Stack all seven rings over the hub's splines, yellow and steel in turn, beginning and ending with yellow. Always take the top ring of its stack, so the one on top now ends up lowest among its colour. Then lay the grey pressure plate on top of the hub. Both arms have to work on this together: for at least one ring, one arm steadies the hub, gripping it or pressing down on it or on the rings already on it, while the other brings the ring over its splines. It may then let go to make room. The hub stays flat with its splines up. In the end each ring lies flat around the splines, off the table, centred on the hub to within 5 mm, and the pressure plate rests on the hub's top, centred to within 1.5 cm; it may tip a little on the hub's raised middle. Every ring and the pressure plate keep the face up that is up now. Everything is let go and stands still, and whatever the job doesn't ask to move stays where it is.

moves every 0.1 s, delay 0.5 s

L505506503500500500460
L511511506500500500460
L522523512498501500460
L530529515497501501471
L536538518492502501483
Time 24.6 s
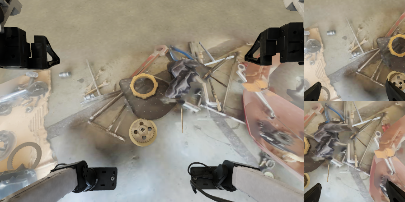C567 R571566307497589546600500505092 L434566303498589545600501502092

L538543520488502502500
L539548523485503502500
L540549523484503503500
L540547523485504503500
L541545524486505503500
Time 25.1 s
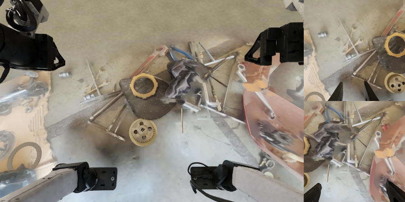C567 R571566307497589546600500505092 L444576308501591542600501495025

L541539527489505502500
L542534529490505502500
L538532527491505501500
L535532522491505501500
L528530516494503500500
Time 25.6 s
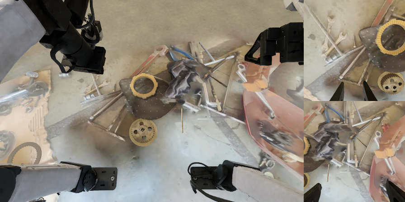C567 R571566307497589546600500505092 L460596316501598518599501486025

L524528513496502499500
L518524509
L514521510
L510516506
L507516499
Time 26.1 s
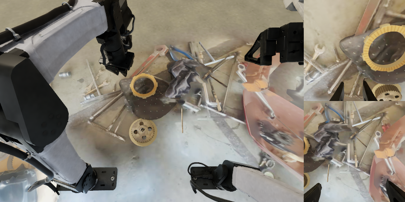C567 R571566307497589546600500505092 L475616326498600499597502477025

L506514496
L505510496
L506507498
L506506498
L506506498
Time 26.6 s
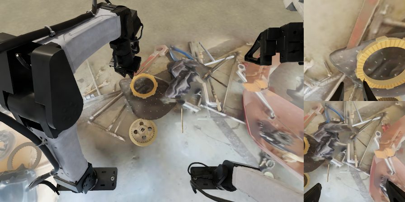C567 R571566307497589546600500505092 L478623329499600499597501476025

L506506498
L506506498
L506506498
L505505498
L502503499
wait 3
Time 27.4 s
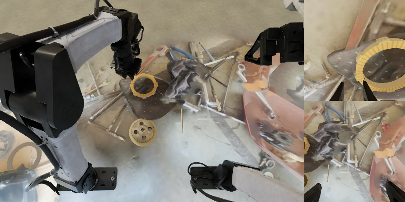C567 R571566307497589546600500505092 L479625329499600498597501476025

L502505500
L503508501
L502509499
L502509499
L502508499
L502509499501500500500
L502509499
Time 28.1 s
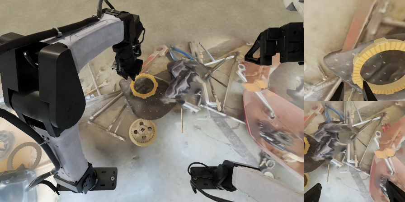C567 R571566307497589546600500505092 L480627329500600498597500476025

L501507498
L500503499
hold
hold
hold
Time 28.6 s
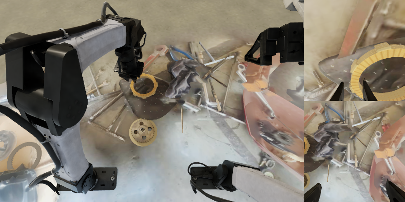C567 R571566307497589546600500505092 L480631329500600498597500476025

hold
hold
L500499501
hold
L500498501
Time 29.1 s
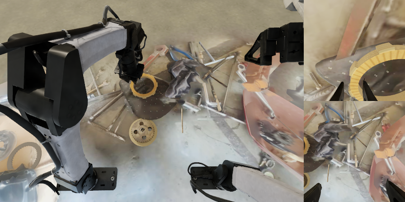C567 R571566307497589546600500505092 L481632328500600498597500476025

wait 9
L501499501
L501499501
hold
hold
hold
L500498501
hold
L500498501
L500498501
L500498501
L500498501
L500498501
L500498501
L500498501
L500498501
L501498501
L501498501
L500498502
L500498501
hold
hold
hold
L500500500500500500475
L500501499500500500475
L500501499500500500488
L499501499500500500488
L499501498500500500488
L499501498
L499501498
L499501498
L499501498
L499501498
L499501498
L499501498
L499501498
L499501498
L499501498
hold
hold
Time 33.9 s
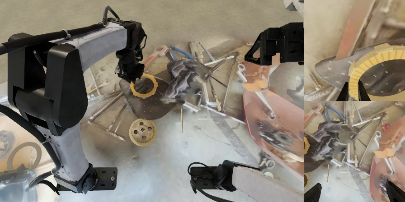C567 R571566307497589546600500505092 L481632328500600498597500476012

L500493500501500500490
L500485501503500499490
L502471500507499497490
L503458500510497496490
L505455491509490497490
L506461481505483498490
L505476470501478499490
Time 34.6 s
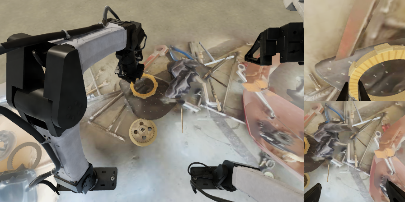C567 R571566307497589546600500505092 L481632328500600499597500476012

L503486467499474500490
L502491465499473500490
L502492465500472500490
L501493465500472500490
L501493465500471500490
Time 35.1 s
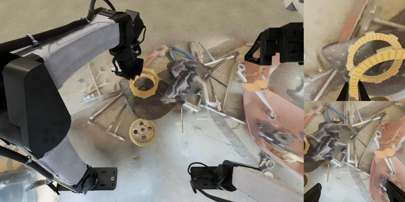C567 R571566307497589546600500505092 L482618322503600507599498487012

L501495466499471501490
L501495466498471502490
L501496465497471503490
L501496465497471504490
L501496465497470504490
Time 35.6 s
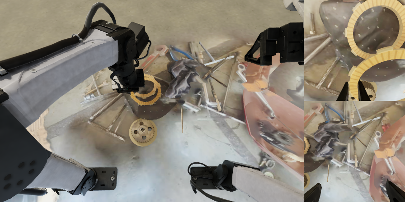C567 R571566307497589546600500505092 L484617306502600503598498518012

L502496466497470505490
L502496465497470505490
L503497465497470505490
L503501464498470504490
L504504464499470503490
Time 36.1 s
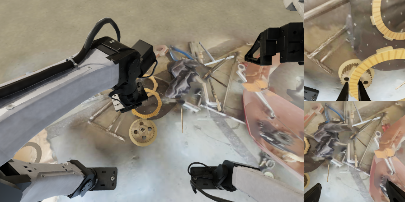C567 R571566307497589546600500505092 L485617289498600496588504548012

L503510468500476502490
L504515474500481501490
L503519484500487501490
L503520492500492500490
L503516498500495500490
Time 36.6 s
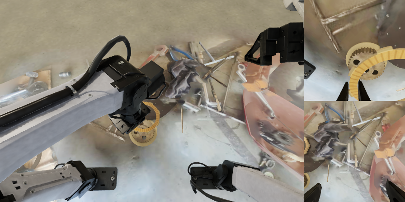C567 R571566307497589546600500505092 L485617273492599490567512573012

L502511499
L502506500
L502504500
L503502501
L503501500
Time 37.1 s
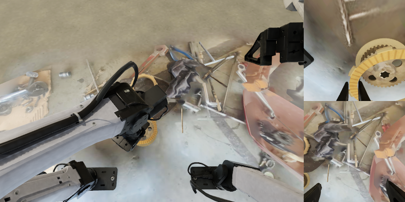C567 R571566307497589546600500505092 L485624266492599489556513582012

L503501500
L503501500
L503501501
L503501501
L503501501
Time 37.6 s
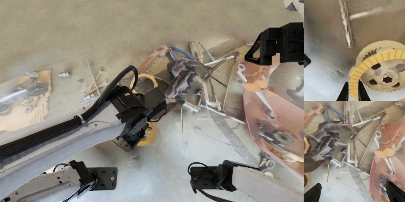C567 R571566307497589546600500505092 L485626265492599489555513583012

L503501501
L503501501
L503501501
L503499502
L503499502
L503498502
L504503502
L506506503
L505507502
L501508500
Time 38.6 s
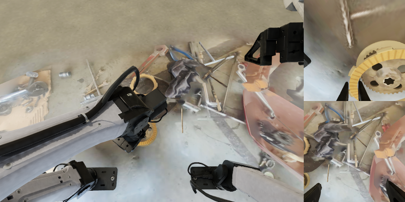C567 R571566307497589546600500505092 L485627265491599488554515583012

L500508499
L498509497
L497509497
L497509497
L497507498
L497505498
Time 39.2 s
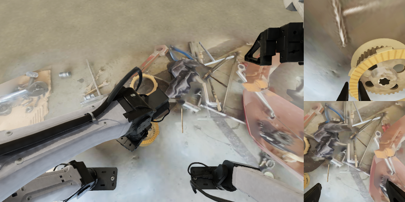C567 R571566307497589546600500505092 L488629266493599490555512583012

L497503498
L498502498
L498502498
L498502499
L498502499
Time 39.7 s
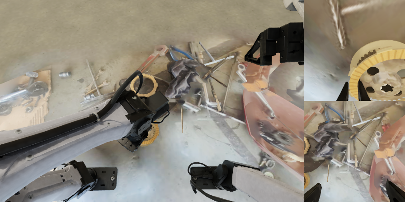C567 R571566307497589546600500505092 L487631266493599490554513583012

L498502498
L498502499
L498502499
L498502499
L498502499
L498502499
L498502499
L498501499
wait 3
L498500497
L498500494
L498500492
L499498492
L500497492
L500496492502500498490
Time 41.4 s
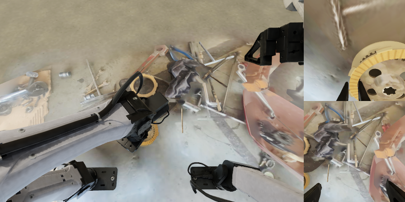C567 R571566307497589546600500505092 L487632265492599489554514583012

L499496491
L499496492
L499496494
L500497497
L500497498
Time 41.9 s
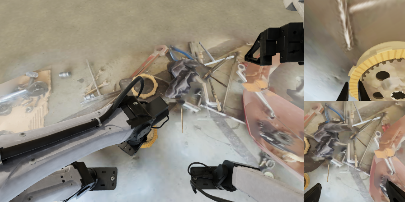C567 R571566307497589546600500505092 L486633262491599489555514582012

L500497498
L501497501
L501497504
L502497505
L503497507
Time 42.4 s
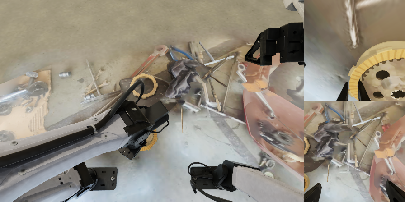C567 R571566307497589546600500505092 L486633261491599489555514583012

L503497506
L503497506
L503496506
L503496506
L504496505
L504496505
L504496505
L504496505
L504496506
L504496505
L503497504
L502497503
L502497503
L502497503
L502497503
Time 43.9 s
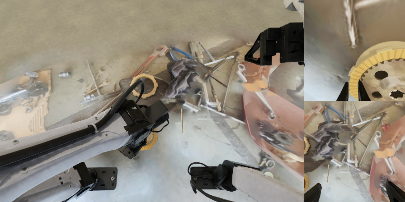C567 R571566307497589546600500505092 L486633261492599489555514583012

L502497503
L502497503
L501498502
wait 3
L500500500500500500514
L500500500500500500512
L500500500500500500510
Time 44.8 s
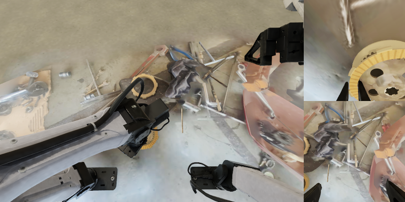C567 R571566307497589546600500505092 L487632262492599490555513583012

hold
hold
hold
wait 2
L503492502503500496500
L505483504506500492500
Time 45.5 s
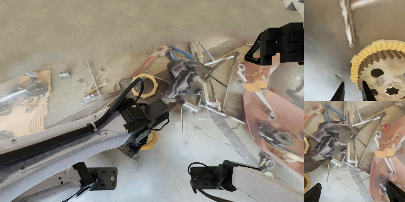C567 R571566307497589546600500505092 L487632262492599490555513582023

L507465510507501491500
L508451515506502492500
L493455530506505494500
L477465541507509496500
L458481544507512499500
L450491543508516500500
L441496538508519501500
L437497532507520502500
L434499525507522503500
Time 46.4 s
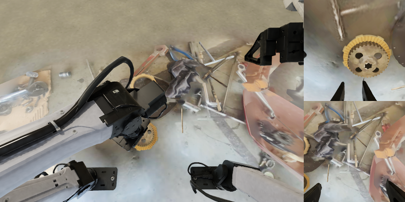C567 R571566307497589546600500505092 L485617271502600497554502584023

L433500518506522504500
L432501510505522503500
L432501504503523503500
L433502497503523502500
L435501494503523502500
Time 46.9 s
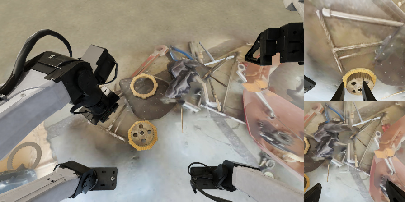C567 R571566307497589546600500505092 L461615288504600504561494579023

L437501490502523501500
L437500488502523500500
L439499482502523500500
L441499477502523500500
L444499471502523499500
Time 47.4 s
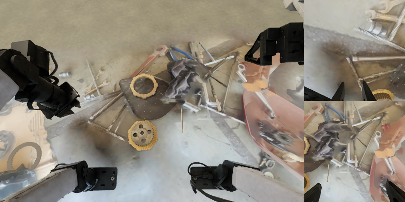C567 R571566307497589546600500505092 L430615289502600508571493570023

L446499467501522499500
L450500461500522496500
L453500458500522494500
L456501455501521492500
L459502454501520491500
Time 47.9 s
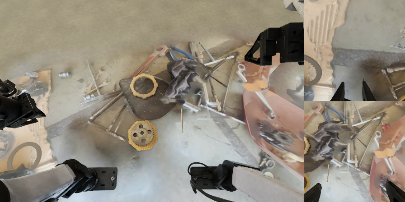C567 R571566307497589546600500505092 L401615279504599509581492558023

L465510459503519492500
L469518463503518493500
L481528474503515495500
L489534483502512497500
L497533493501509498500
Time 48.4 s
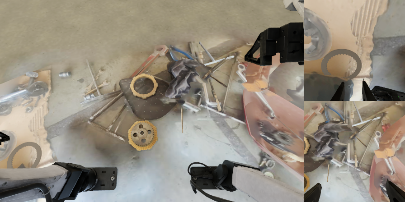C567 R571566307497589546600500505092 L381615258516599506588483545023

L506533496500506496500
L509528498499503495500
L509523498499502496500
L509516498499501497500
L509511498499501496500
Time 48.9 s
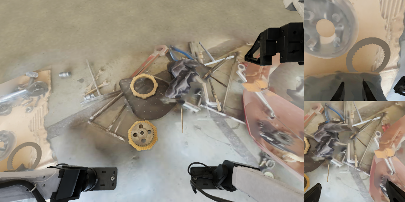C567 R571566307497589546600500505092 L370624247520598507593479531023

L509509498499501496500
L508508499499501497500
L507508499499501497500
L508508499499500497500
L508508499499500497500
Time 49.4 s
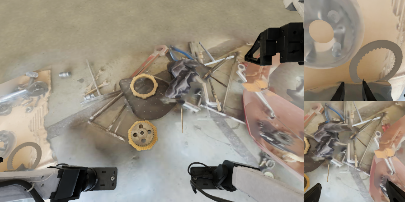C567 R571566307497589546600500505092 L371630247521597507593478529023

L508508499499500497500
L508507499499500497500
L508507499499500497500
L506506499499500497500
L505505499
L505505499
L505505499
L505505499
L505505499
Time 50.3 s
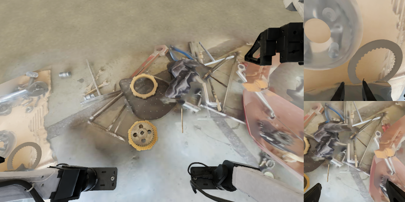C567 R571566307497589546600500505092 L372631247522597507593477529023

L505505499
L505505499
L505504499
L503503500
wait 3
L500506499
L500510499
L500510498
L500508498
L499507498500499501500
L499508498
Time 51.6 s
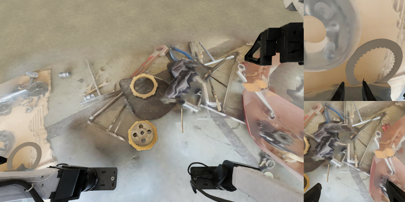C567 R571566307497589546600500505092 L373632247524597506593475529023

L500507498
L500507499
L500507499
L500505499
L500502499
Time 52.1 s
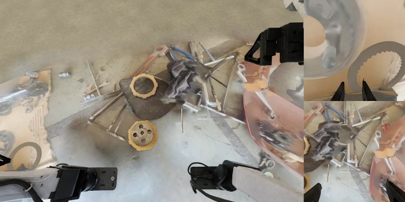C567 R571566307497589546600500505092 L372636246523597506593476529023

hold
hold
hold
hold
hold
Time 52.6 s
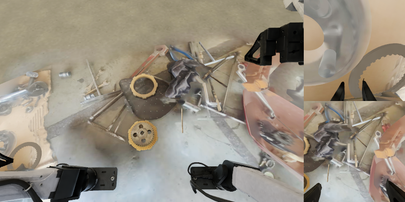C567 R571566307497589546600500505092 L372638246523597506593476529023

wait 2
L500501499499500500492
L500501499499500500492
L501501499499500500487
L501501500500500500489
L500501500500500500490
L500501500500500500494
L499495500499500500494
L498490500499500500494
L496482505
L494474511
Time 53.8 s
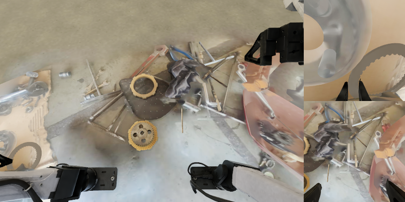C567 R571566307497589546600500505092 L372639246523597506593476529014

L492474518500500503490
L491476524501500505490
L492481522501501505490
L493484516502500505490
L493485512502500505490
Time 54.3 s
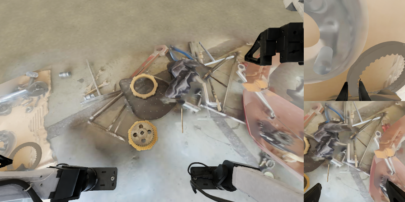C567 R571566307497589546600500505092 L374636246526596505591473530013

L493486511502500505490
L492486511502500505490
L493486511502500505490
L492486511502500505490
L493486511502500505490
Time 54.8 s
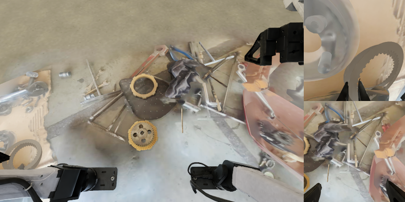C567 R571566307497589546600500505092 L373634249526596504592474530012

L492486511502501505490
L493486511502501505490
L493486511502501505490
L493486510502501505490
L492486510502501505490
L498493505502501505509
L503499501502501505500
L506499500502501504500
L509495502501501504500
L509490502501501506500
L509489503500501510500
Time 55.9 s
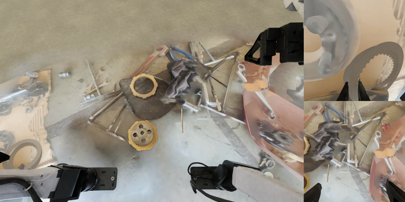C567 R571566307497589546600500505092 L373634249527596504591474531012

L508489504499501513500
L505492503497501515500
L504496504496502515500
L503496504496502511509
L503498503496501508500
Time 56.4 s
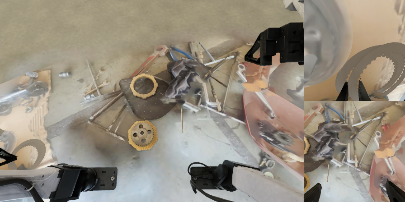C567 R571566307497589546600500505092 L377637249523597505592476531013

L501498503496501509500
L500496503497501507500
L501497503498501505500
L501498503498501504500
L501498503498501504500
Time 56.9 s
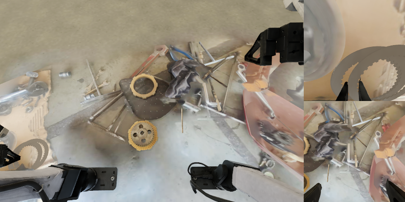C567 R571566307497589546600500505092 L379639249508600502595491531014

L501498503498501503500
L501498503
L501498503
L501498503
L501498503
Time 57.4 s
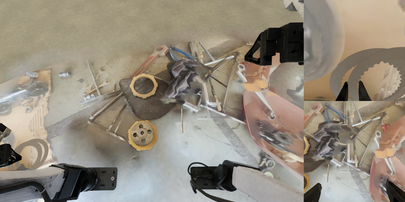C567 R571566307497589546600500505092 L379639249503600500595497531014

L501498503
L501498503
L501498503
L501498503
L501498503
L501498503
L501498503
L501498503499502502490
L501498503
L498490503500501505490
L495482504501501509490
L490463506501503511490
L484446508501504512490
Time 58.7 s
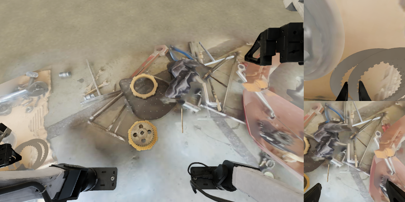C567 R571566307497589546600500505092 L379639249502600500595498532013

L487433521502508512490
L490427535503512512490
L509443548504514510490
L523460555505514510490
L538474555505512507490
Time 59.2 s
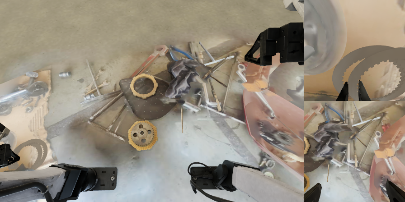C567 R571566307497589546600500505092 L379636248499600499595501532013

L548482551504511505490
L556488544504509503490
L558489540504508503490
L560488535504507503490
L562488531504507502490
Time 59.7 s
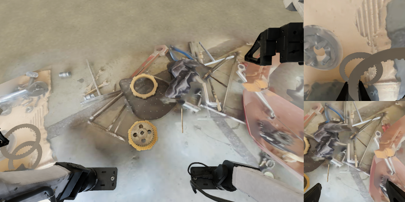C567 R571566307497589546600500505092 L383618266491600503599509512013

L564490525504507502490
L565490521504507502490
L567490514504507501490
L568490510504506501490
L568491503505505500490
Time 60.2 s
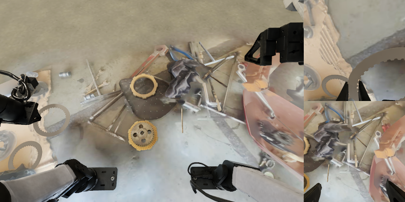C567 R571566307497589546600500505092 L408617284491599506599509493013

L568491499505505500490
L566491491502505500490
L566491487499505501490
L563491482498505502490
L561490483498505502490
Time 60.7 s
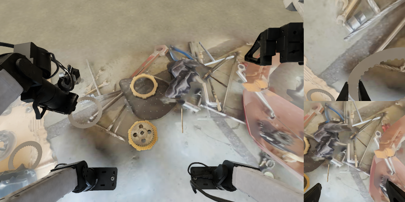C567 R571566307497589546600500505092 L437617292492599509596510475013

L555489484500503502490
L551490484502503501490
L542497486504501500490
L535504488505499499490
L522509494504498499490
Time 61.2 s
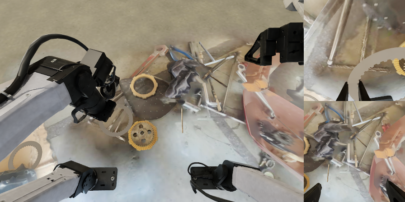C567 R571566307497589546600500505092 L464618285491600502590509458013

L512515496503497500490
L503514496
L502511497
L502503499
L502499499
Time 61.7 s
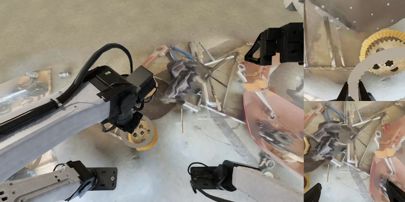C567 R571566307497589546600500505092 L481621279490599503588510453013

L503496499
L503496500503502500490
L503496500503502500490
L503496500
L503496499
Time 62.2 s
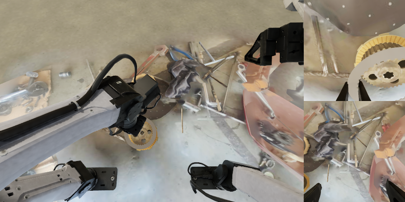C567 R571566307497589546600500505092 L481626278489599502589511456013

L503496499
L502496500
L502496501
L502496501
L501496501
L502496501
L502501501
L503506501
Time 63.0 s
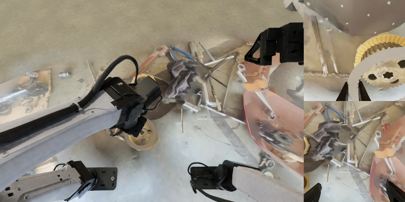C567 R571566307497589546600500505092 L481626278488599503588512455013

L502507500
L501507499
L501508500
L501508500
L500506499
L500506499
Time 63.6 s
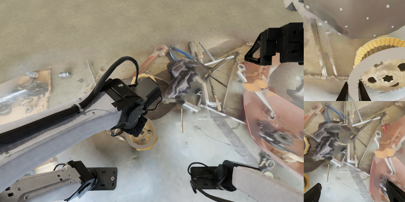C567 R571566307497589546600500505092 L482628278489599505589512455013

L500506500
L500504499
L500502499
hold
hold
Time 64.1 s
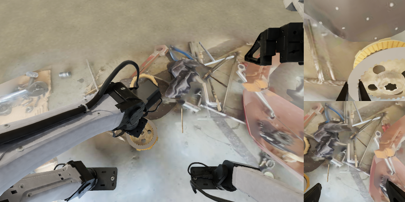C567 R571566307497589546600500505092 L482631279489599504589512455013

hold
L500500500500501500514
L500500500500500500512
L500500500500500500510
hold
hold
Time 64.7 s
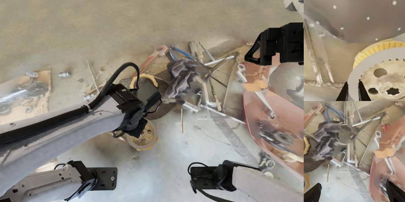C567 R571566307497589546600500505092 L482632278489599504588512455013

hold
hold
hold
L502492502503500497500
L503484504507500494500
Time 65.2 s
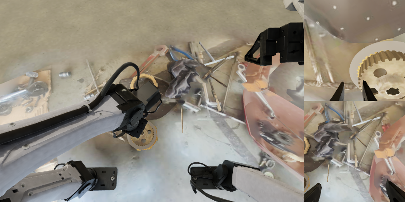C567 R571566307497589546600500505092 L482632278489599504588512455024

L506468511508499493500
L509454519508498493500
L510452538505495493500
L509454556504493492500
L502470566499492495500
L499486566494494497500
L498493564492495497500
L499494563492496496500
L500495559494496494500
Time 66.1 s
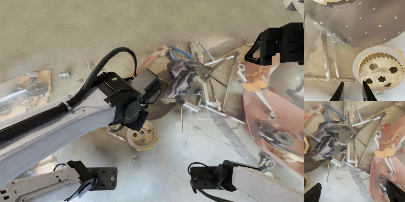C567 R571566307497589546600500505092 L484618289495599512592509462024

L501499555496496493500
L500506543498498494500
L501512535499499495500
L501515522499501496500
L501516514500501496500
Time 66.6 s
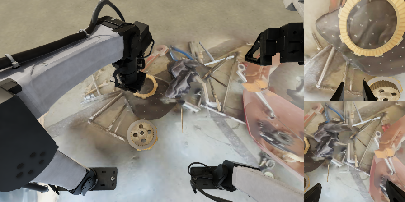C567 R571566307497589546600500505092 L482617313493600502596507472024

L501512509501501496500
L500511503500501497500
L498509499498501498500
L498505499498500498500
L498503500498500498500
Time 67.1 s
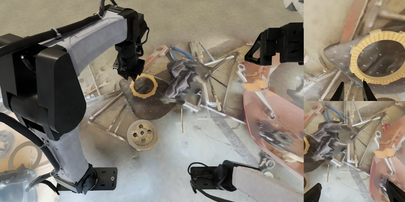C567 R571566307497589546600500505092 L481623327496600498597503476024

L498503500
L499503500
L498503500
L498503500
L498503500
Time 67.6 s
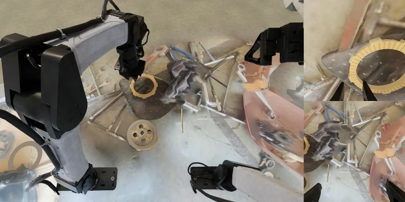C567 R571566307497589546600500505092 L481626328497600500597503475024

L499503500
L498503500
L499502500
hold
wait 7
L499504501
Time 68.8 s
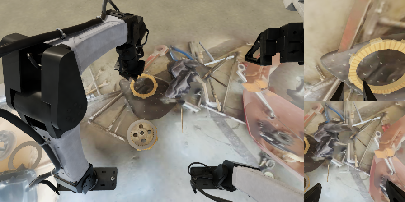C567 R571566307497589546600500505092 L481626328498600499597502476024

L499508502
L499509501
L498510499
L499510499
L499510500500500499500
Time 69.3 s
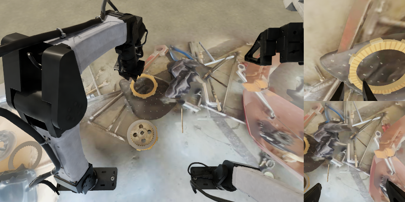C567 R571566307497589546600500505092 L481627328499600498597501475024

L499510499
L499509499
L499506499
L500504499
L500503499
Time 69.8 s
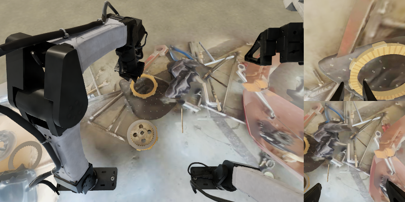C567 R571566307497589546600500505092 L481630329499600499597500475024

L500502499
L500502499
L499502499
L500502499
L500502499
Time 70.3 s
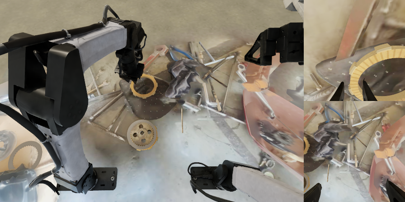C567 R571566307497589546600500505092 L480632329500600498597500475024

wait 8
L500499500500500500475
L500499500500500500475
L500499501500500501488
L500499501500500501488
L500499501500500501488
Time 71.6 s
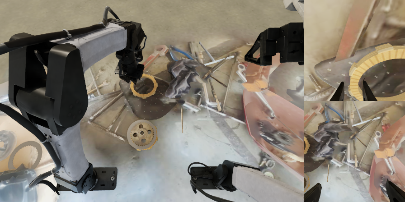C567 R571566307497589546600500505092 L480632328500600498597500475024

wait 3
L500498501
L500498502
L501498503
L501498503
L501498503
L501498503
L501498503
L501498503
L501498503
R493504498499501502460 L501489504504500499490
R486508496498501505460 L501480506507500498490
R471516491496503510460 L502462499509500498490
R458521487495505515460 L503443493512500497490
R447525482495507519460 L502441472512499498490
R442528479494509522478 L503450450510499500490
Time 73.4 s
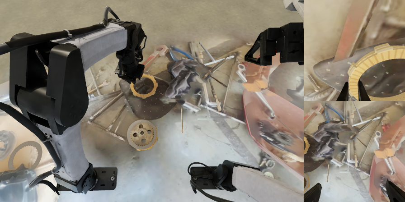C567 R571566307497589546600500505072 L481633328500600497597499475012

R441531474492511524500 L502473431503498503490
R442532472490512525500 L500488425499497505490
R445532467489512526500 L497495426497496507490
R447533463489512526500 L496495427497495508490
R451533456488512526500 L496496434499495507490
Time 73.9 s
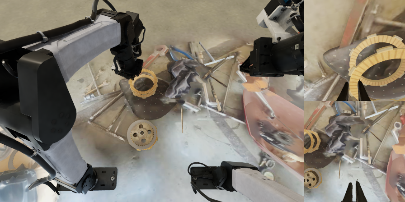C567 R555576302485590540599515504000 L481618322502600507597500475012

R455533452487512526500 L495499440500495505490
R461534450486512525500 L494507451502494504490
R464536449485512525500 L494514459502495503490
R465539455484512523500 L494520473502495502490
R465543463483512522500 L496523485503496500490
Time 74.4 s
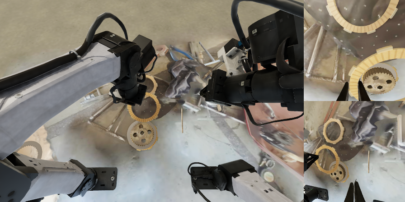C567 R533590290462586535590542495000 L483616292492600500596508473012

R467542473486510515500 L496518493503497500490
R500500500500500500500 L500500500500500500490
R500500500500500500500 L500500500
R510484506504501500500 L502500502
R507483505504501500500
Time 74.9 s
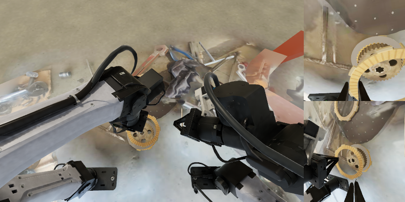C567 R519605273444578527577562481000 L483623277488599499596512476012

R501484505505499502500
R499487503504499502500
R499488503503499502500
R499489503502500502500
R499489503502500502500 L499500498
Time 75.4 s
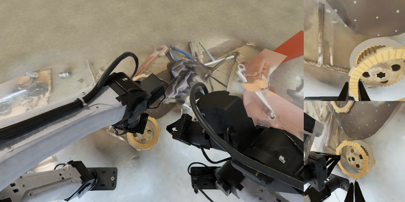C567 R516607273440575528574565483000 L483624277487599499596512476012

R499488503503500502500 L498500498
R499488503503500502500 L498500498
R499488503503500502500 L497503497501499500490
R499488503502500502500 L495507495
R499488503502500502500 L494508494502498500490
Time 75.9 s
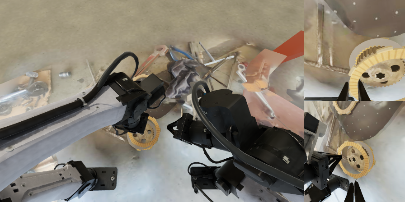C567 R515606273440575528574565485000 L483624277488599499596512476012

R499488503503500502500 L495503495
R499488503503500503500 L497499497502498499490
R499489503503500502500 L499497499502498499490
R499490503502500502500 L499498499
R499490503502501502500 L499498499
R499489503502500502500 L499498499
R499489503502501502500 L499498499
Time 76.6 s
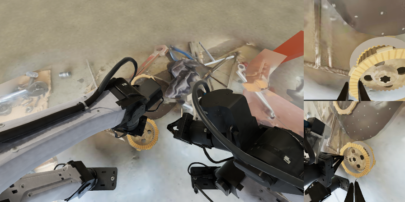C567 R515606273440575528574565485000 L482627276487599499596512476012

R499489503503501502500 L499498499
R499489503503501502500 L499498499
R499489503502501502500
R500490503502501502500
R499490503502500502500
R499490503502501502500
R499489503502501502500
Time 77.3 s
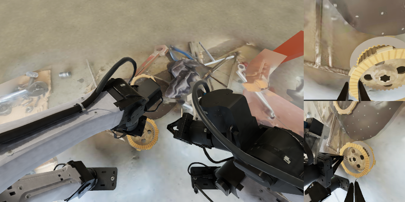C567 R515606273440575528574565485000 L482627276488599500597511478012

R499489503502501502500
R499489503502501502500
R493491502501500503500
R486493502500500504500
R475498501499500505500
R467507498495501505500
R469519497492502503500
R476530497490503501500
R485535496491504500500
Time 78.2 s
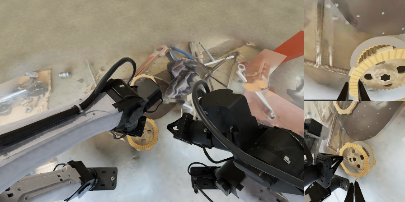C567 R514605274438573529573567486000 L482627276488599500597512478012

R491535496492503500500
R496531496494503499500
R497527496496502498500
R498522495497502498500
R500518496498502498500
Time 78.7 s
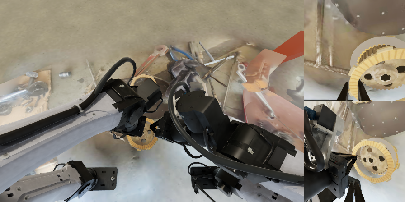C567 R500610274432570523568571485000 L482627276488599500597512478012

R502513498498502498500
R502510498
R502508498
R502507498
R502507498
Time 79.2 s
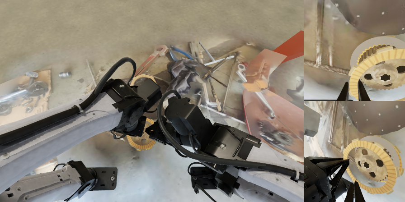C567 R498618273432570521568571482000 L482627276488599500597512478012

R502507498
R502507498
R502507498
R502506499
R501504500
R501502500
hold
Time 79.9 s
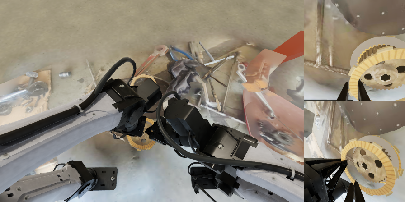C567 R498619273432571520568571481000 L482627276488599500597512478012

hold
hold
hold
R497506500
R494511500
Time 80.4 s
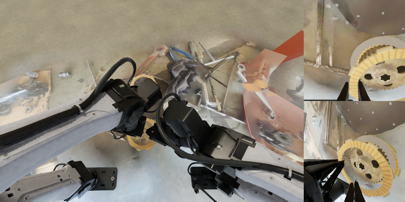C567 R499620272433572521569570479000 L482627276488599500597512478012

R494519500
R495523500
R498523500
R500523500
R501520500
R501518499
R502514499
R504514498
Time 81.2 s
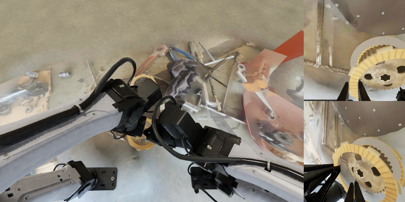C567 R496627273433571521568571480000 L482627276488599500597512478012

R505509497498500497500
R505505496498500496500
R505505496498500496500
R504503497498500497500
R503503498498500497500
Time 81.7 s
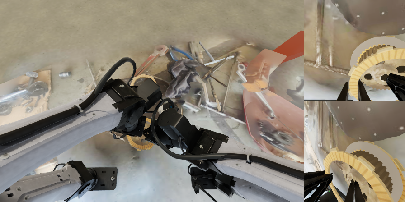C567 R494631274431569522566573481000 L482627276488599500597512478012

R503503498498500497500
R502503498498500497500
R502503498499500497500
R502503498499500497500
R502503498499500497500
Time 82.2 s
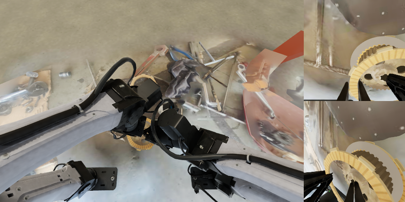C567 R494631274431569522566573481000 L482627276488599500597512478012

R502503498498500497500
R503503498498500497500
R502503498498500498500
R502503498
R503504498498500497500
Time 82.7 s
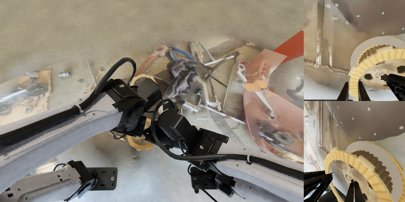C567 R495631274431569523567572481000 L482627276488599500597512478012

R503504498498500497500
R502503499
R502503498 L500504500
R502503498 L500508500
R502503498 L500509500
R502503498 L500509500
R502503499 L500510500
R502503499 L499511500
R502503499 L499511499
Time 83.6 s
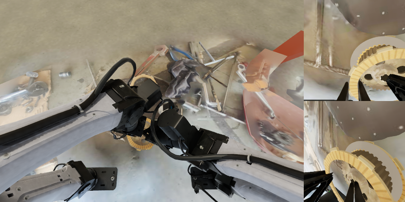C567 R495631274431569523567572481000 L482627276488599501597511478012

R502503499 L499511499
R502503499 L499509499
R502503499 L499507499
R502503499 L499506499
R502503499 L499506500
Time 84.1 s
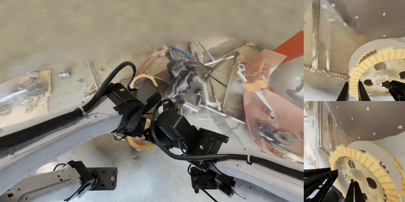C567 R495631274432570522567572480000 L482630276490599502597511478012

R502503499 L499506500
R502503499 L499506499
R501503499 L499505499
R501503499 L499505499
R501503499 L499505500
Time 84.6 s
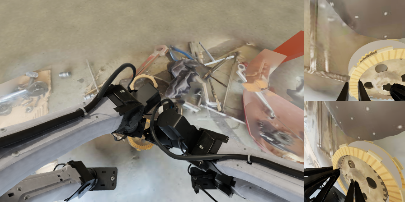C567 R495631274432570522567571480000 L482631276490599502597511478012

R501503499 L499505500
R501503499 L499505500
R501503499 L499505500
R501503499 L499505500
R501502499 L500504500
R501502499 L500502500
hold
R501502499
R501502499
R501502499 L500500500500500500514
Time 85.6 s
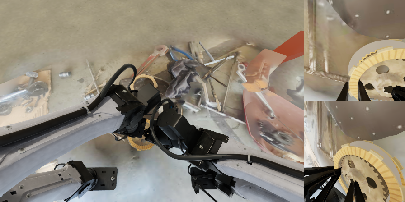C567 R495631274432570522567571480000 L481632276488599501597512478012

L500500500500500500512
L500500500500500500510
hold
R500493501501500501500
R499485503502501502500
R499486503502501502500
R497487505503501503500
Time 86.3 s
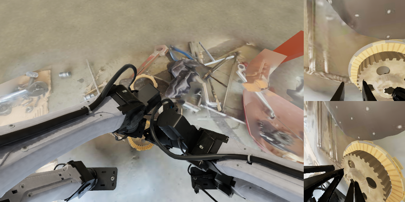C567 R495631274432570522567571480000 L481632276488599500597512478024

R495487506504501504500
R495487506504501504500
R495487506503501504500
R495487506503501504500
R495487506503501504500
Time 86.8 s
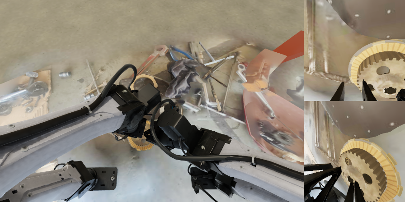C567 R496631273434572521569569479000 L481632276488599500597512478024

R495487506503501504500
R495487506503501504500
R494487506503501504500
R494487506503501504500
R495488506503501504500
R495488506503501504500
R495488505503501504500
R495488505503501504500
R495488505503501504500
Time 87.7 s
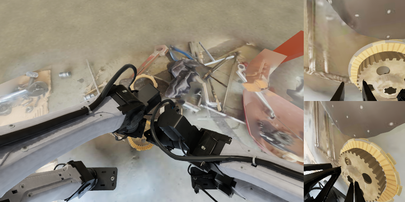C567 R496631273434572521569569479000 L481632276488599500597512478024

R495488505503500504500
R495488505503501504500
R495489505503500504500
R495489505503500504500
R494489505503500504500
R494489505502500504500
R495489505502500504500
R497481505503500504500 L502492502504500497500
R500473505503500504500 L504484504507500494500
R505457509504500504500 L504467511508499493500
R505439516506499506500 L503453516508498493500
R507427524511497503500 L488452529506496495500
R510426527514493499500 L473456540507494494500
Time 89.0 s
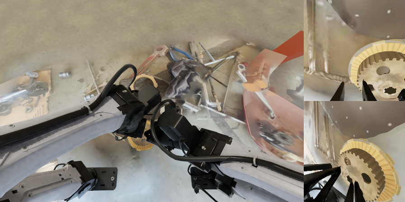C567 R497631272435573521570569479000 L481632275488599501597512478024

R514431530516490495500 L455471540506495496500
R517435533518489494500 L447481536505497497500
R520440535518488492500 L442487529504499498500
R524445536518488490500 L440489523503500498500
R526449539518488489500 L439489517503501497500
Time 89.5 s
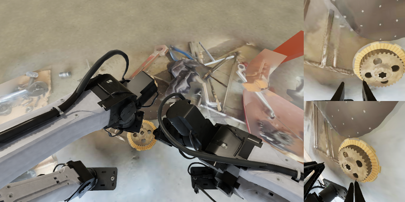C567 R507618274445581521577559476000 L478619282494600506599507486024

R528451541519488489500 L439490513504501497500
R532454542519488487500 L438490508504501497500
R535457542519488486500 L438490504504501497500
R540461540518488485500 L438490498504501498500
R544465538518489484500 L438490496504501498500
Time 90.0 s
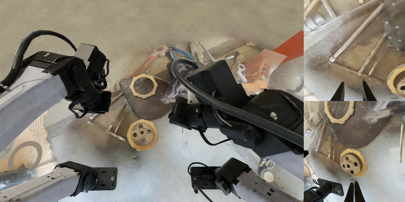C567 R519601284457587525588546489000 L451617291493600505600507500024

R547471534517489483500 L439491491504501498500
R550474531517488483500 L439492486503501498500
R547479526516489484500 L441492481503501498500
R543482522515489485500 L442492477503501498500
R533483519513490487500 L445492470503501498500
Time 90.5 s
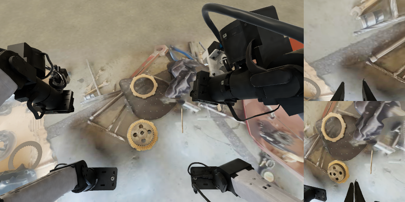C567 R535589297472590533596529502000 L423617288495600504599505510024

R527483518512492490500 L447492466502501498500
R516483515510494494500 L451493461501500496500
R509484513509496496500 L453493459500500494500
R504484513508497498500 L456495456501500492500
R503484512508499500500 L458497456501500492500
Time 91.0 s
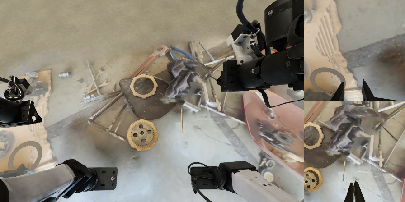C567 R554587304487590541599509513000 L398617276497600504598503520024

R503484512508499500500 L465508462502500494500
R503483512508500501500 L470518469503499496500
R503483512508500501500 L480525481503500497500
R502483512508500501500 L484528490504500500500
R502483512508500501500 L492526497504501500500
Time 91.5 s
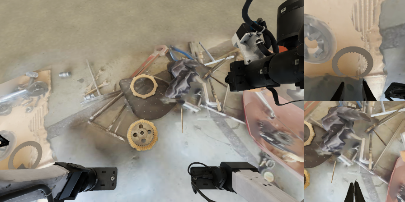C567 R557587304490590542598503518000 L380617255508600499595493529024

R502483512508500501500 L501526498503501498500
R502483512508500501500 L503521500503500497500
R502483512508500501500 L502516500503500498500
R502483512508500501500 L501509500503500499500
R502487509507500500500 L502505500503500498500
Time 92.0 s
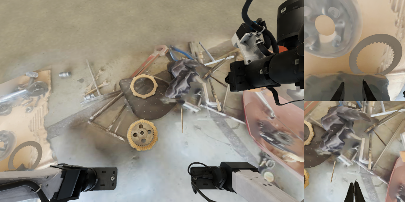C567 R557587304490590542598503518000 L372627246511599500595490531024

R500492505504500501500 L501503501503499498500
R500496502 L501503501503499499500
R500496501 L501502501503499499500
R499496501 L501502501503499499500
R498496501 L500501501503499499500
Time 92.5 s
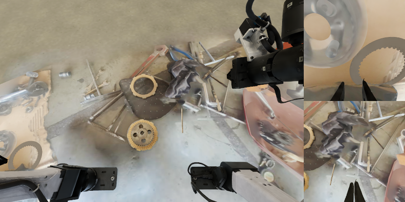C567 R558584307490588547598501518000 L372633246512599500595489530024

R498496501 L500501501503499499500
R499496501 L500501501503499499500
R498496501 L500501501503499499500
R498496501 L500501501503499499500
R498496501
R498496501
R498496501
R498496501
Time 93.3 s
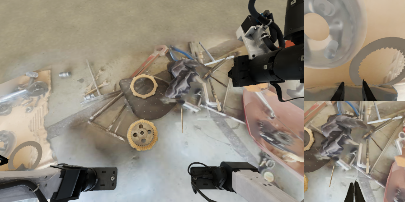C567 R558584307491587548598501517000 L372633246512599500595489530024

R499497501
R499498501
hold
hold
hold
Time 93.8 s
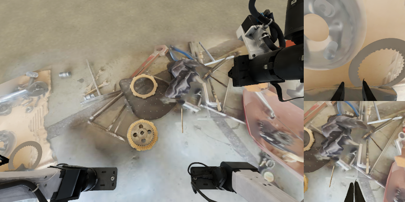C567 R558583307490587548598501518000 L373634246513599502594487530024

R500499500500500500540 L500504500
R500499500500500500540 L500508501
R500499500500500500540 L501509501
R500501499500500500540 L505511501
R500501499500500500540 L505511501499501499500
R500501499500500500524 L505511501
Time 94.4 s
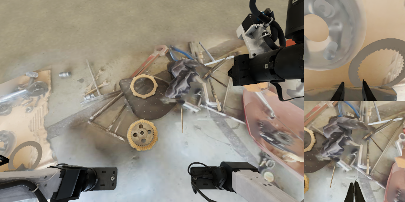C567 R558583308490587548598502518017 L372634246513599503595487530024

R500501499500500500509 L504509501
L504508501
R500501498 L504508501
R500501498 L505507501
R500501499 L505505501
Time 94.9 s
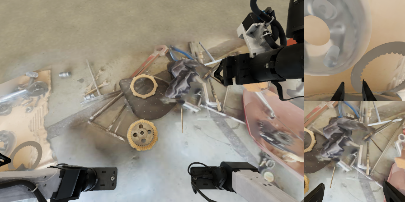C567 R558583308490587549598502518089 L372637246512599503595488530024

R500502499 L504504501
R500502499 L504503501
R500502499 L504503501
R500502499 L504503501
R500502499 L504503501
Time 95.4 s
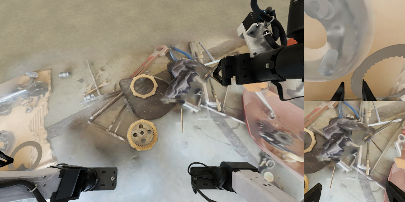C567 R558582308490586549598502518091 L372639246512599503595488530024

R500502499 L504503501
R500502499 L504503500
R500502499 L503503500
R500502499 L503503500
R500502499 L503503500
R500502499 L503503500
R500502499 L503498500
R500502499 L503494500
R500502499 L504493500
R500502499 L504491501
R500502499 L503494501
R500502499 L503497501
L501500501
L501503501
L503503501
L503502501
L502502501
L502502501
L502502501
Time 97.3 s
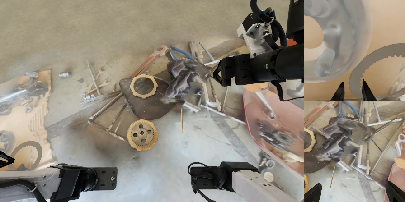C567 R558583308490586549598502518091 L373639246512599503595487530024

L502502501
L502502501
L502502501
L502502501
L502502501
L502502501
L502502501
L502502501
L502502501
L502502501
L502502501499501500492
L502502501499501500492
L504502501500501499487
L504502501500500499488
L503502501499500499490
L503502501499500499495
L502502501499500499495
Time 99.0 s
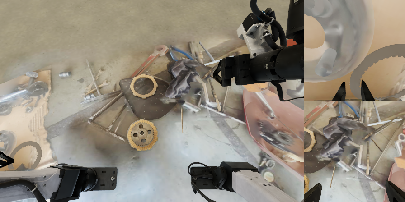C567 R558583308490587549598502518091 L372639246511599502595488530019

L502502501499500499495
L502502501
L502502501
L502502501
L502502501
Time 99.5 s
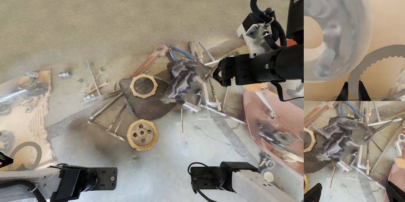C567 R558583308490587549598502518091 L373639246512599503595488530013

L502502501
L501497501500500501490
L499492501500500503490
L497483506500500505490
L495474510501500506490
L494468517501500506490
L491464521501500507490
L487469518501499508490
L486474512502498508490
L489478506501497507490
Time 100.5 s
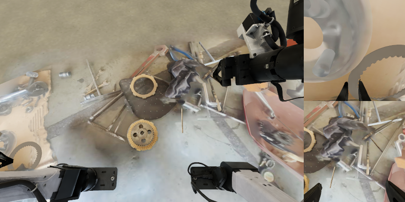C567 R558583308490587549598502518091 L373639247511599502595488529013

L489479504501498506490
L489479504502498507490
L488480505502498507490
L488480504502498507490
L488480504502499507490
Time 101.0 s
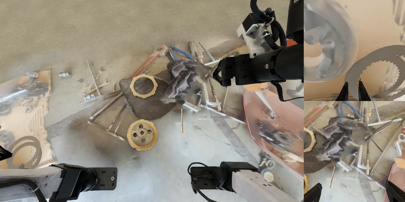C567 R558583308490587549598502518091 L373635252511599502595489527013

L488480505502499507490
L488480505502499507490
L488480504502499507490
L488480505502499507490
L488480505502499507490
L500500500500500500490
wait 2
L500498500
L499498500
L499498500
L496490501501500504490
L494482502502500507490
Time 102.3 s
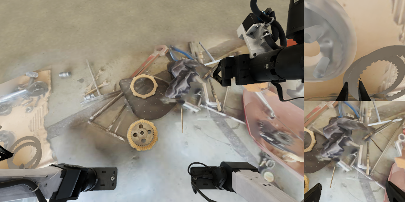C567 R558583308490587549598502518091 L374635251512599502595488528013

L492464505502501509490
L490446508503502512490
L498438523504506513490
L505438538504509513490
L522455548504511510490
L531471551504510508490
L541481548504509506490
L550488544504507504490
L554490539504506503490
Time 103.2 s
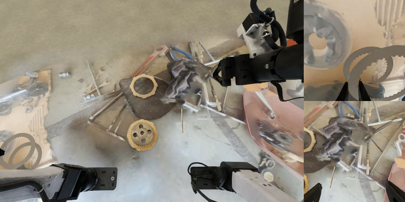C567 R558583308490587549598502518091 L376622257507600502597493521013

L555490537505506503490
L556490534505506503490
L558490530505505503490
L561491525506505502490
L561491521506504502490
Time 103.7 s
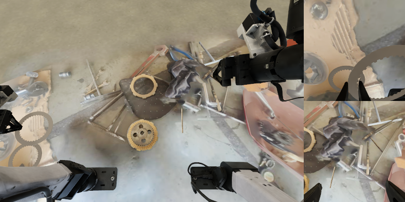C567 R558583308490587549598502518091 L394617277503600503600497501013

L563491515505504502490
L563492512505504501490
L563492505505504501490
L562492501505503501490
L562492495502503501490
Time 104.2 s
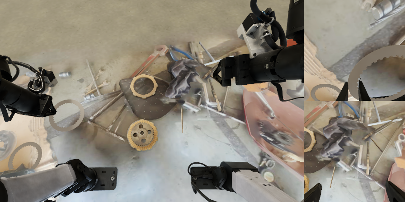C567 R558583308490587549598502518091 L420616289502600505598498482013

L562493491499503502490
L558493484497502503490
L555493482496502504490
L549493484499501504490
L546492486502501503490
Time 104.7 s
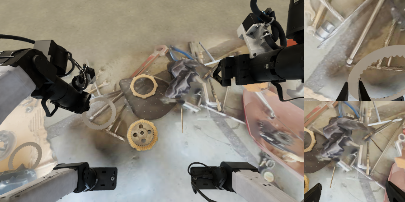C567 R558583308490587549598502518091 L450616291504600506594498465013

L538495488503498502490
L533500490504496501490
L522506497504495501490
L513512501504495500490
L503513501503495501490
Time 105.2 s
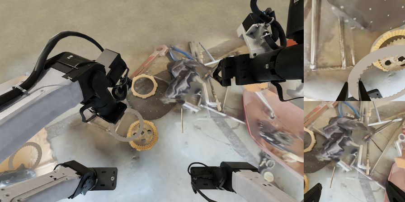C567 R558583308490587549598502518091 L472617283500600497588499453013

L499512500502496502490
L500505502502497501490
L500501503502498501490
L500498502
L500498503
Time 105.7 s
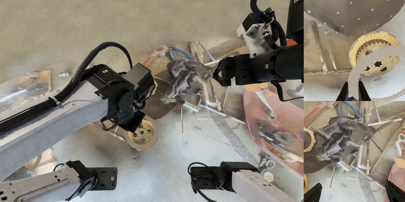C567 R558583308490587549598502518091 L483622278499600498588500452013

L500498503
L500498503
L500498503
L500498503
L500498502
L500498502
L501498501
L501498501
L501498501
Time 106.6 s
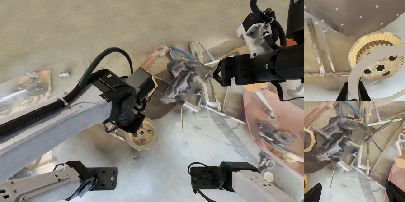C567 R558583308490587549598502518091 L482623278498600498589501454013

L501498501
L501501501
L501506501
L500508500
L498506498
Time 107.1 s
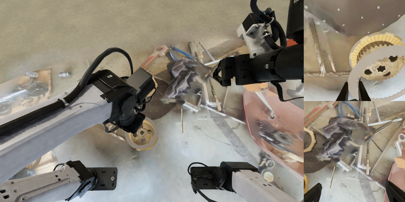C567 R558583308490587549598502518091 L482623278497600498589502454013

L499504498
L499502499
L499502499
hold
hold
hold
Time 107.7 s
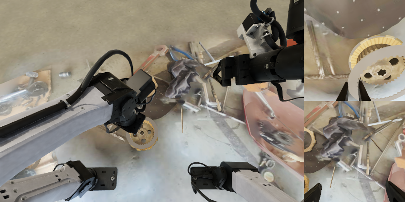C567 R558583308490587549598502518091 L483625279498600500589502454013

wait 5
L500506500
L500510500
L499510499
L498509499
L499508500
L499508500
L498506500
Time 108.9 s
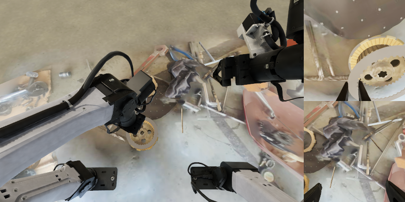C567 R558583308490587549598502518091 L483627279498600500589502454013

L499506500
L499506500
L499504500
L499502500
hold
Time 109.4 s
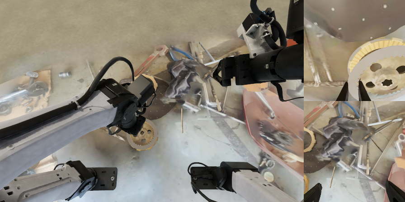C567 R558583308490587549598502518091 L482631278498600499589502454013

hold
L500500500500500500514
L500500500500500500512
L500500500500500500510
hold
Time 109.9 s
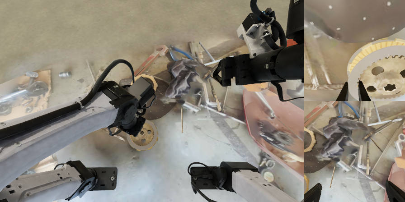C567 R558583308490587549598502518091 L482632278498600499589502454013

hold
hold
hold
hold
L502492502504500497500
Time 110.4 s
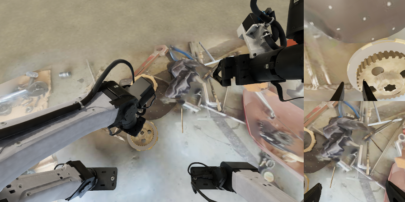C567 R558583308490587549598502518091 L482632278498600499589502454024

L503484504507500494500
L506467512508499494500
L509453519508498494500
L509452540506495495500
L508455557506492495500
L500471567501491498500
L496485568497493501500
L495493567495494502500
L496494566495494501500
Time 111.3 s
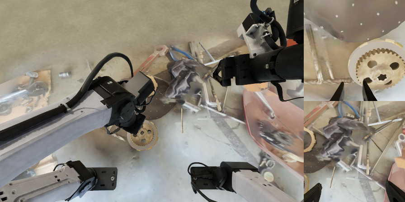C567 R558583308490587549598502518091 L484622283502600505590500456024

L496496561496495499500
L496499557498495498500
L497508545500497497500
L498515535501498497500
L499518520
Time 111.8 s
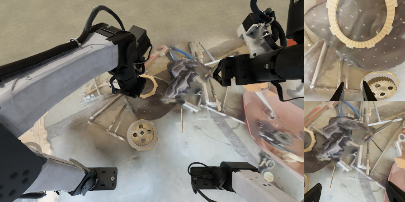C567 R558583308490587549598502518091 L483617310498600500595502470024

L501517514
L501513508
L499512502
L498510499497501499500
L498507498497501499500
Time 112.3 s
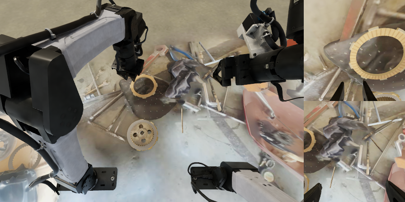C567 R558583308490587549598502518091 L480623327497600498597502476024

L498504499
L498503499
L498503499
L498503499
L498503499
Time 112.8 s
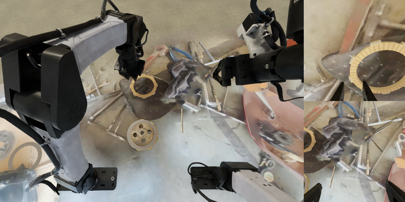C567 R558583308490587549598502518091 L481627329498600500597502476024

L498502499
L498502500
L499502500
hold
hold
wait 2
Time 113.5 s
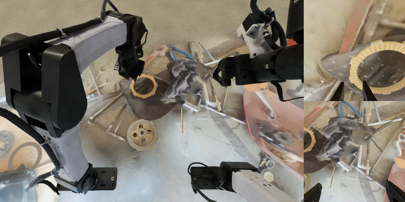C567 R558583308490587549598502518091 L481627329498600499597501475024

hold
L500504500
L500507500
L499509500
L499510499
L499509499
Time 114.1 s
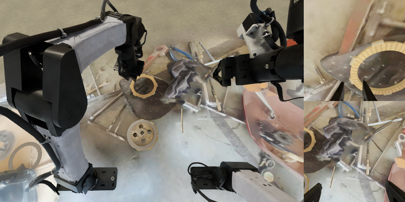C567 R558583308490587549598502518091 L480628329499600498597500475024

L499509499
L500509499
L500509500
L500506500
L500504499
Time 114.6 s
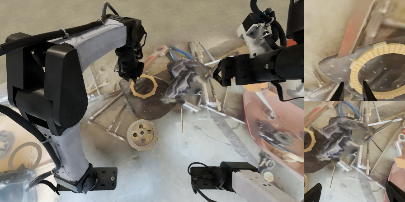C567 R558583308490587549598502518091 L480630329499600498597500475024

hold
hold
hold
hold
hold
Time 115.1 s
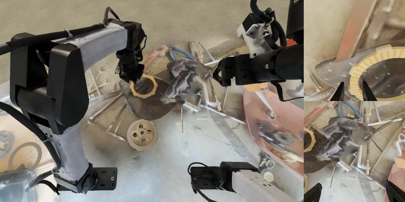C567 R558583308490587549598502518091 L480633329499600498597500475024

hold
L500499500500500499475
L500499500500500499475
L500498500500500500488
L500498501500500500488
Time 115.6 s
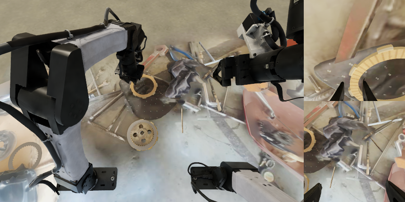C567 R558583308490587549598502518091 L480633328499600498597500475024

L500498501500500500488
L499498501
hold
hold
L500498501
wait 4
L500498501
L500498502
L500498502
L500498502
R491502498498501502460 L501491503503500499490
R483503495497502505460 L501483505505500498490
R467506490494504510460 L502467503508500497490
R454509485491505514460 L503450502512499496490
R447513480488507517460 L504441485512499498490
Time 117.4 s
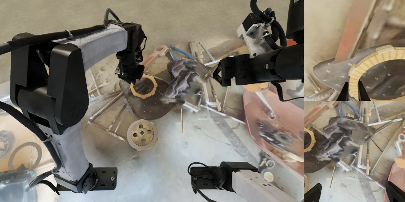C567 R558583308490587549598502518091 L480633328500600497597500475012

R446516476487509519478 L504442465510499500490
R447520473486511520500 L502462446506498502490
R448521471487511521500 L503480437503498504490
R451523469487511521500 L500490434500497506490
R454526466486511521500 L499492435499496508490
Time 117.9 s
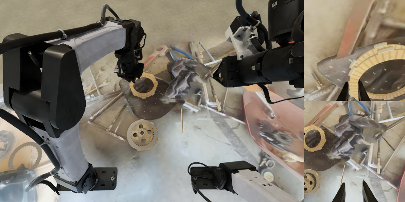C567 R545584304481588544598513518003 L480625328502600503597499475012

R456529464485511520500 L498492438499496508490
R458531464484511520500 L498493441500495508490
R461533464483511519500 L497497448502495507490
R463535464483511519500 L497501453503495506490
R466536467483510518500 L496509464504495504490
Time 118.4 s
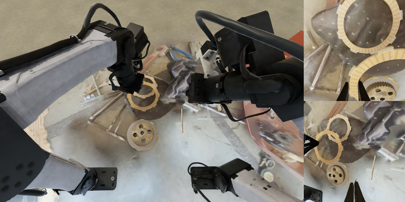C567 R525594293462587533592537508000 L482617303497600502596503474012

R470537469483509516500 L496514471504495503490
R477536474484508512500 L496517483504496502490
R481534477486507510500 L498517492505496501490
R486529483490505506500 L498513498505497500490
R490528486492504502500 L498510499504498500490
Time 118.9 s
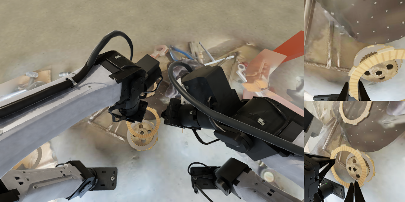C567 R508607280443578526580560494000 L483618280488599498596511474012

R494524490494503499500 L499504500504499501490
R498521493496502498500 L499500500504500501490
R500514496497502498500 L499499500503500501490
R501510498498502498500 L499499500503500501490
R500507498 L499499500503500501490
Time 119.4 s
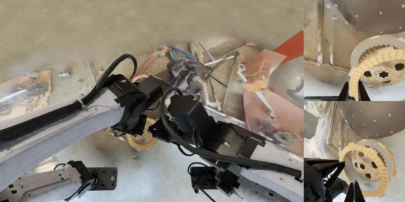C567 R500619273433571520569570483000 L482626276488599498597512477012

R500506498 L499499500503500501490
R500507498 L499499500503500501490
R500507498 L499499500503500501490
R501507498 L499499500503500500490
R501507498
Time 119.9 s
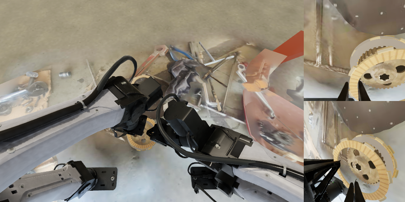C567 R499622272433572519569570480000 L482626276487599498597512477012

R501506498 L500498501
R501506498 L500498501
R501506498
R501506499
R501506498 L500498500
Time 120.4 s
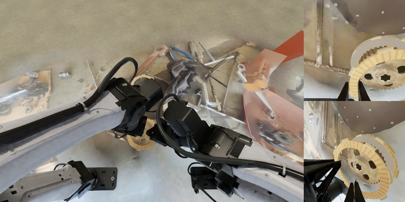C567 R499622272433572518569570480000 L482627276486599500596513477012

R501505499 L500498500
R501505499
R501505499
R501505499
R501505499
R500504499
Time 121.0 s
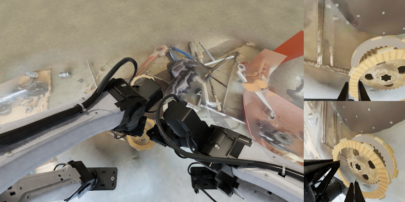C567 R499623272433572518569569479000 L481626276487599500597513477012

R500503500
hold
hold
hold
R496506501
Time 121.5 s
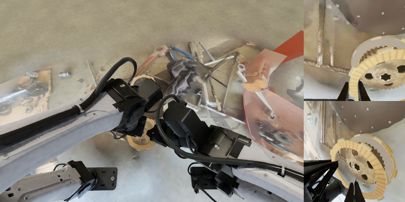C567 R499624271434573518570569479000 L481626276487599501597513477012

R493510502
R493518501
R495522501
R497522500
R499521499
R500517499
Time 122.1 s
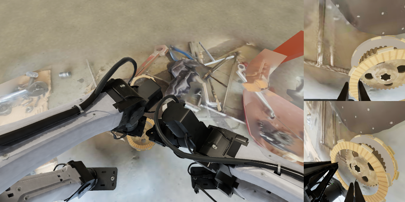C567 R498624272434572519569569479000 L481626276487599501597513477012

R502518498
R506519496498500496500
R509520494497500494500
R510518493497500494500
R509514494497500494500
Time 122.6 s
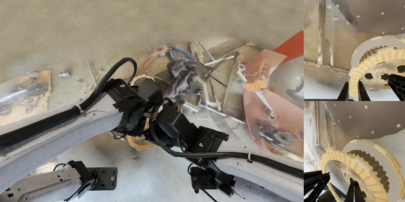C567 R494631274432571520568571480000 L481626276487599501597513477012

R509514494497500494500
R509514494497500494500
R509514494497500494500
R509514494497500494500
R508513494497500494500
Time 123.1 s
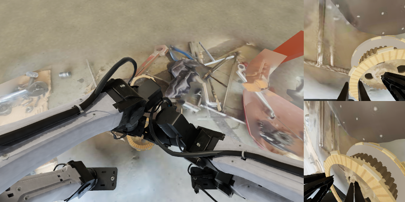C567 R493631274430569521566573481000 L481626276487599501597513477012

R508513494497500494500
R508513494497500494500
R508513494497500494500
R508513494497500494500
R508513494497500494500
R508513494497500494500
R508513494497500494500
R508513494497500494500
R508513494497500494500 L500505500
R508513494497500494500 L501509500
R508513494497500494500 L500509499
R508513494497500494500 L499509498
R508513494497500494500 L498510499
R508513494497500494500 L498511499
R508513494497500494500 L498509499
R508513494497500494500 L498509498
R508513494497500494500 L498510499498500502490
R508513494497500494500 L498509498498500503490
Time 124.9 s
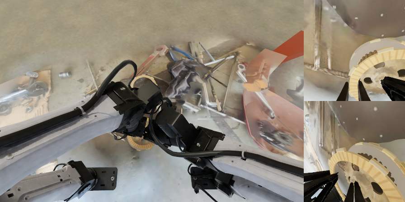C567 R493631274430569521566573482000 L482629276489599503597512477012

R509513494497500494500 L498508498498500503490
R508513494497500494500 L498507498498499503490
R508513494497500494500 L498506499498499502490
R508513494497500494500 L498506499498500502490
R508513494497500494500 L498505499498500502490
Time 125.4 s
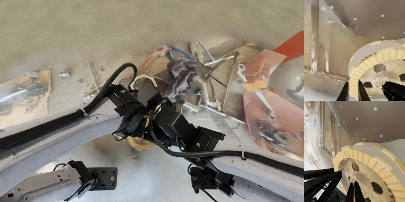C567 R493631274430569521566573482000 L482630276489599503597511478012

R508513494497500494500 L497505498498500502490
R508513494497500494500 L497505499498500502490
R508513494497500494500 L498505499498500502490
R508513494497500494500 L498504499498500502490
R508513494497500494500 L498504499498500502490
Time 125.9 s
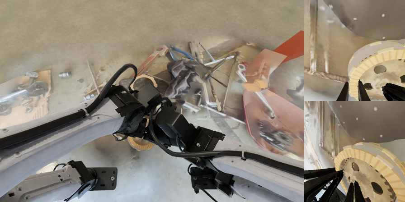C567 R493631274430569521566573482000 L482631276489599503597512478012

R509513494497500494500 L498504499498500502490
R508513494497500494500 L498504499498500502490
R508513494497500494500 L498504499498500502490
R508513494497500494500 L498504499
R508513494497500494500 L499503500
R508513494497500494500
R508513494497500494500
R508513494497500494500
R508513494497500494500
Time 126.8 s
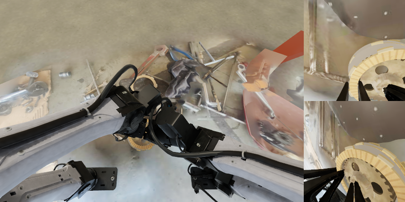C567 R493631274430569521566573482000 L482632276488599502597513478012

R509513494497500494500
R508513494497500494500
R508513494497500494500
R508513494497500494500
R508513494497500494500 L501499500500500500514
R508513494497500494500 L501498500501500499512
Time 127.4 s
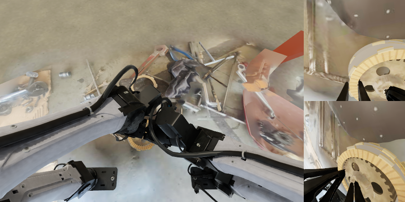C567 R493631274430569521566573482000 L482632275487599502597513478012

R509513494497500494500 L501498500501500499510
R509513494497500494500
R504505497498500497500
R500496500500500500500
R500497500
R500497500
hold
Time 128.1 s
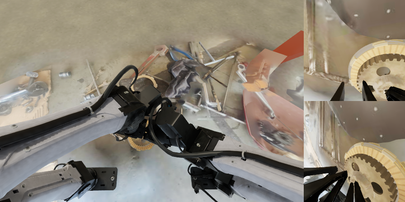C567 R493631274431569521566573482000 L482632275487599501597513478023

hold
hold
hold
hold
R499498501
hold
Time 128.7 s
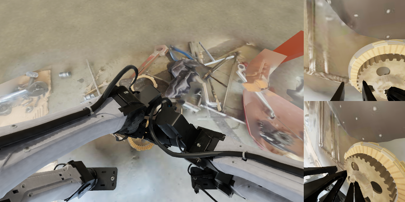C567 R493631274431569521566572482000 L482632276487599502597513478023

hold
hold
hold
hold
R502490501 L502492502503500497505
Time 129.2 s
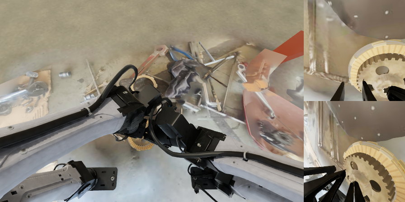C567 R493631274431570521567572481000 L482632276488599502597513478023

R504482501 L504485504507500494505
R509466506502499500500 L504468510507499494500
R509450512504498502500 L502457515506498496500
R512438522510497500500 L486457527504496498500
R516437524513494496500 L472461539505494497500
R521443527514492491500 L453476539503494499500
R524447531515490489500 L446486536502497500500
R527451535517490488500 L440492529501499501500
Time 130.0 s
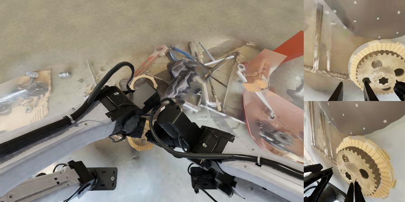C567 R499626273438576518573565477000 L482624276492599507597509478028

R529456536517489487500 L439493524501500501500
R532461537516489485500 L438494516501500501500
R534463539516490484500 L437495513501501501500
R537466540516490483500 L436496506500501500500
R541469538516490483500 L436497501500501500500
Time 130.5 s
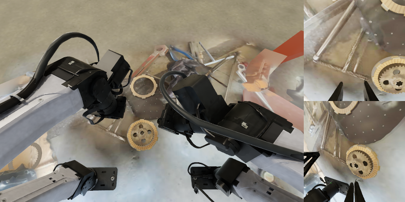C567 R511606281449583522583554485000 L463616290492599509600508495028

R546474535515490482500 L437497495500501499500
R550478532515490481500 L438497491500501499500
R553484528514490480500 L439497486499501499500
R555487524513490480500 L440497484499501499500
R551491519512490481500 L441497480499501498500
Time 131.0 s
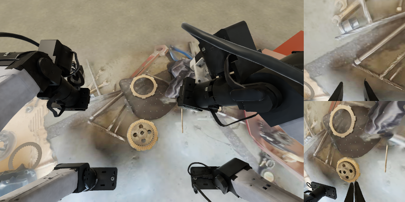C567 R524593292464589529592539497000 L437616292489599508599511505028

R547492516511490483500 L442497477500501498500
R537493512509491486500 L444497472500501498500
R529493511508492489500 L446497468501501498500
R517494508507494493500 L449497463500500496500
R509494507506496496500 L452497460499500494500
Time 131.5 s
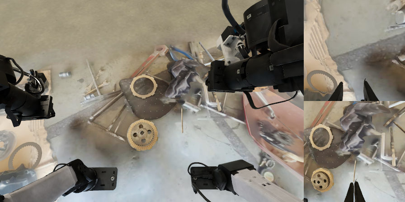C567 R547587303484590541599514508000 L408616282487599504598512516028

R505495505504498498500 L457500458498500492500
R504495504504499499500 L460504456499500490500
R504495504504500499500 L467515463500500491500
R504495504504500499500 L472524470502500493500
R504495504504500499500 L483532483502502495500
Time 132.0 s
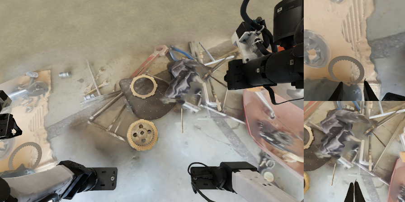C567 R557587306491589545599502516000 L386615264489599500596510526028

R503495504504500500500 L487535491503502497500
R503495504504500500500 L498535497503502496500
R503495504504500500500 L504535498502501494500
R503495504504500500500 L505528500503501495500
R503495504504500500500 L504522500503500495500
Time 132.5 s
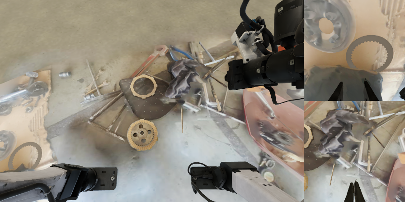C567 R557587306492589545599501517000 L373621247498600496595503531028

R503495504504501500500 L504515500503500495500
R503495504504501500500 L503511500503500495500
R502497502 L503510501503500496500
R502498502 L503509501503500496500
R502498503 L503509501503500496500
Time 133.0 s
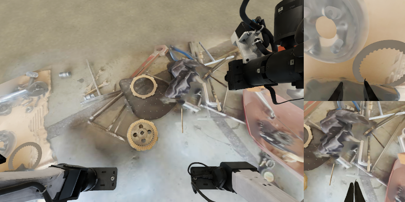C567 R557587306492589545598500517000 L372631247497600496596504529028

R502499502 L503509501503500496500
R502499502 L503508500503500496500
R502499502 L503508501502500496500
R502499502 L502508501503500496500
R502499502 L502508500503500496500
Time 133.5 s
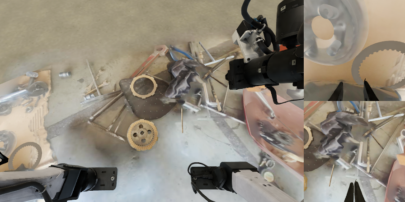C567 R557586306492588546598500517000 L372632247498600496596503529028

R502500501 L502508500502500496500
L502508501502500496500
L502508501503500496500
R500502500 L502508500503500496500
R501502500 L502508501502500496500
R500502500 L502508501502500496500
R500502500 L502508500502500496500
R500502500 L502508500503500496500
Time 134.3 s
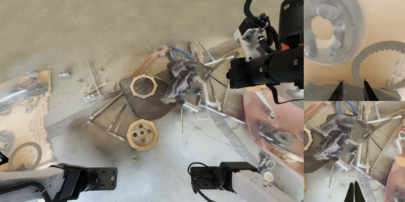C567 R558585307492587548599500516000 L372632247498600496596503529028

R500502500 L502508501503500496500
R500502500 L502508501502500496500
R500502500499499500540 L503516500503499494500
R500502499499499500540 L504523500505499493500
R499502499499500500540 L504525500505499493500
R499502500499500500540 L505522500504499494500
R499502500499500500540 L504518501504500495500
R499502499499500501524 L504516501503500495500
R499502499499500501509 L504515500503500495500
R499502500 L504514500503500496500
R499502499 L504512500503500496500
R499502499 L504510500503500496500
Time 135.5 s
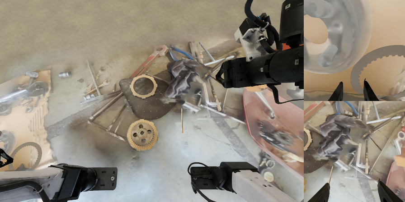C567 R558585307493587548599499517083 L372637246500600498595501530028

R499502500 L504509500502500496500
R499502500 L504508500501500497500
R499502499 L504508499501499497500
R499502499 L504508499501499497500
R499502500 L504508500501500497500
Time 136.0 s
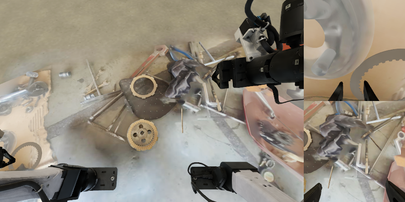C567 R558585307493587548599499517091 L372639246500600498596500530028

R499502500 L504508499501500497500
R499502499 L504508499501500497500
R499502499 L504508499501499497500
R499502500 L504508500501500497500
R499502500 L504508500501500497500
R499502499 L504508499501499497500
R499502499 L504508499501499497500
R499502499 L504508499501499497500
R499502500 L504508499501500497500
R499502500 L504508500501500497500
R499502500 L504508500501500497492
R499502500 L504508500501500497492
R499502499 L504508499500500497484
R499502499 L503508499500500497486
R499502500 L502508499500499498490
R499502500 L502508499500499498490
R499502499 L502508499500500497494
R499502500 L502508499500500497494
R499502500 L502507499500500498494
R499502500 L502507499
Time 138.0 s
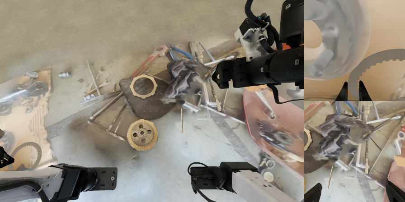C567 R558585307493587548599499517091 L373639247501600499596499530014

R499502499 L502508499
R499502499 L502508499
R499502500 L502508499
R499502500 L502508499
R499502499 L502508499
R499502500 L502508499
R499502500 L502508499
R499502500 L502504499
R499502500 L501501500
R499502499 L499492502501499501490
R499502500 L497484504502499505490
L494464508502501507490
L492447513502502507490
L496437527503506507490
L496435538503509509490
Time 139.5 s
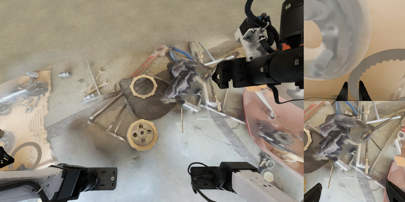C567 R558585307493587548599499517091 L373639247501600499596499530014

L514452549504511507490
L525468554504510506490
L539482553504509504490
L548490549503508502490
L555495542502507501490
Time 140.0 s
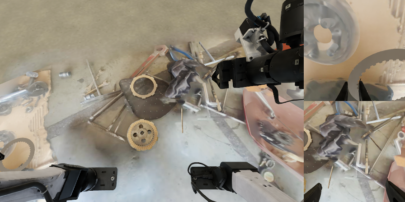C567 R558585307493587548599499517091 L374623253497600499597503523014

L558496539502506500490
L560496533502506500490
L562496530503505500490
L564496524502505500490
L565496520502505500490
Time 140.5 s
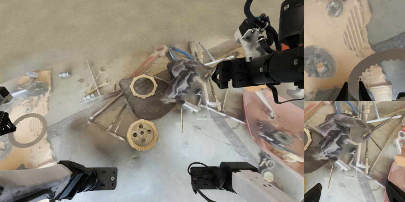C567 R558585307493587548599499516091 L390616276492600504600508502014

L566497514502505500490
L567497509501504500490
L568497503501504499490
L567497499501503499490
L566497492500503500490
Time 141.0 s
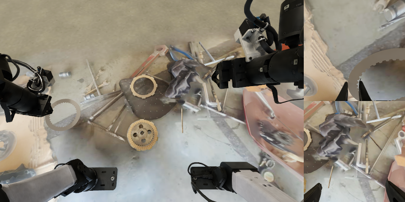C567 R558585307493588548599499516091 L417616290492599508598509484014

L566497487499503500490
L563497481497503501490
L560497478495502502490
L554498478495502503490
L551498481497501503490
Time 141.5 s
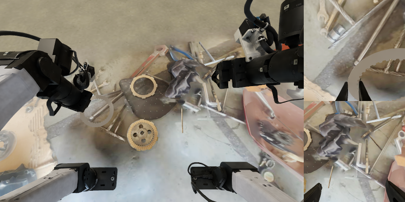C567 R558585307493588548599499516091 L448615293493599510594510467014

L542503485500499502490
L536508488502498501490
L522514494501496501490
L512520498501495501490
L502521498499496502490
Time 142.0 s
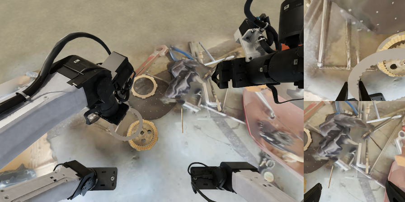C567 R558585307492587548599500516091 L474617283491600503588510453014

L499518497499497502490
L499510499
L500505499
L500503500
L501502500
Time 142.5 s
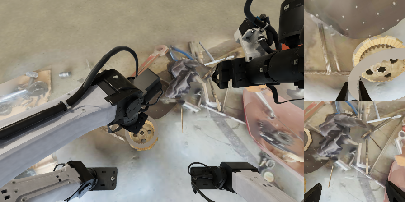C567 R558585307492587548599500516091 L483623279491599505588510453014

L500502500
L500502500
L500502500
L500502500
L500502500
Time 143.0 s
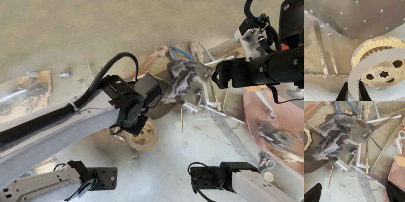C567 R558585307492588548599500516091 L483625279490599504589511455014

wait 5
L501504500
L500509500
L500511500
L497512497
L497511498
L497511498
L497509498
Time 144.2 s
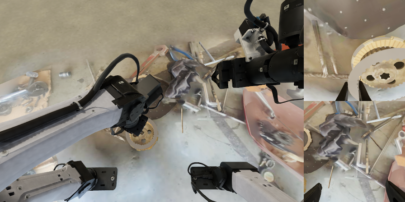C567 R558585307492588548599500516091 L483626280490599505589511455014

L497509498
L498510498
L497508498
L497505498
L498503499
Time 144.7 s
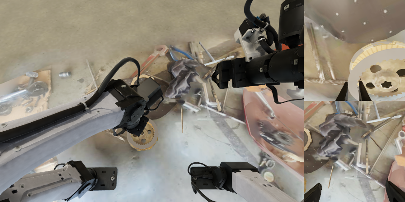C567 R558585307492588548599500516091 L483630279490599504589511455014

L498503499
L498503499
L498503499
L498503499
L498503499
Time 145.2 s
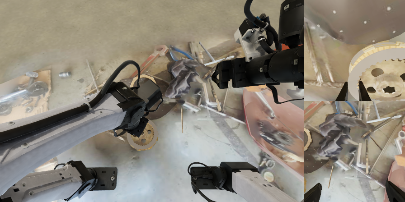C567 R558585307492588548599500516091 L483631279490599504589511455014

L498502499
L498501499
hold
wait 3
L500500501500500500514
L501499501500500500512
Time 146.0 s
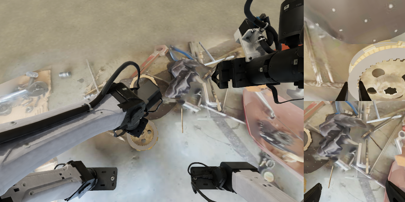C567 R558585307492588548599500516091 L482632279489599504588511455014

L501499501500500500509
hold
hold
hold
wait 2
L501499501
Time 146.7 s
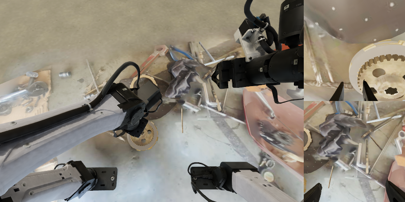C567 R558585307492588548599500516091 L482632279489599504588511455025

L501498501
L501499501
L501499501
L501498501
L501499501
L501499501
L501498501
L501498501
L503491503504500497500
L505482506508500494500
L507466513508499492500
L509452520508498492500
L509453539506496493500
L506459555504493493500
L500476564498493495500
L497491564493494497500
L497498562491495497500
L498498561491496496500
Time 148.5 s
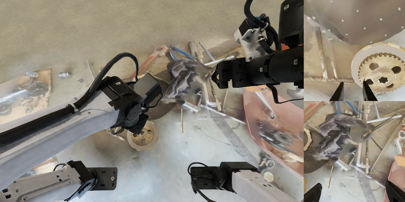C567 R558585307492588548599500516091 L485621285495599511590509458025

L500501556494496494500
L500506552496496493500
L501514538497498494500
L501521529498499495500
L502523515498501496500
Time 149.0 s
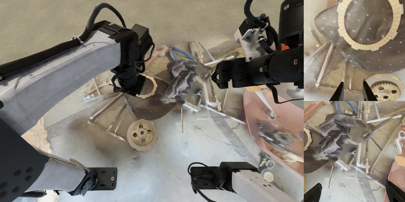C567 R558585307492588548599500516091 L481616312494600503596507472025

L503522510500501496500
L503516505500501496500
L501516498498501498500
L500513495497501498500
L500511495497501498500
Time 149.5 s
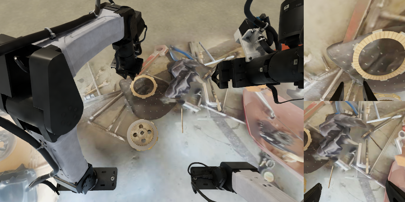C567 R558585307492588548599500516091 L479623328497600498597503477025

L500508496497501498500
L500506497497501498500
L500506497497501498500
L500506497497500498500
L500505497497500498500
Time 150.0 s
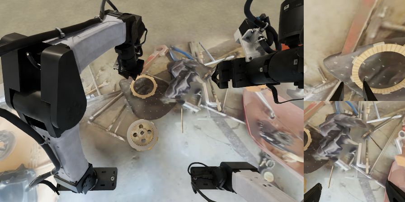C567 R558585307492588548599500516091 L480627329498600500597502476025

L500505497498500498500
L500504497498500498500
L500504497498500498500
L500504497498500498500
L500504497498500498500
L500504497498500498500
L500504497
L500503498
L500502499
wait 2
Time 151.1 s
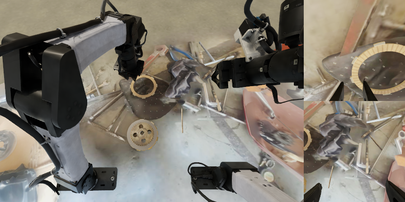C567 R558585307492588548599500516091 L480628329499600499597501476025

hold
L500505500
L500508500
L500508499
L500509499
L500510499
L500510498
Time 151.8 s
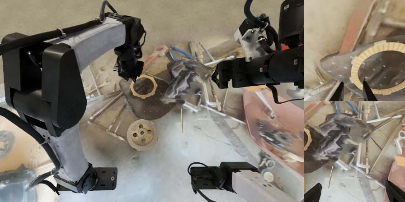C567 R558585307492588548599500516091 L480629329500600499597500476025

L500509498
L500508499
L500506499
L500504499
L500503499
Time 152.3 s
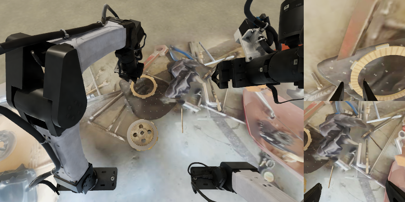C567 R558585307492588548599500516091 L480632329500600499597500476025

L500502500
hold
L500502499
hold
hold
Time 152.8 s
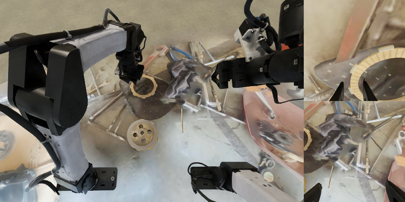C567 R558585307492588548599500516091 L480634328500600498597500476025

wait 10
L500500500499500500475
L500500500499500500475
L500500500500500500489
L499499501500500500489
L499499500500500501489
hold
hold
hold
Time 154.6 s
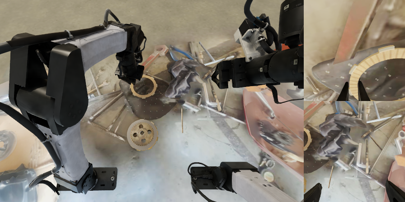C567 R558585307492588548599500516091 L480634328500600498597499476012

L499492502502500500490
L500484503504500499490
L502468503508501498490
L503451503511501496490
L504440487512502497490
L505437470511503499490
L504453451507504501490
L504472441505504503490
L501485436502503505490
L500488436500502506490
L500487440500501506490
L499488444501500506490
L499493450503500505490
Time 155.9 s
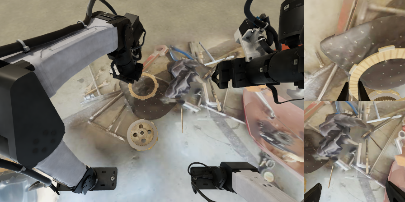C567 R558585307492588548599500516091 L481619318502600505596500472012

L498497455504499504490
L498505465504498502490
L497511473505497501490
L498514485504497501490
L499513494505497500490
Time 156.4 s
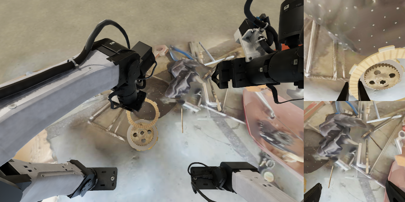C567 R558585307492588548599500516091 L483618289493600499593506464012

L500509500505498499490
L499507500504499500490
L500501501504499500490
L501498501504499500490
L501497501504499500490
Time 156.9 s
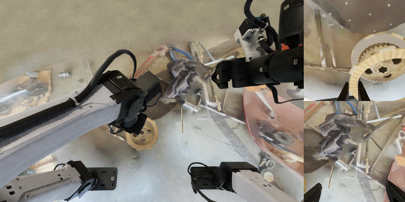C567 R558585307492588548599500516091 L482624277490599499593509464012

L501497501503499500490
L501496502503500500490
L501496502503500499490
L501496502503500499490
L501496502503500499490
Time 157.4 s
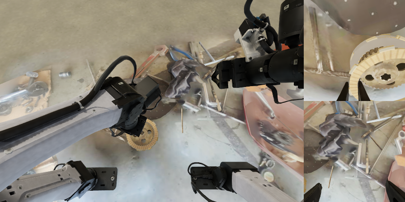C567 R558585307492588548599500516091 L482627277490599500593510465012

L501496502503500499490
L501496502503500499490
L500496501503500500490
L500496501
L500497501
L500498500
L501498500
L501497500
L501497500
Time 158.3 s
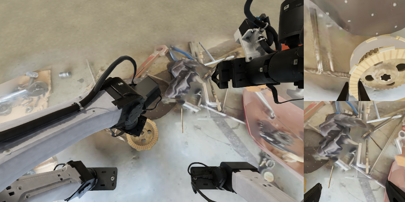C567 R558585307492588548599500516091 L482627277490599501593510465012

L501497501
L501497501
L501497501
L501497501
L501497501
L501502501
L501506501
L500509500
L498510498
L498510498
L498511498
L498511498
L498511498
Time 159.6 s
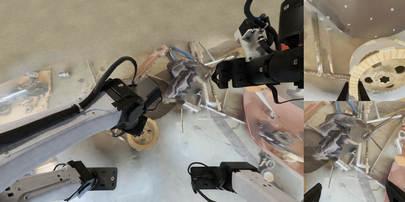C567 R558585307492588548599500516091 L482627278490599503593510465012

L498509498
L497508498
L497507498498500502490
L497507497498500502490
L498506498498500502490
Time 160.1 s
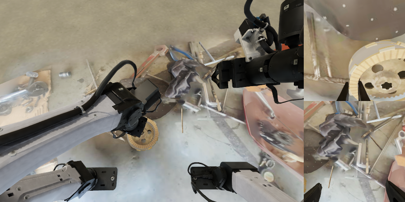C567 R558585307492588548599500516091 L483630278491600504593510465012

L498506498
L498505498
L498505498
L498505498
L498505498
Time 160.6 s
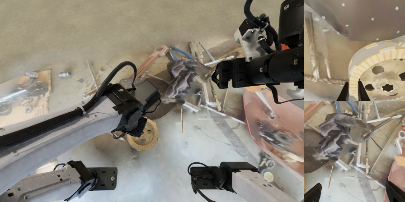C567 R558585307492588548599500516091 L482631278491600504593510465012

L498505498
L498505498
L499504499
L500502500
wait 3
L500500500500500500514
L500500500500500500513
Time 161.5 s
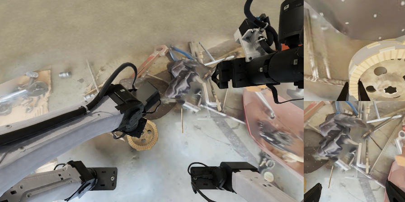C567 R558585307492588548599500516091 L482632277490599503593510465012

L500500500500500500510
hold
hold
hold
hold
hold
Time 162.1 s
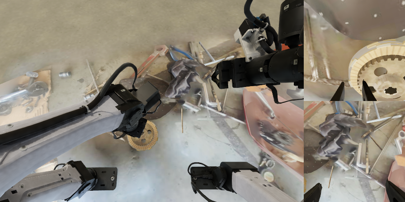C567 R558585307492588548599500516091 L482632277490599503593510465023

L502492502504500497538
L504484504507500494538
L503466510508498493519
L504451515507497493500
L488451528506492495500
L473456540506488495500
L454471540505487496500
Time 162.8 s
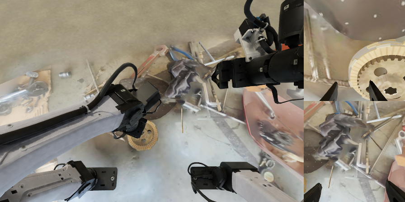C567 R558585307492588548599500516091 L482632277490599504593511465052

L447481537504489497500
L441487530504491498500
L440488526504492498500
L439488521504492498500
L439488519504492498500
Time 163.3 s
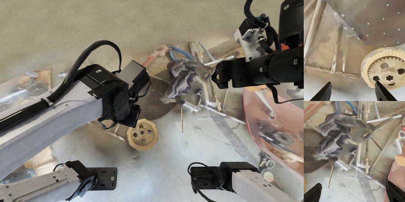C567 R558585307492588548599500516091 L473618287493599508598508481061

L438488516504493498500
L437490514504493498500
L436492508503493498500
L436493504503492498500
L435492500503492499500
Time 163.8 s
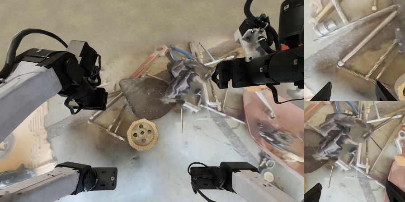C567 R558585307492588548599500516091 L445617294490599506599510504061

L435492497503492499500
L435492492503492499500
L435492489504492499500
L436492484504492499500
L437492482504491499500
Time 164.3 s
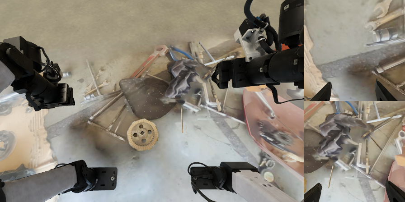C567 R558585307492588548599500516091 L417617294490599504597509524061

L438492477504491499500
L440493474504491499500
L443493468502491497500
L446493464500490494500
L448494462500490493500
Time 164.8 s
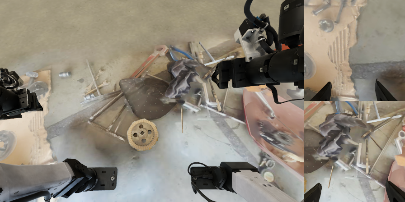C567 R558585307492588548599500516091 L390617285490599502590508543061

L449494462501490493500
L454498465502491495500
L457503469503492497500
L468512477504495498500
L475519483504497499500
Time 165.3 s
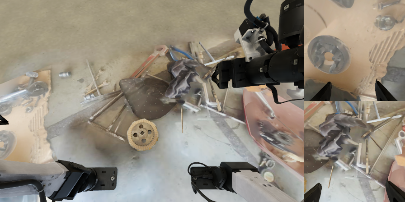C567 R558585307492588548599500516091 L367617269496600498580505560061

L486521491504499499500
L490520497504501500500
L497517500504501499500
L502516499503501498500
L503512499503501497500
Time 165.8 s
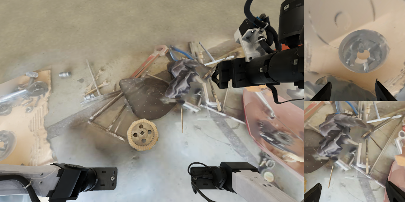C567 R558585307492588548599500516091 L352622255503600496571501570061

L502507499503501497500
L501504499503501498500
L501503499503501498500
L501503499503501498500
L501503499503500498500
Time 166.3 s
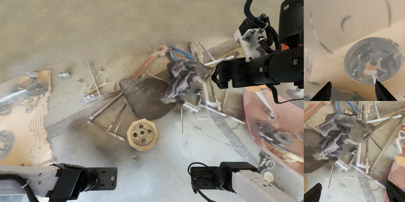C567 R558585307492588548599500516091 L350628254501600497571502570061

L501503499503500498500
L501503499503500498500
L501503499503500498500
L501503499503500498500
L501502499
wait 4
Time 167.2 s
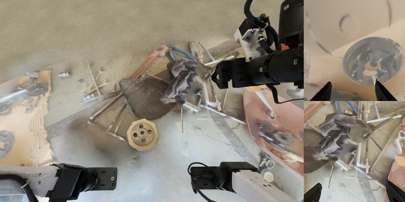C567 R558585307492588548599500516091 L350628254502600498571500570061

hold
L500506499
L500511499
L501516499
L501516499
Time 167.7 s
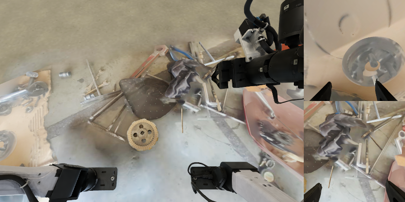C567 R558585307492588548599500516091 L350629254502600499571499570061

L501513500
L500511500
L500510500
L500510500
L500507500
L499506500
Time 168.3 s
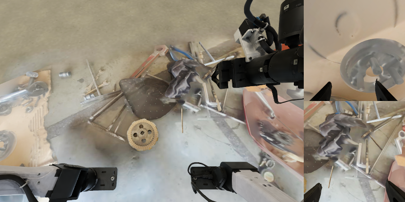C567 R558585307492588548599500516091 L350634254503600499571498570061

L499506500
L499505500
L500504500
hold
hold
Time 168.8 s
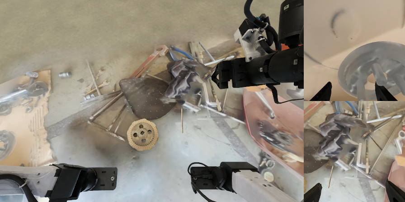C567 R558585307492588548599500516091 L350637254503600499571498570061

hold
L499500500500500501460
L500499500500500501460
L500498500500500501460
L500498500500500501460
L500498500500500501460
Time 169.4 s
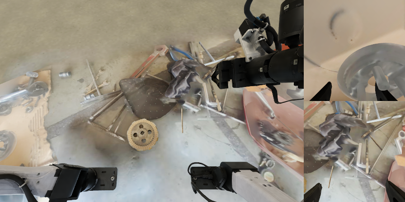C567 R558585307492588548599500516091 L350638254503600499571498570061

hold
hold
hold
hold
hold
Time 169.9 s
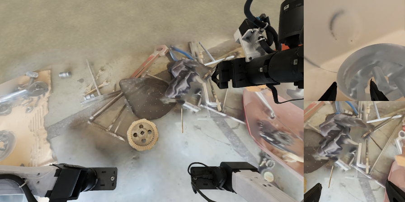C567 R558585307492588548599500516091 L350638254503600500571498570046

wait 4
L498490500500500502490
L496482500501500505490
L493463502501502508490
L489443504502504511490
L496429516502509512490
L502423528502514512490
L519439541502518510490
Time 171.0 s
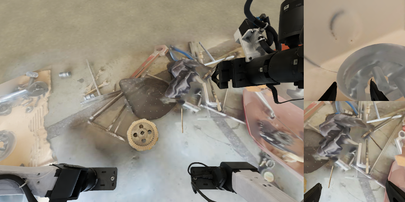C567 R558585307492588548599500516091 L350638254502600500571498570046

L532458550502520508490
L544475551502520505490
L551486547501518503490
L554488544501517502490
L554487543502516503490
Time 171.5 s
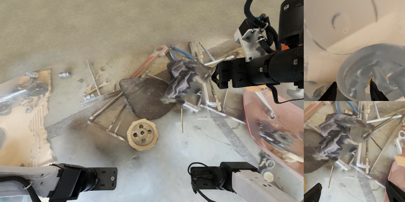C567 R558585307492588548599500516091 L354620259497600501578502562046

L556486539503515504490
L558486535503515504490
L560487530503514503490
L561488528503514502490
L562489524503514502490
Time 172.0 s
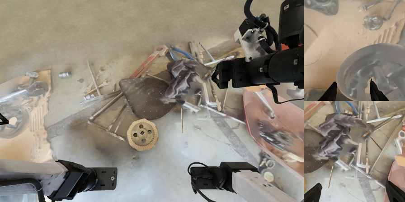C567 R558585307492588548599500516091 L376617279497600502593502537046

L564489521503513502490
L565489515504513501490
L566490512504512501490
L567491506503512500490
L568491503503512500490
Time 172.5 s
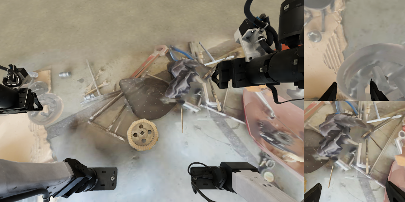C567 R558585307492588548599500516091 L403616291498600503599502512046

L567491498503512499490
L567491493502512499490
L566492487499511499490
L566492483497511499490
L563493478495510500490
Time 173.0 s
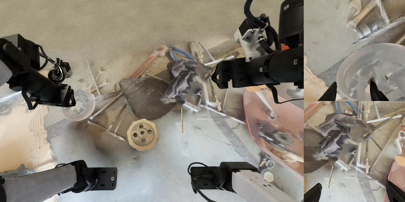C567 R558585307492588548599500516091 L432616296499600506599502486046

L561493476495510501490
L555493476496509501490
L551493478498507501490
L544495483500504500490
L540497485501501499490
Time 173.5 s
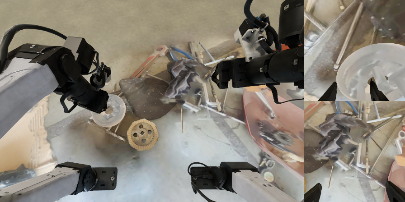C567 R558585307492588548599500516091 L461615291501600502592500461046

L530503491
L522509495501497499490
L512512498501496500490
L506512497499497501490
L504506499
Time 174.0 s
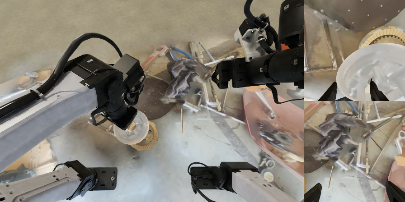C567 R558585307492588548599500516091 L479617280498600496585500447046

L504501500
L505499500
L505498500
L505498500
L505498501
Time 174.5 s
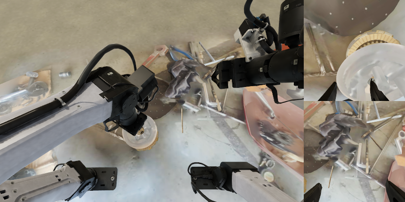C567 R558585307492588548599500516091 L484621278499600497586500448046

L505498501
L504498501
L505498501
L504498501
L504498501
L505498501
L505498501
L505505500
L506510499
L505510498
L504509498499500500490
L505508499
L504508499
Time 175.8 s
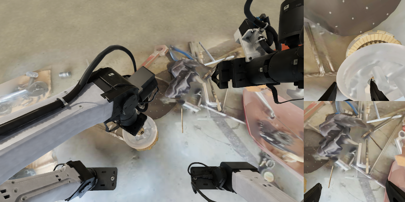C567 R558585307492588548599500516091 L485622278499600498586500449046

L504507499499499499490
L505504499
L505504499
L505505500
L504504500
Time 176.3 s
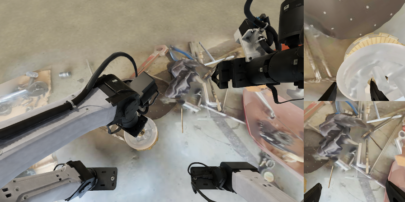C567 R558585307492588548599500516091 L485627277499600498586500449046

L504502500
L504501500
L504501500
L504501500
L504501500
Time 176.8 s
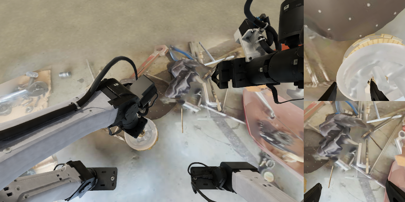C567 R558585307492588548599500516091 L485629277500600498586499449046

L504501500
L504501500
L504501500
L504500500
L504500500
L504500500
L504500500
L504500500
L504501500499500499490
L504501500
L504501500498500498490
L504501500498500497490
L505501500498500497490
L505501499498500497490
L503500499
L503500499
L502500499
L502500499
L502500499
L502500499
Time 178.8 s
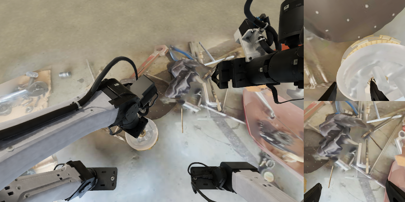C567 R558585307492588548599500516091 L485629277501600497586497449046

L502500499
L502500499
L502500499
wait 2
L501500500500500500520
L500500500500500500520
L500500500500500500518
L496499502
L495498503503500503500
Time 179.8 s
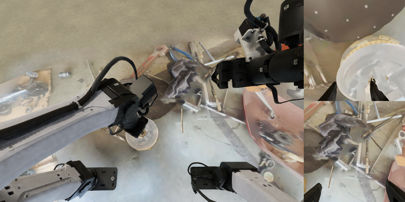C567 R558585307492588548599500516091 L486630277502600497586497449046

L494498504503500503500
L494498504503500503500
L494498504503500503500
L494499504503500503500
L494498504503500503500
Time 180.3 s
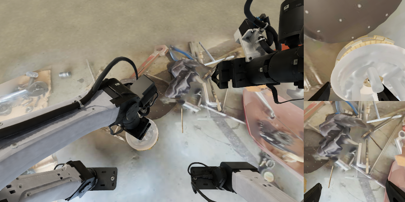C567 R558585307492588548599500516091 L487630276505600494586493449065

L493498504503500504500
L493498504504500504500
L493498504504500504500
L493498504504500504500
L493498505504500504500
L493498505504500504500
L493498504503500503500
L492498505503500503500
L490498506503500503500
L492492507505500502500
L493485508506500500500
L496471510510500497500
L500457513513500494500
L501447517515500493500
L501443520515500492500
L496448519512500495500
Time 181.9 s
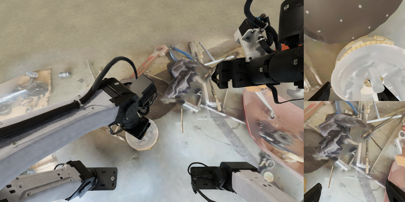C567 R558585307492588548599500516092 L487630277506600494586492450065

L493454516509501498500
L492462514507501500500
L493468513506501500500
L494477511506501500500
L496484508506501500500
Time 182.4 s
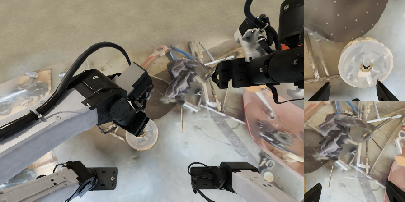C567 R558585307492588548599500516092 L487614279514599504586490450065

L496489506505501501500
L496489505504501501500
L496489505504500501500
L496489506505500500500
L496489506505500500500
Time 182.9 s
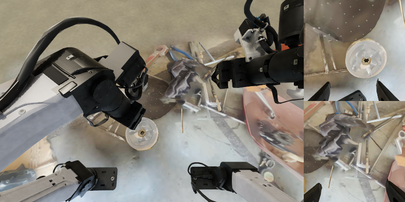C567 R558585307492588548599500516092 L486606282514599506586491449065

L496489506505500500500
L496489506505500500500
L496489506505500500500
L496489505505500500500
L497490505504500500500
L498492503503500501500
L497495502
L497496502
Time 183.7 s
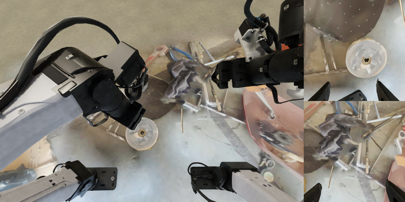C567 R558585307492588548599500516092 L485606282514599506586491449065

L497496502
L498496502
L498496502
L498496502
L498496502
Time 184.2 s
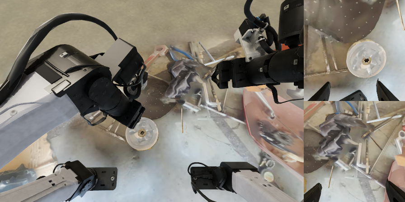C567 R558585307492588548599500516092 L485604282515599507585491449065

L498496502
L498497502
L498498501
L499499501
hold
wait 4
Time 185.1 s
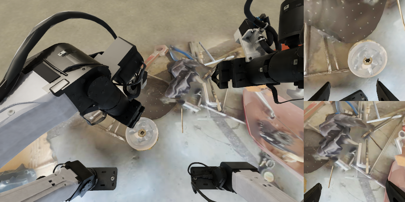C567 R558585307492588548599500516092 L485604283514599508586492449065

hold
hold
hold
hold
hold
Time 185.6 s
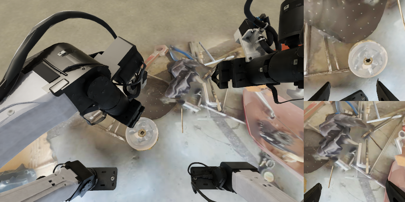C567 R558585307492588548599500516092 L485604283514599509586493449065

hold
hold
hold
hold
hold
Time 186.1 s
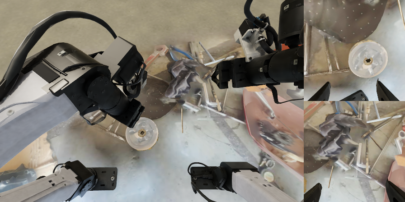C567 R558585307492588548599500516092 L485604283514599509586493449065

done
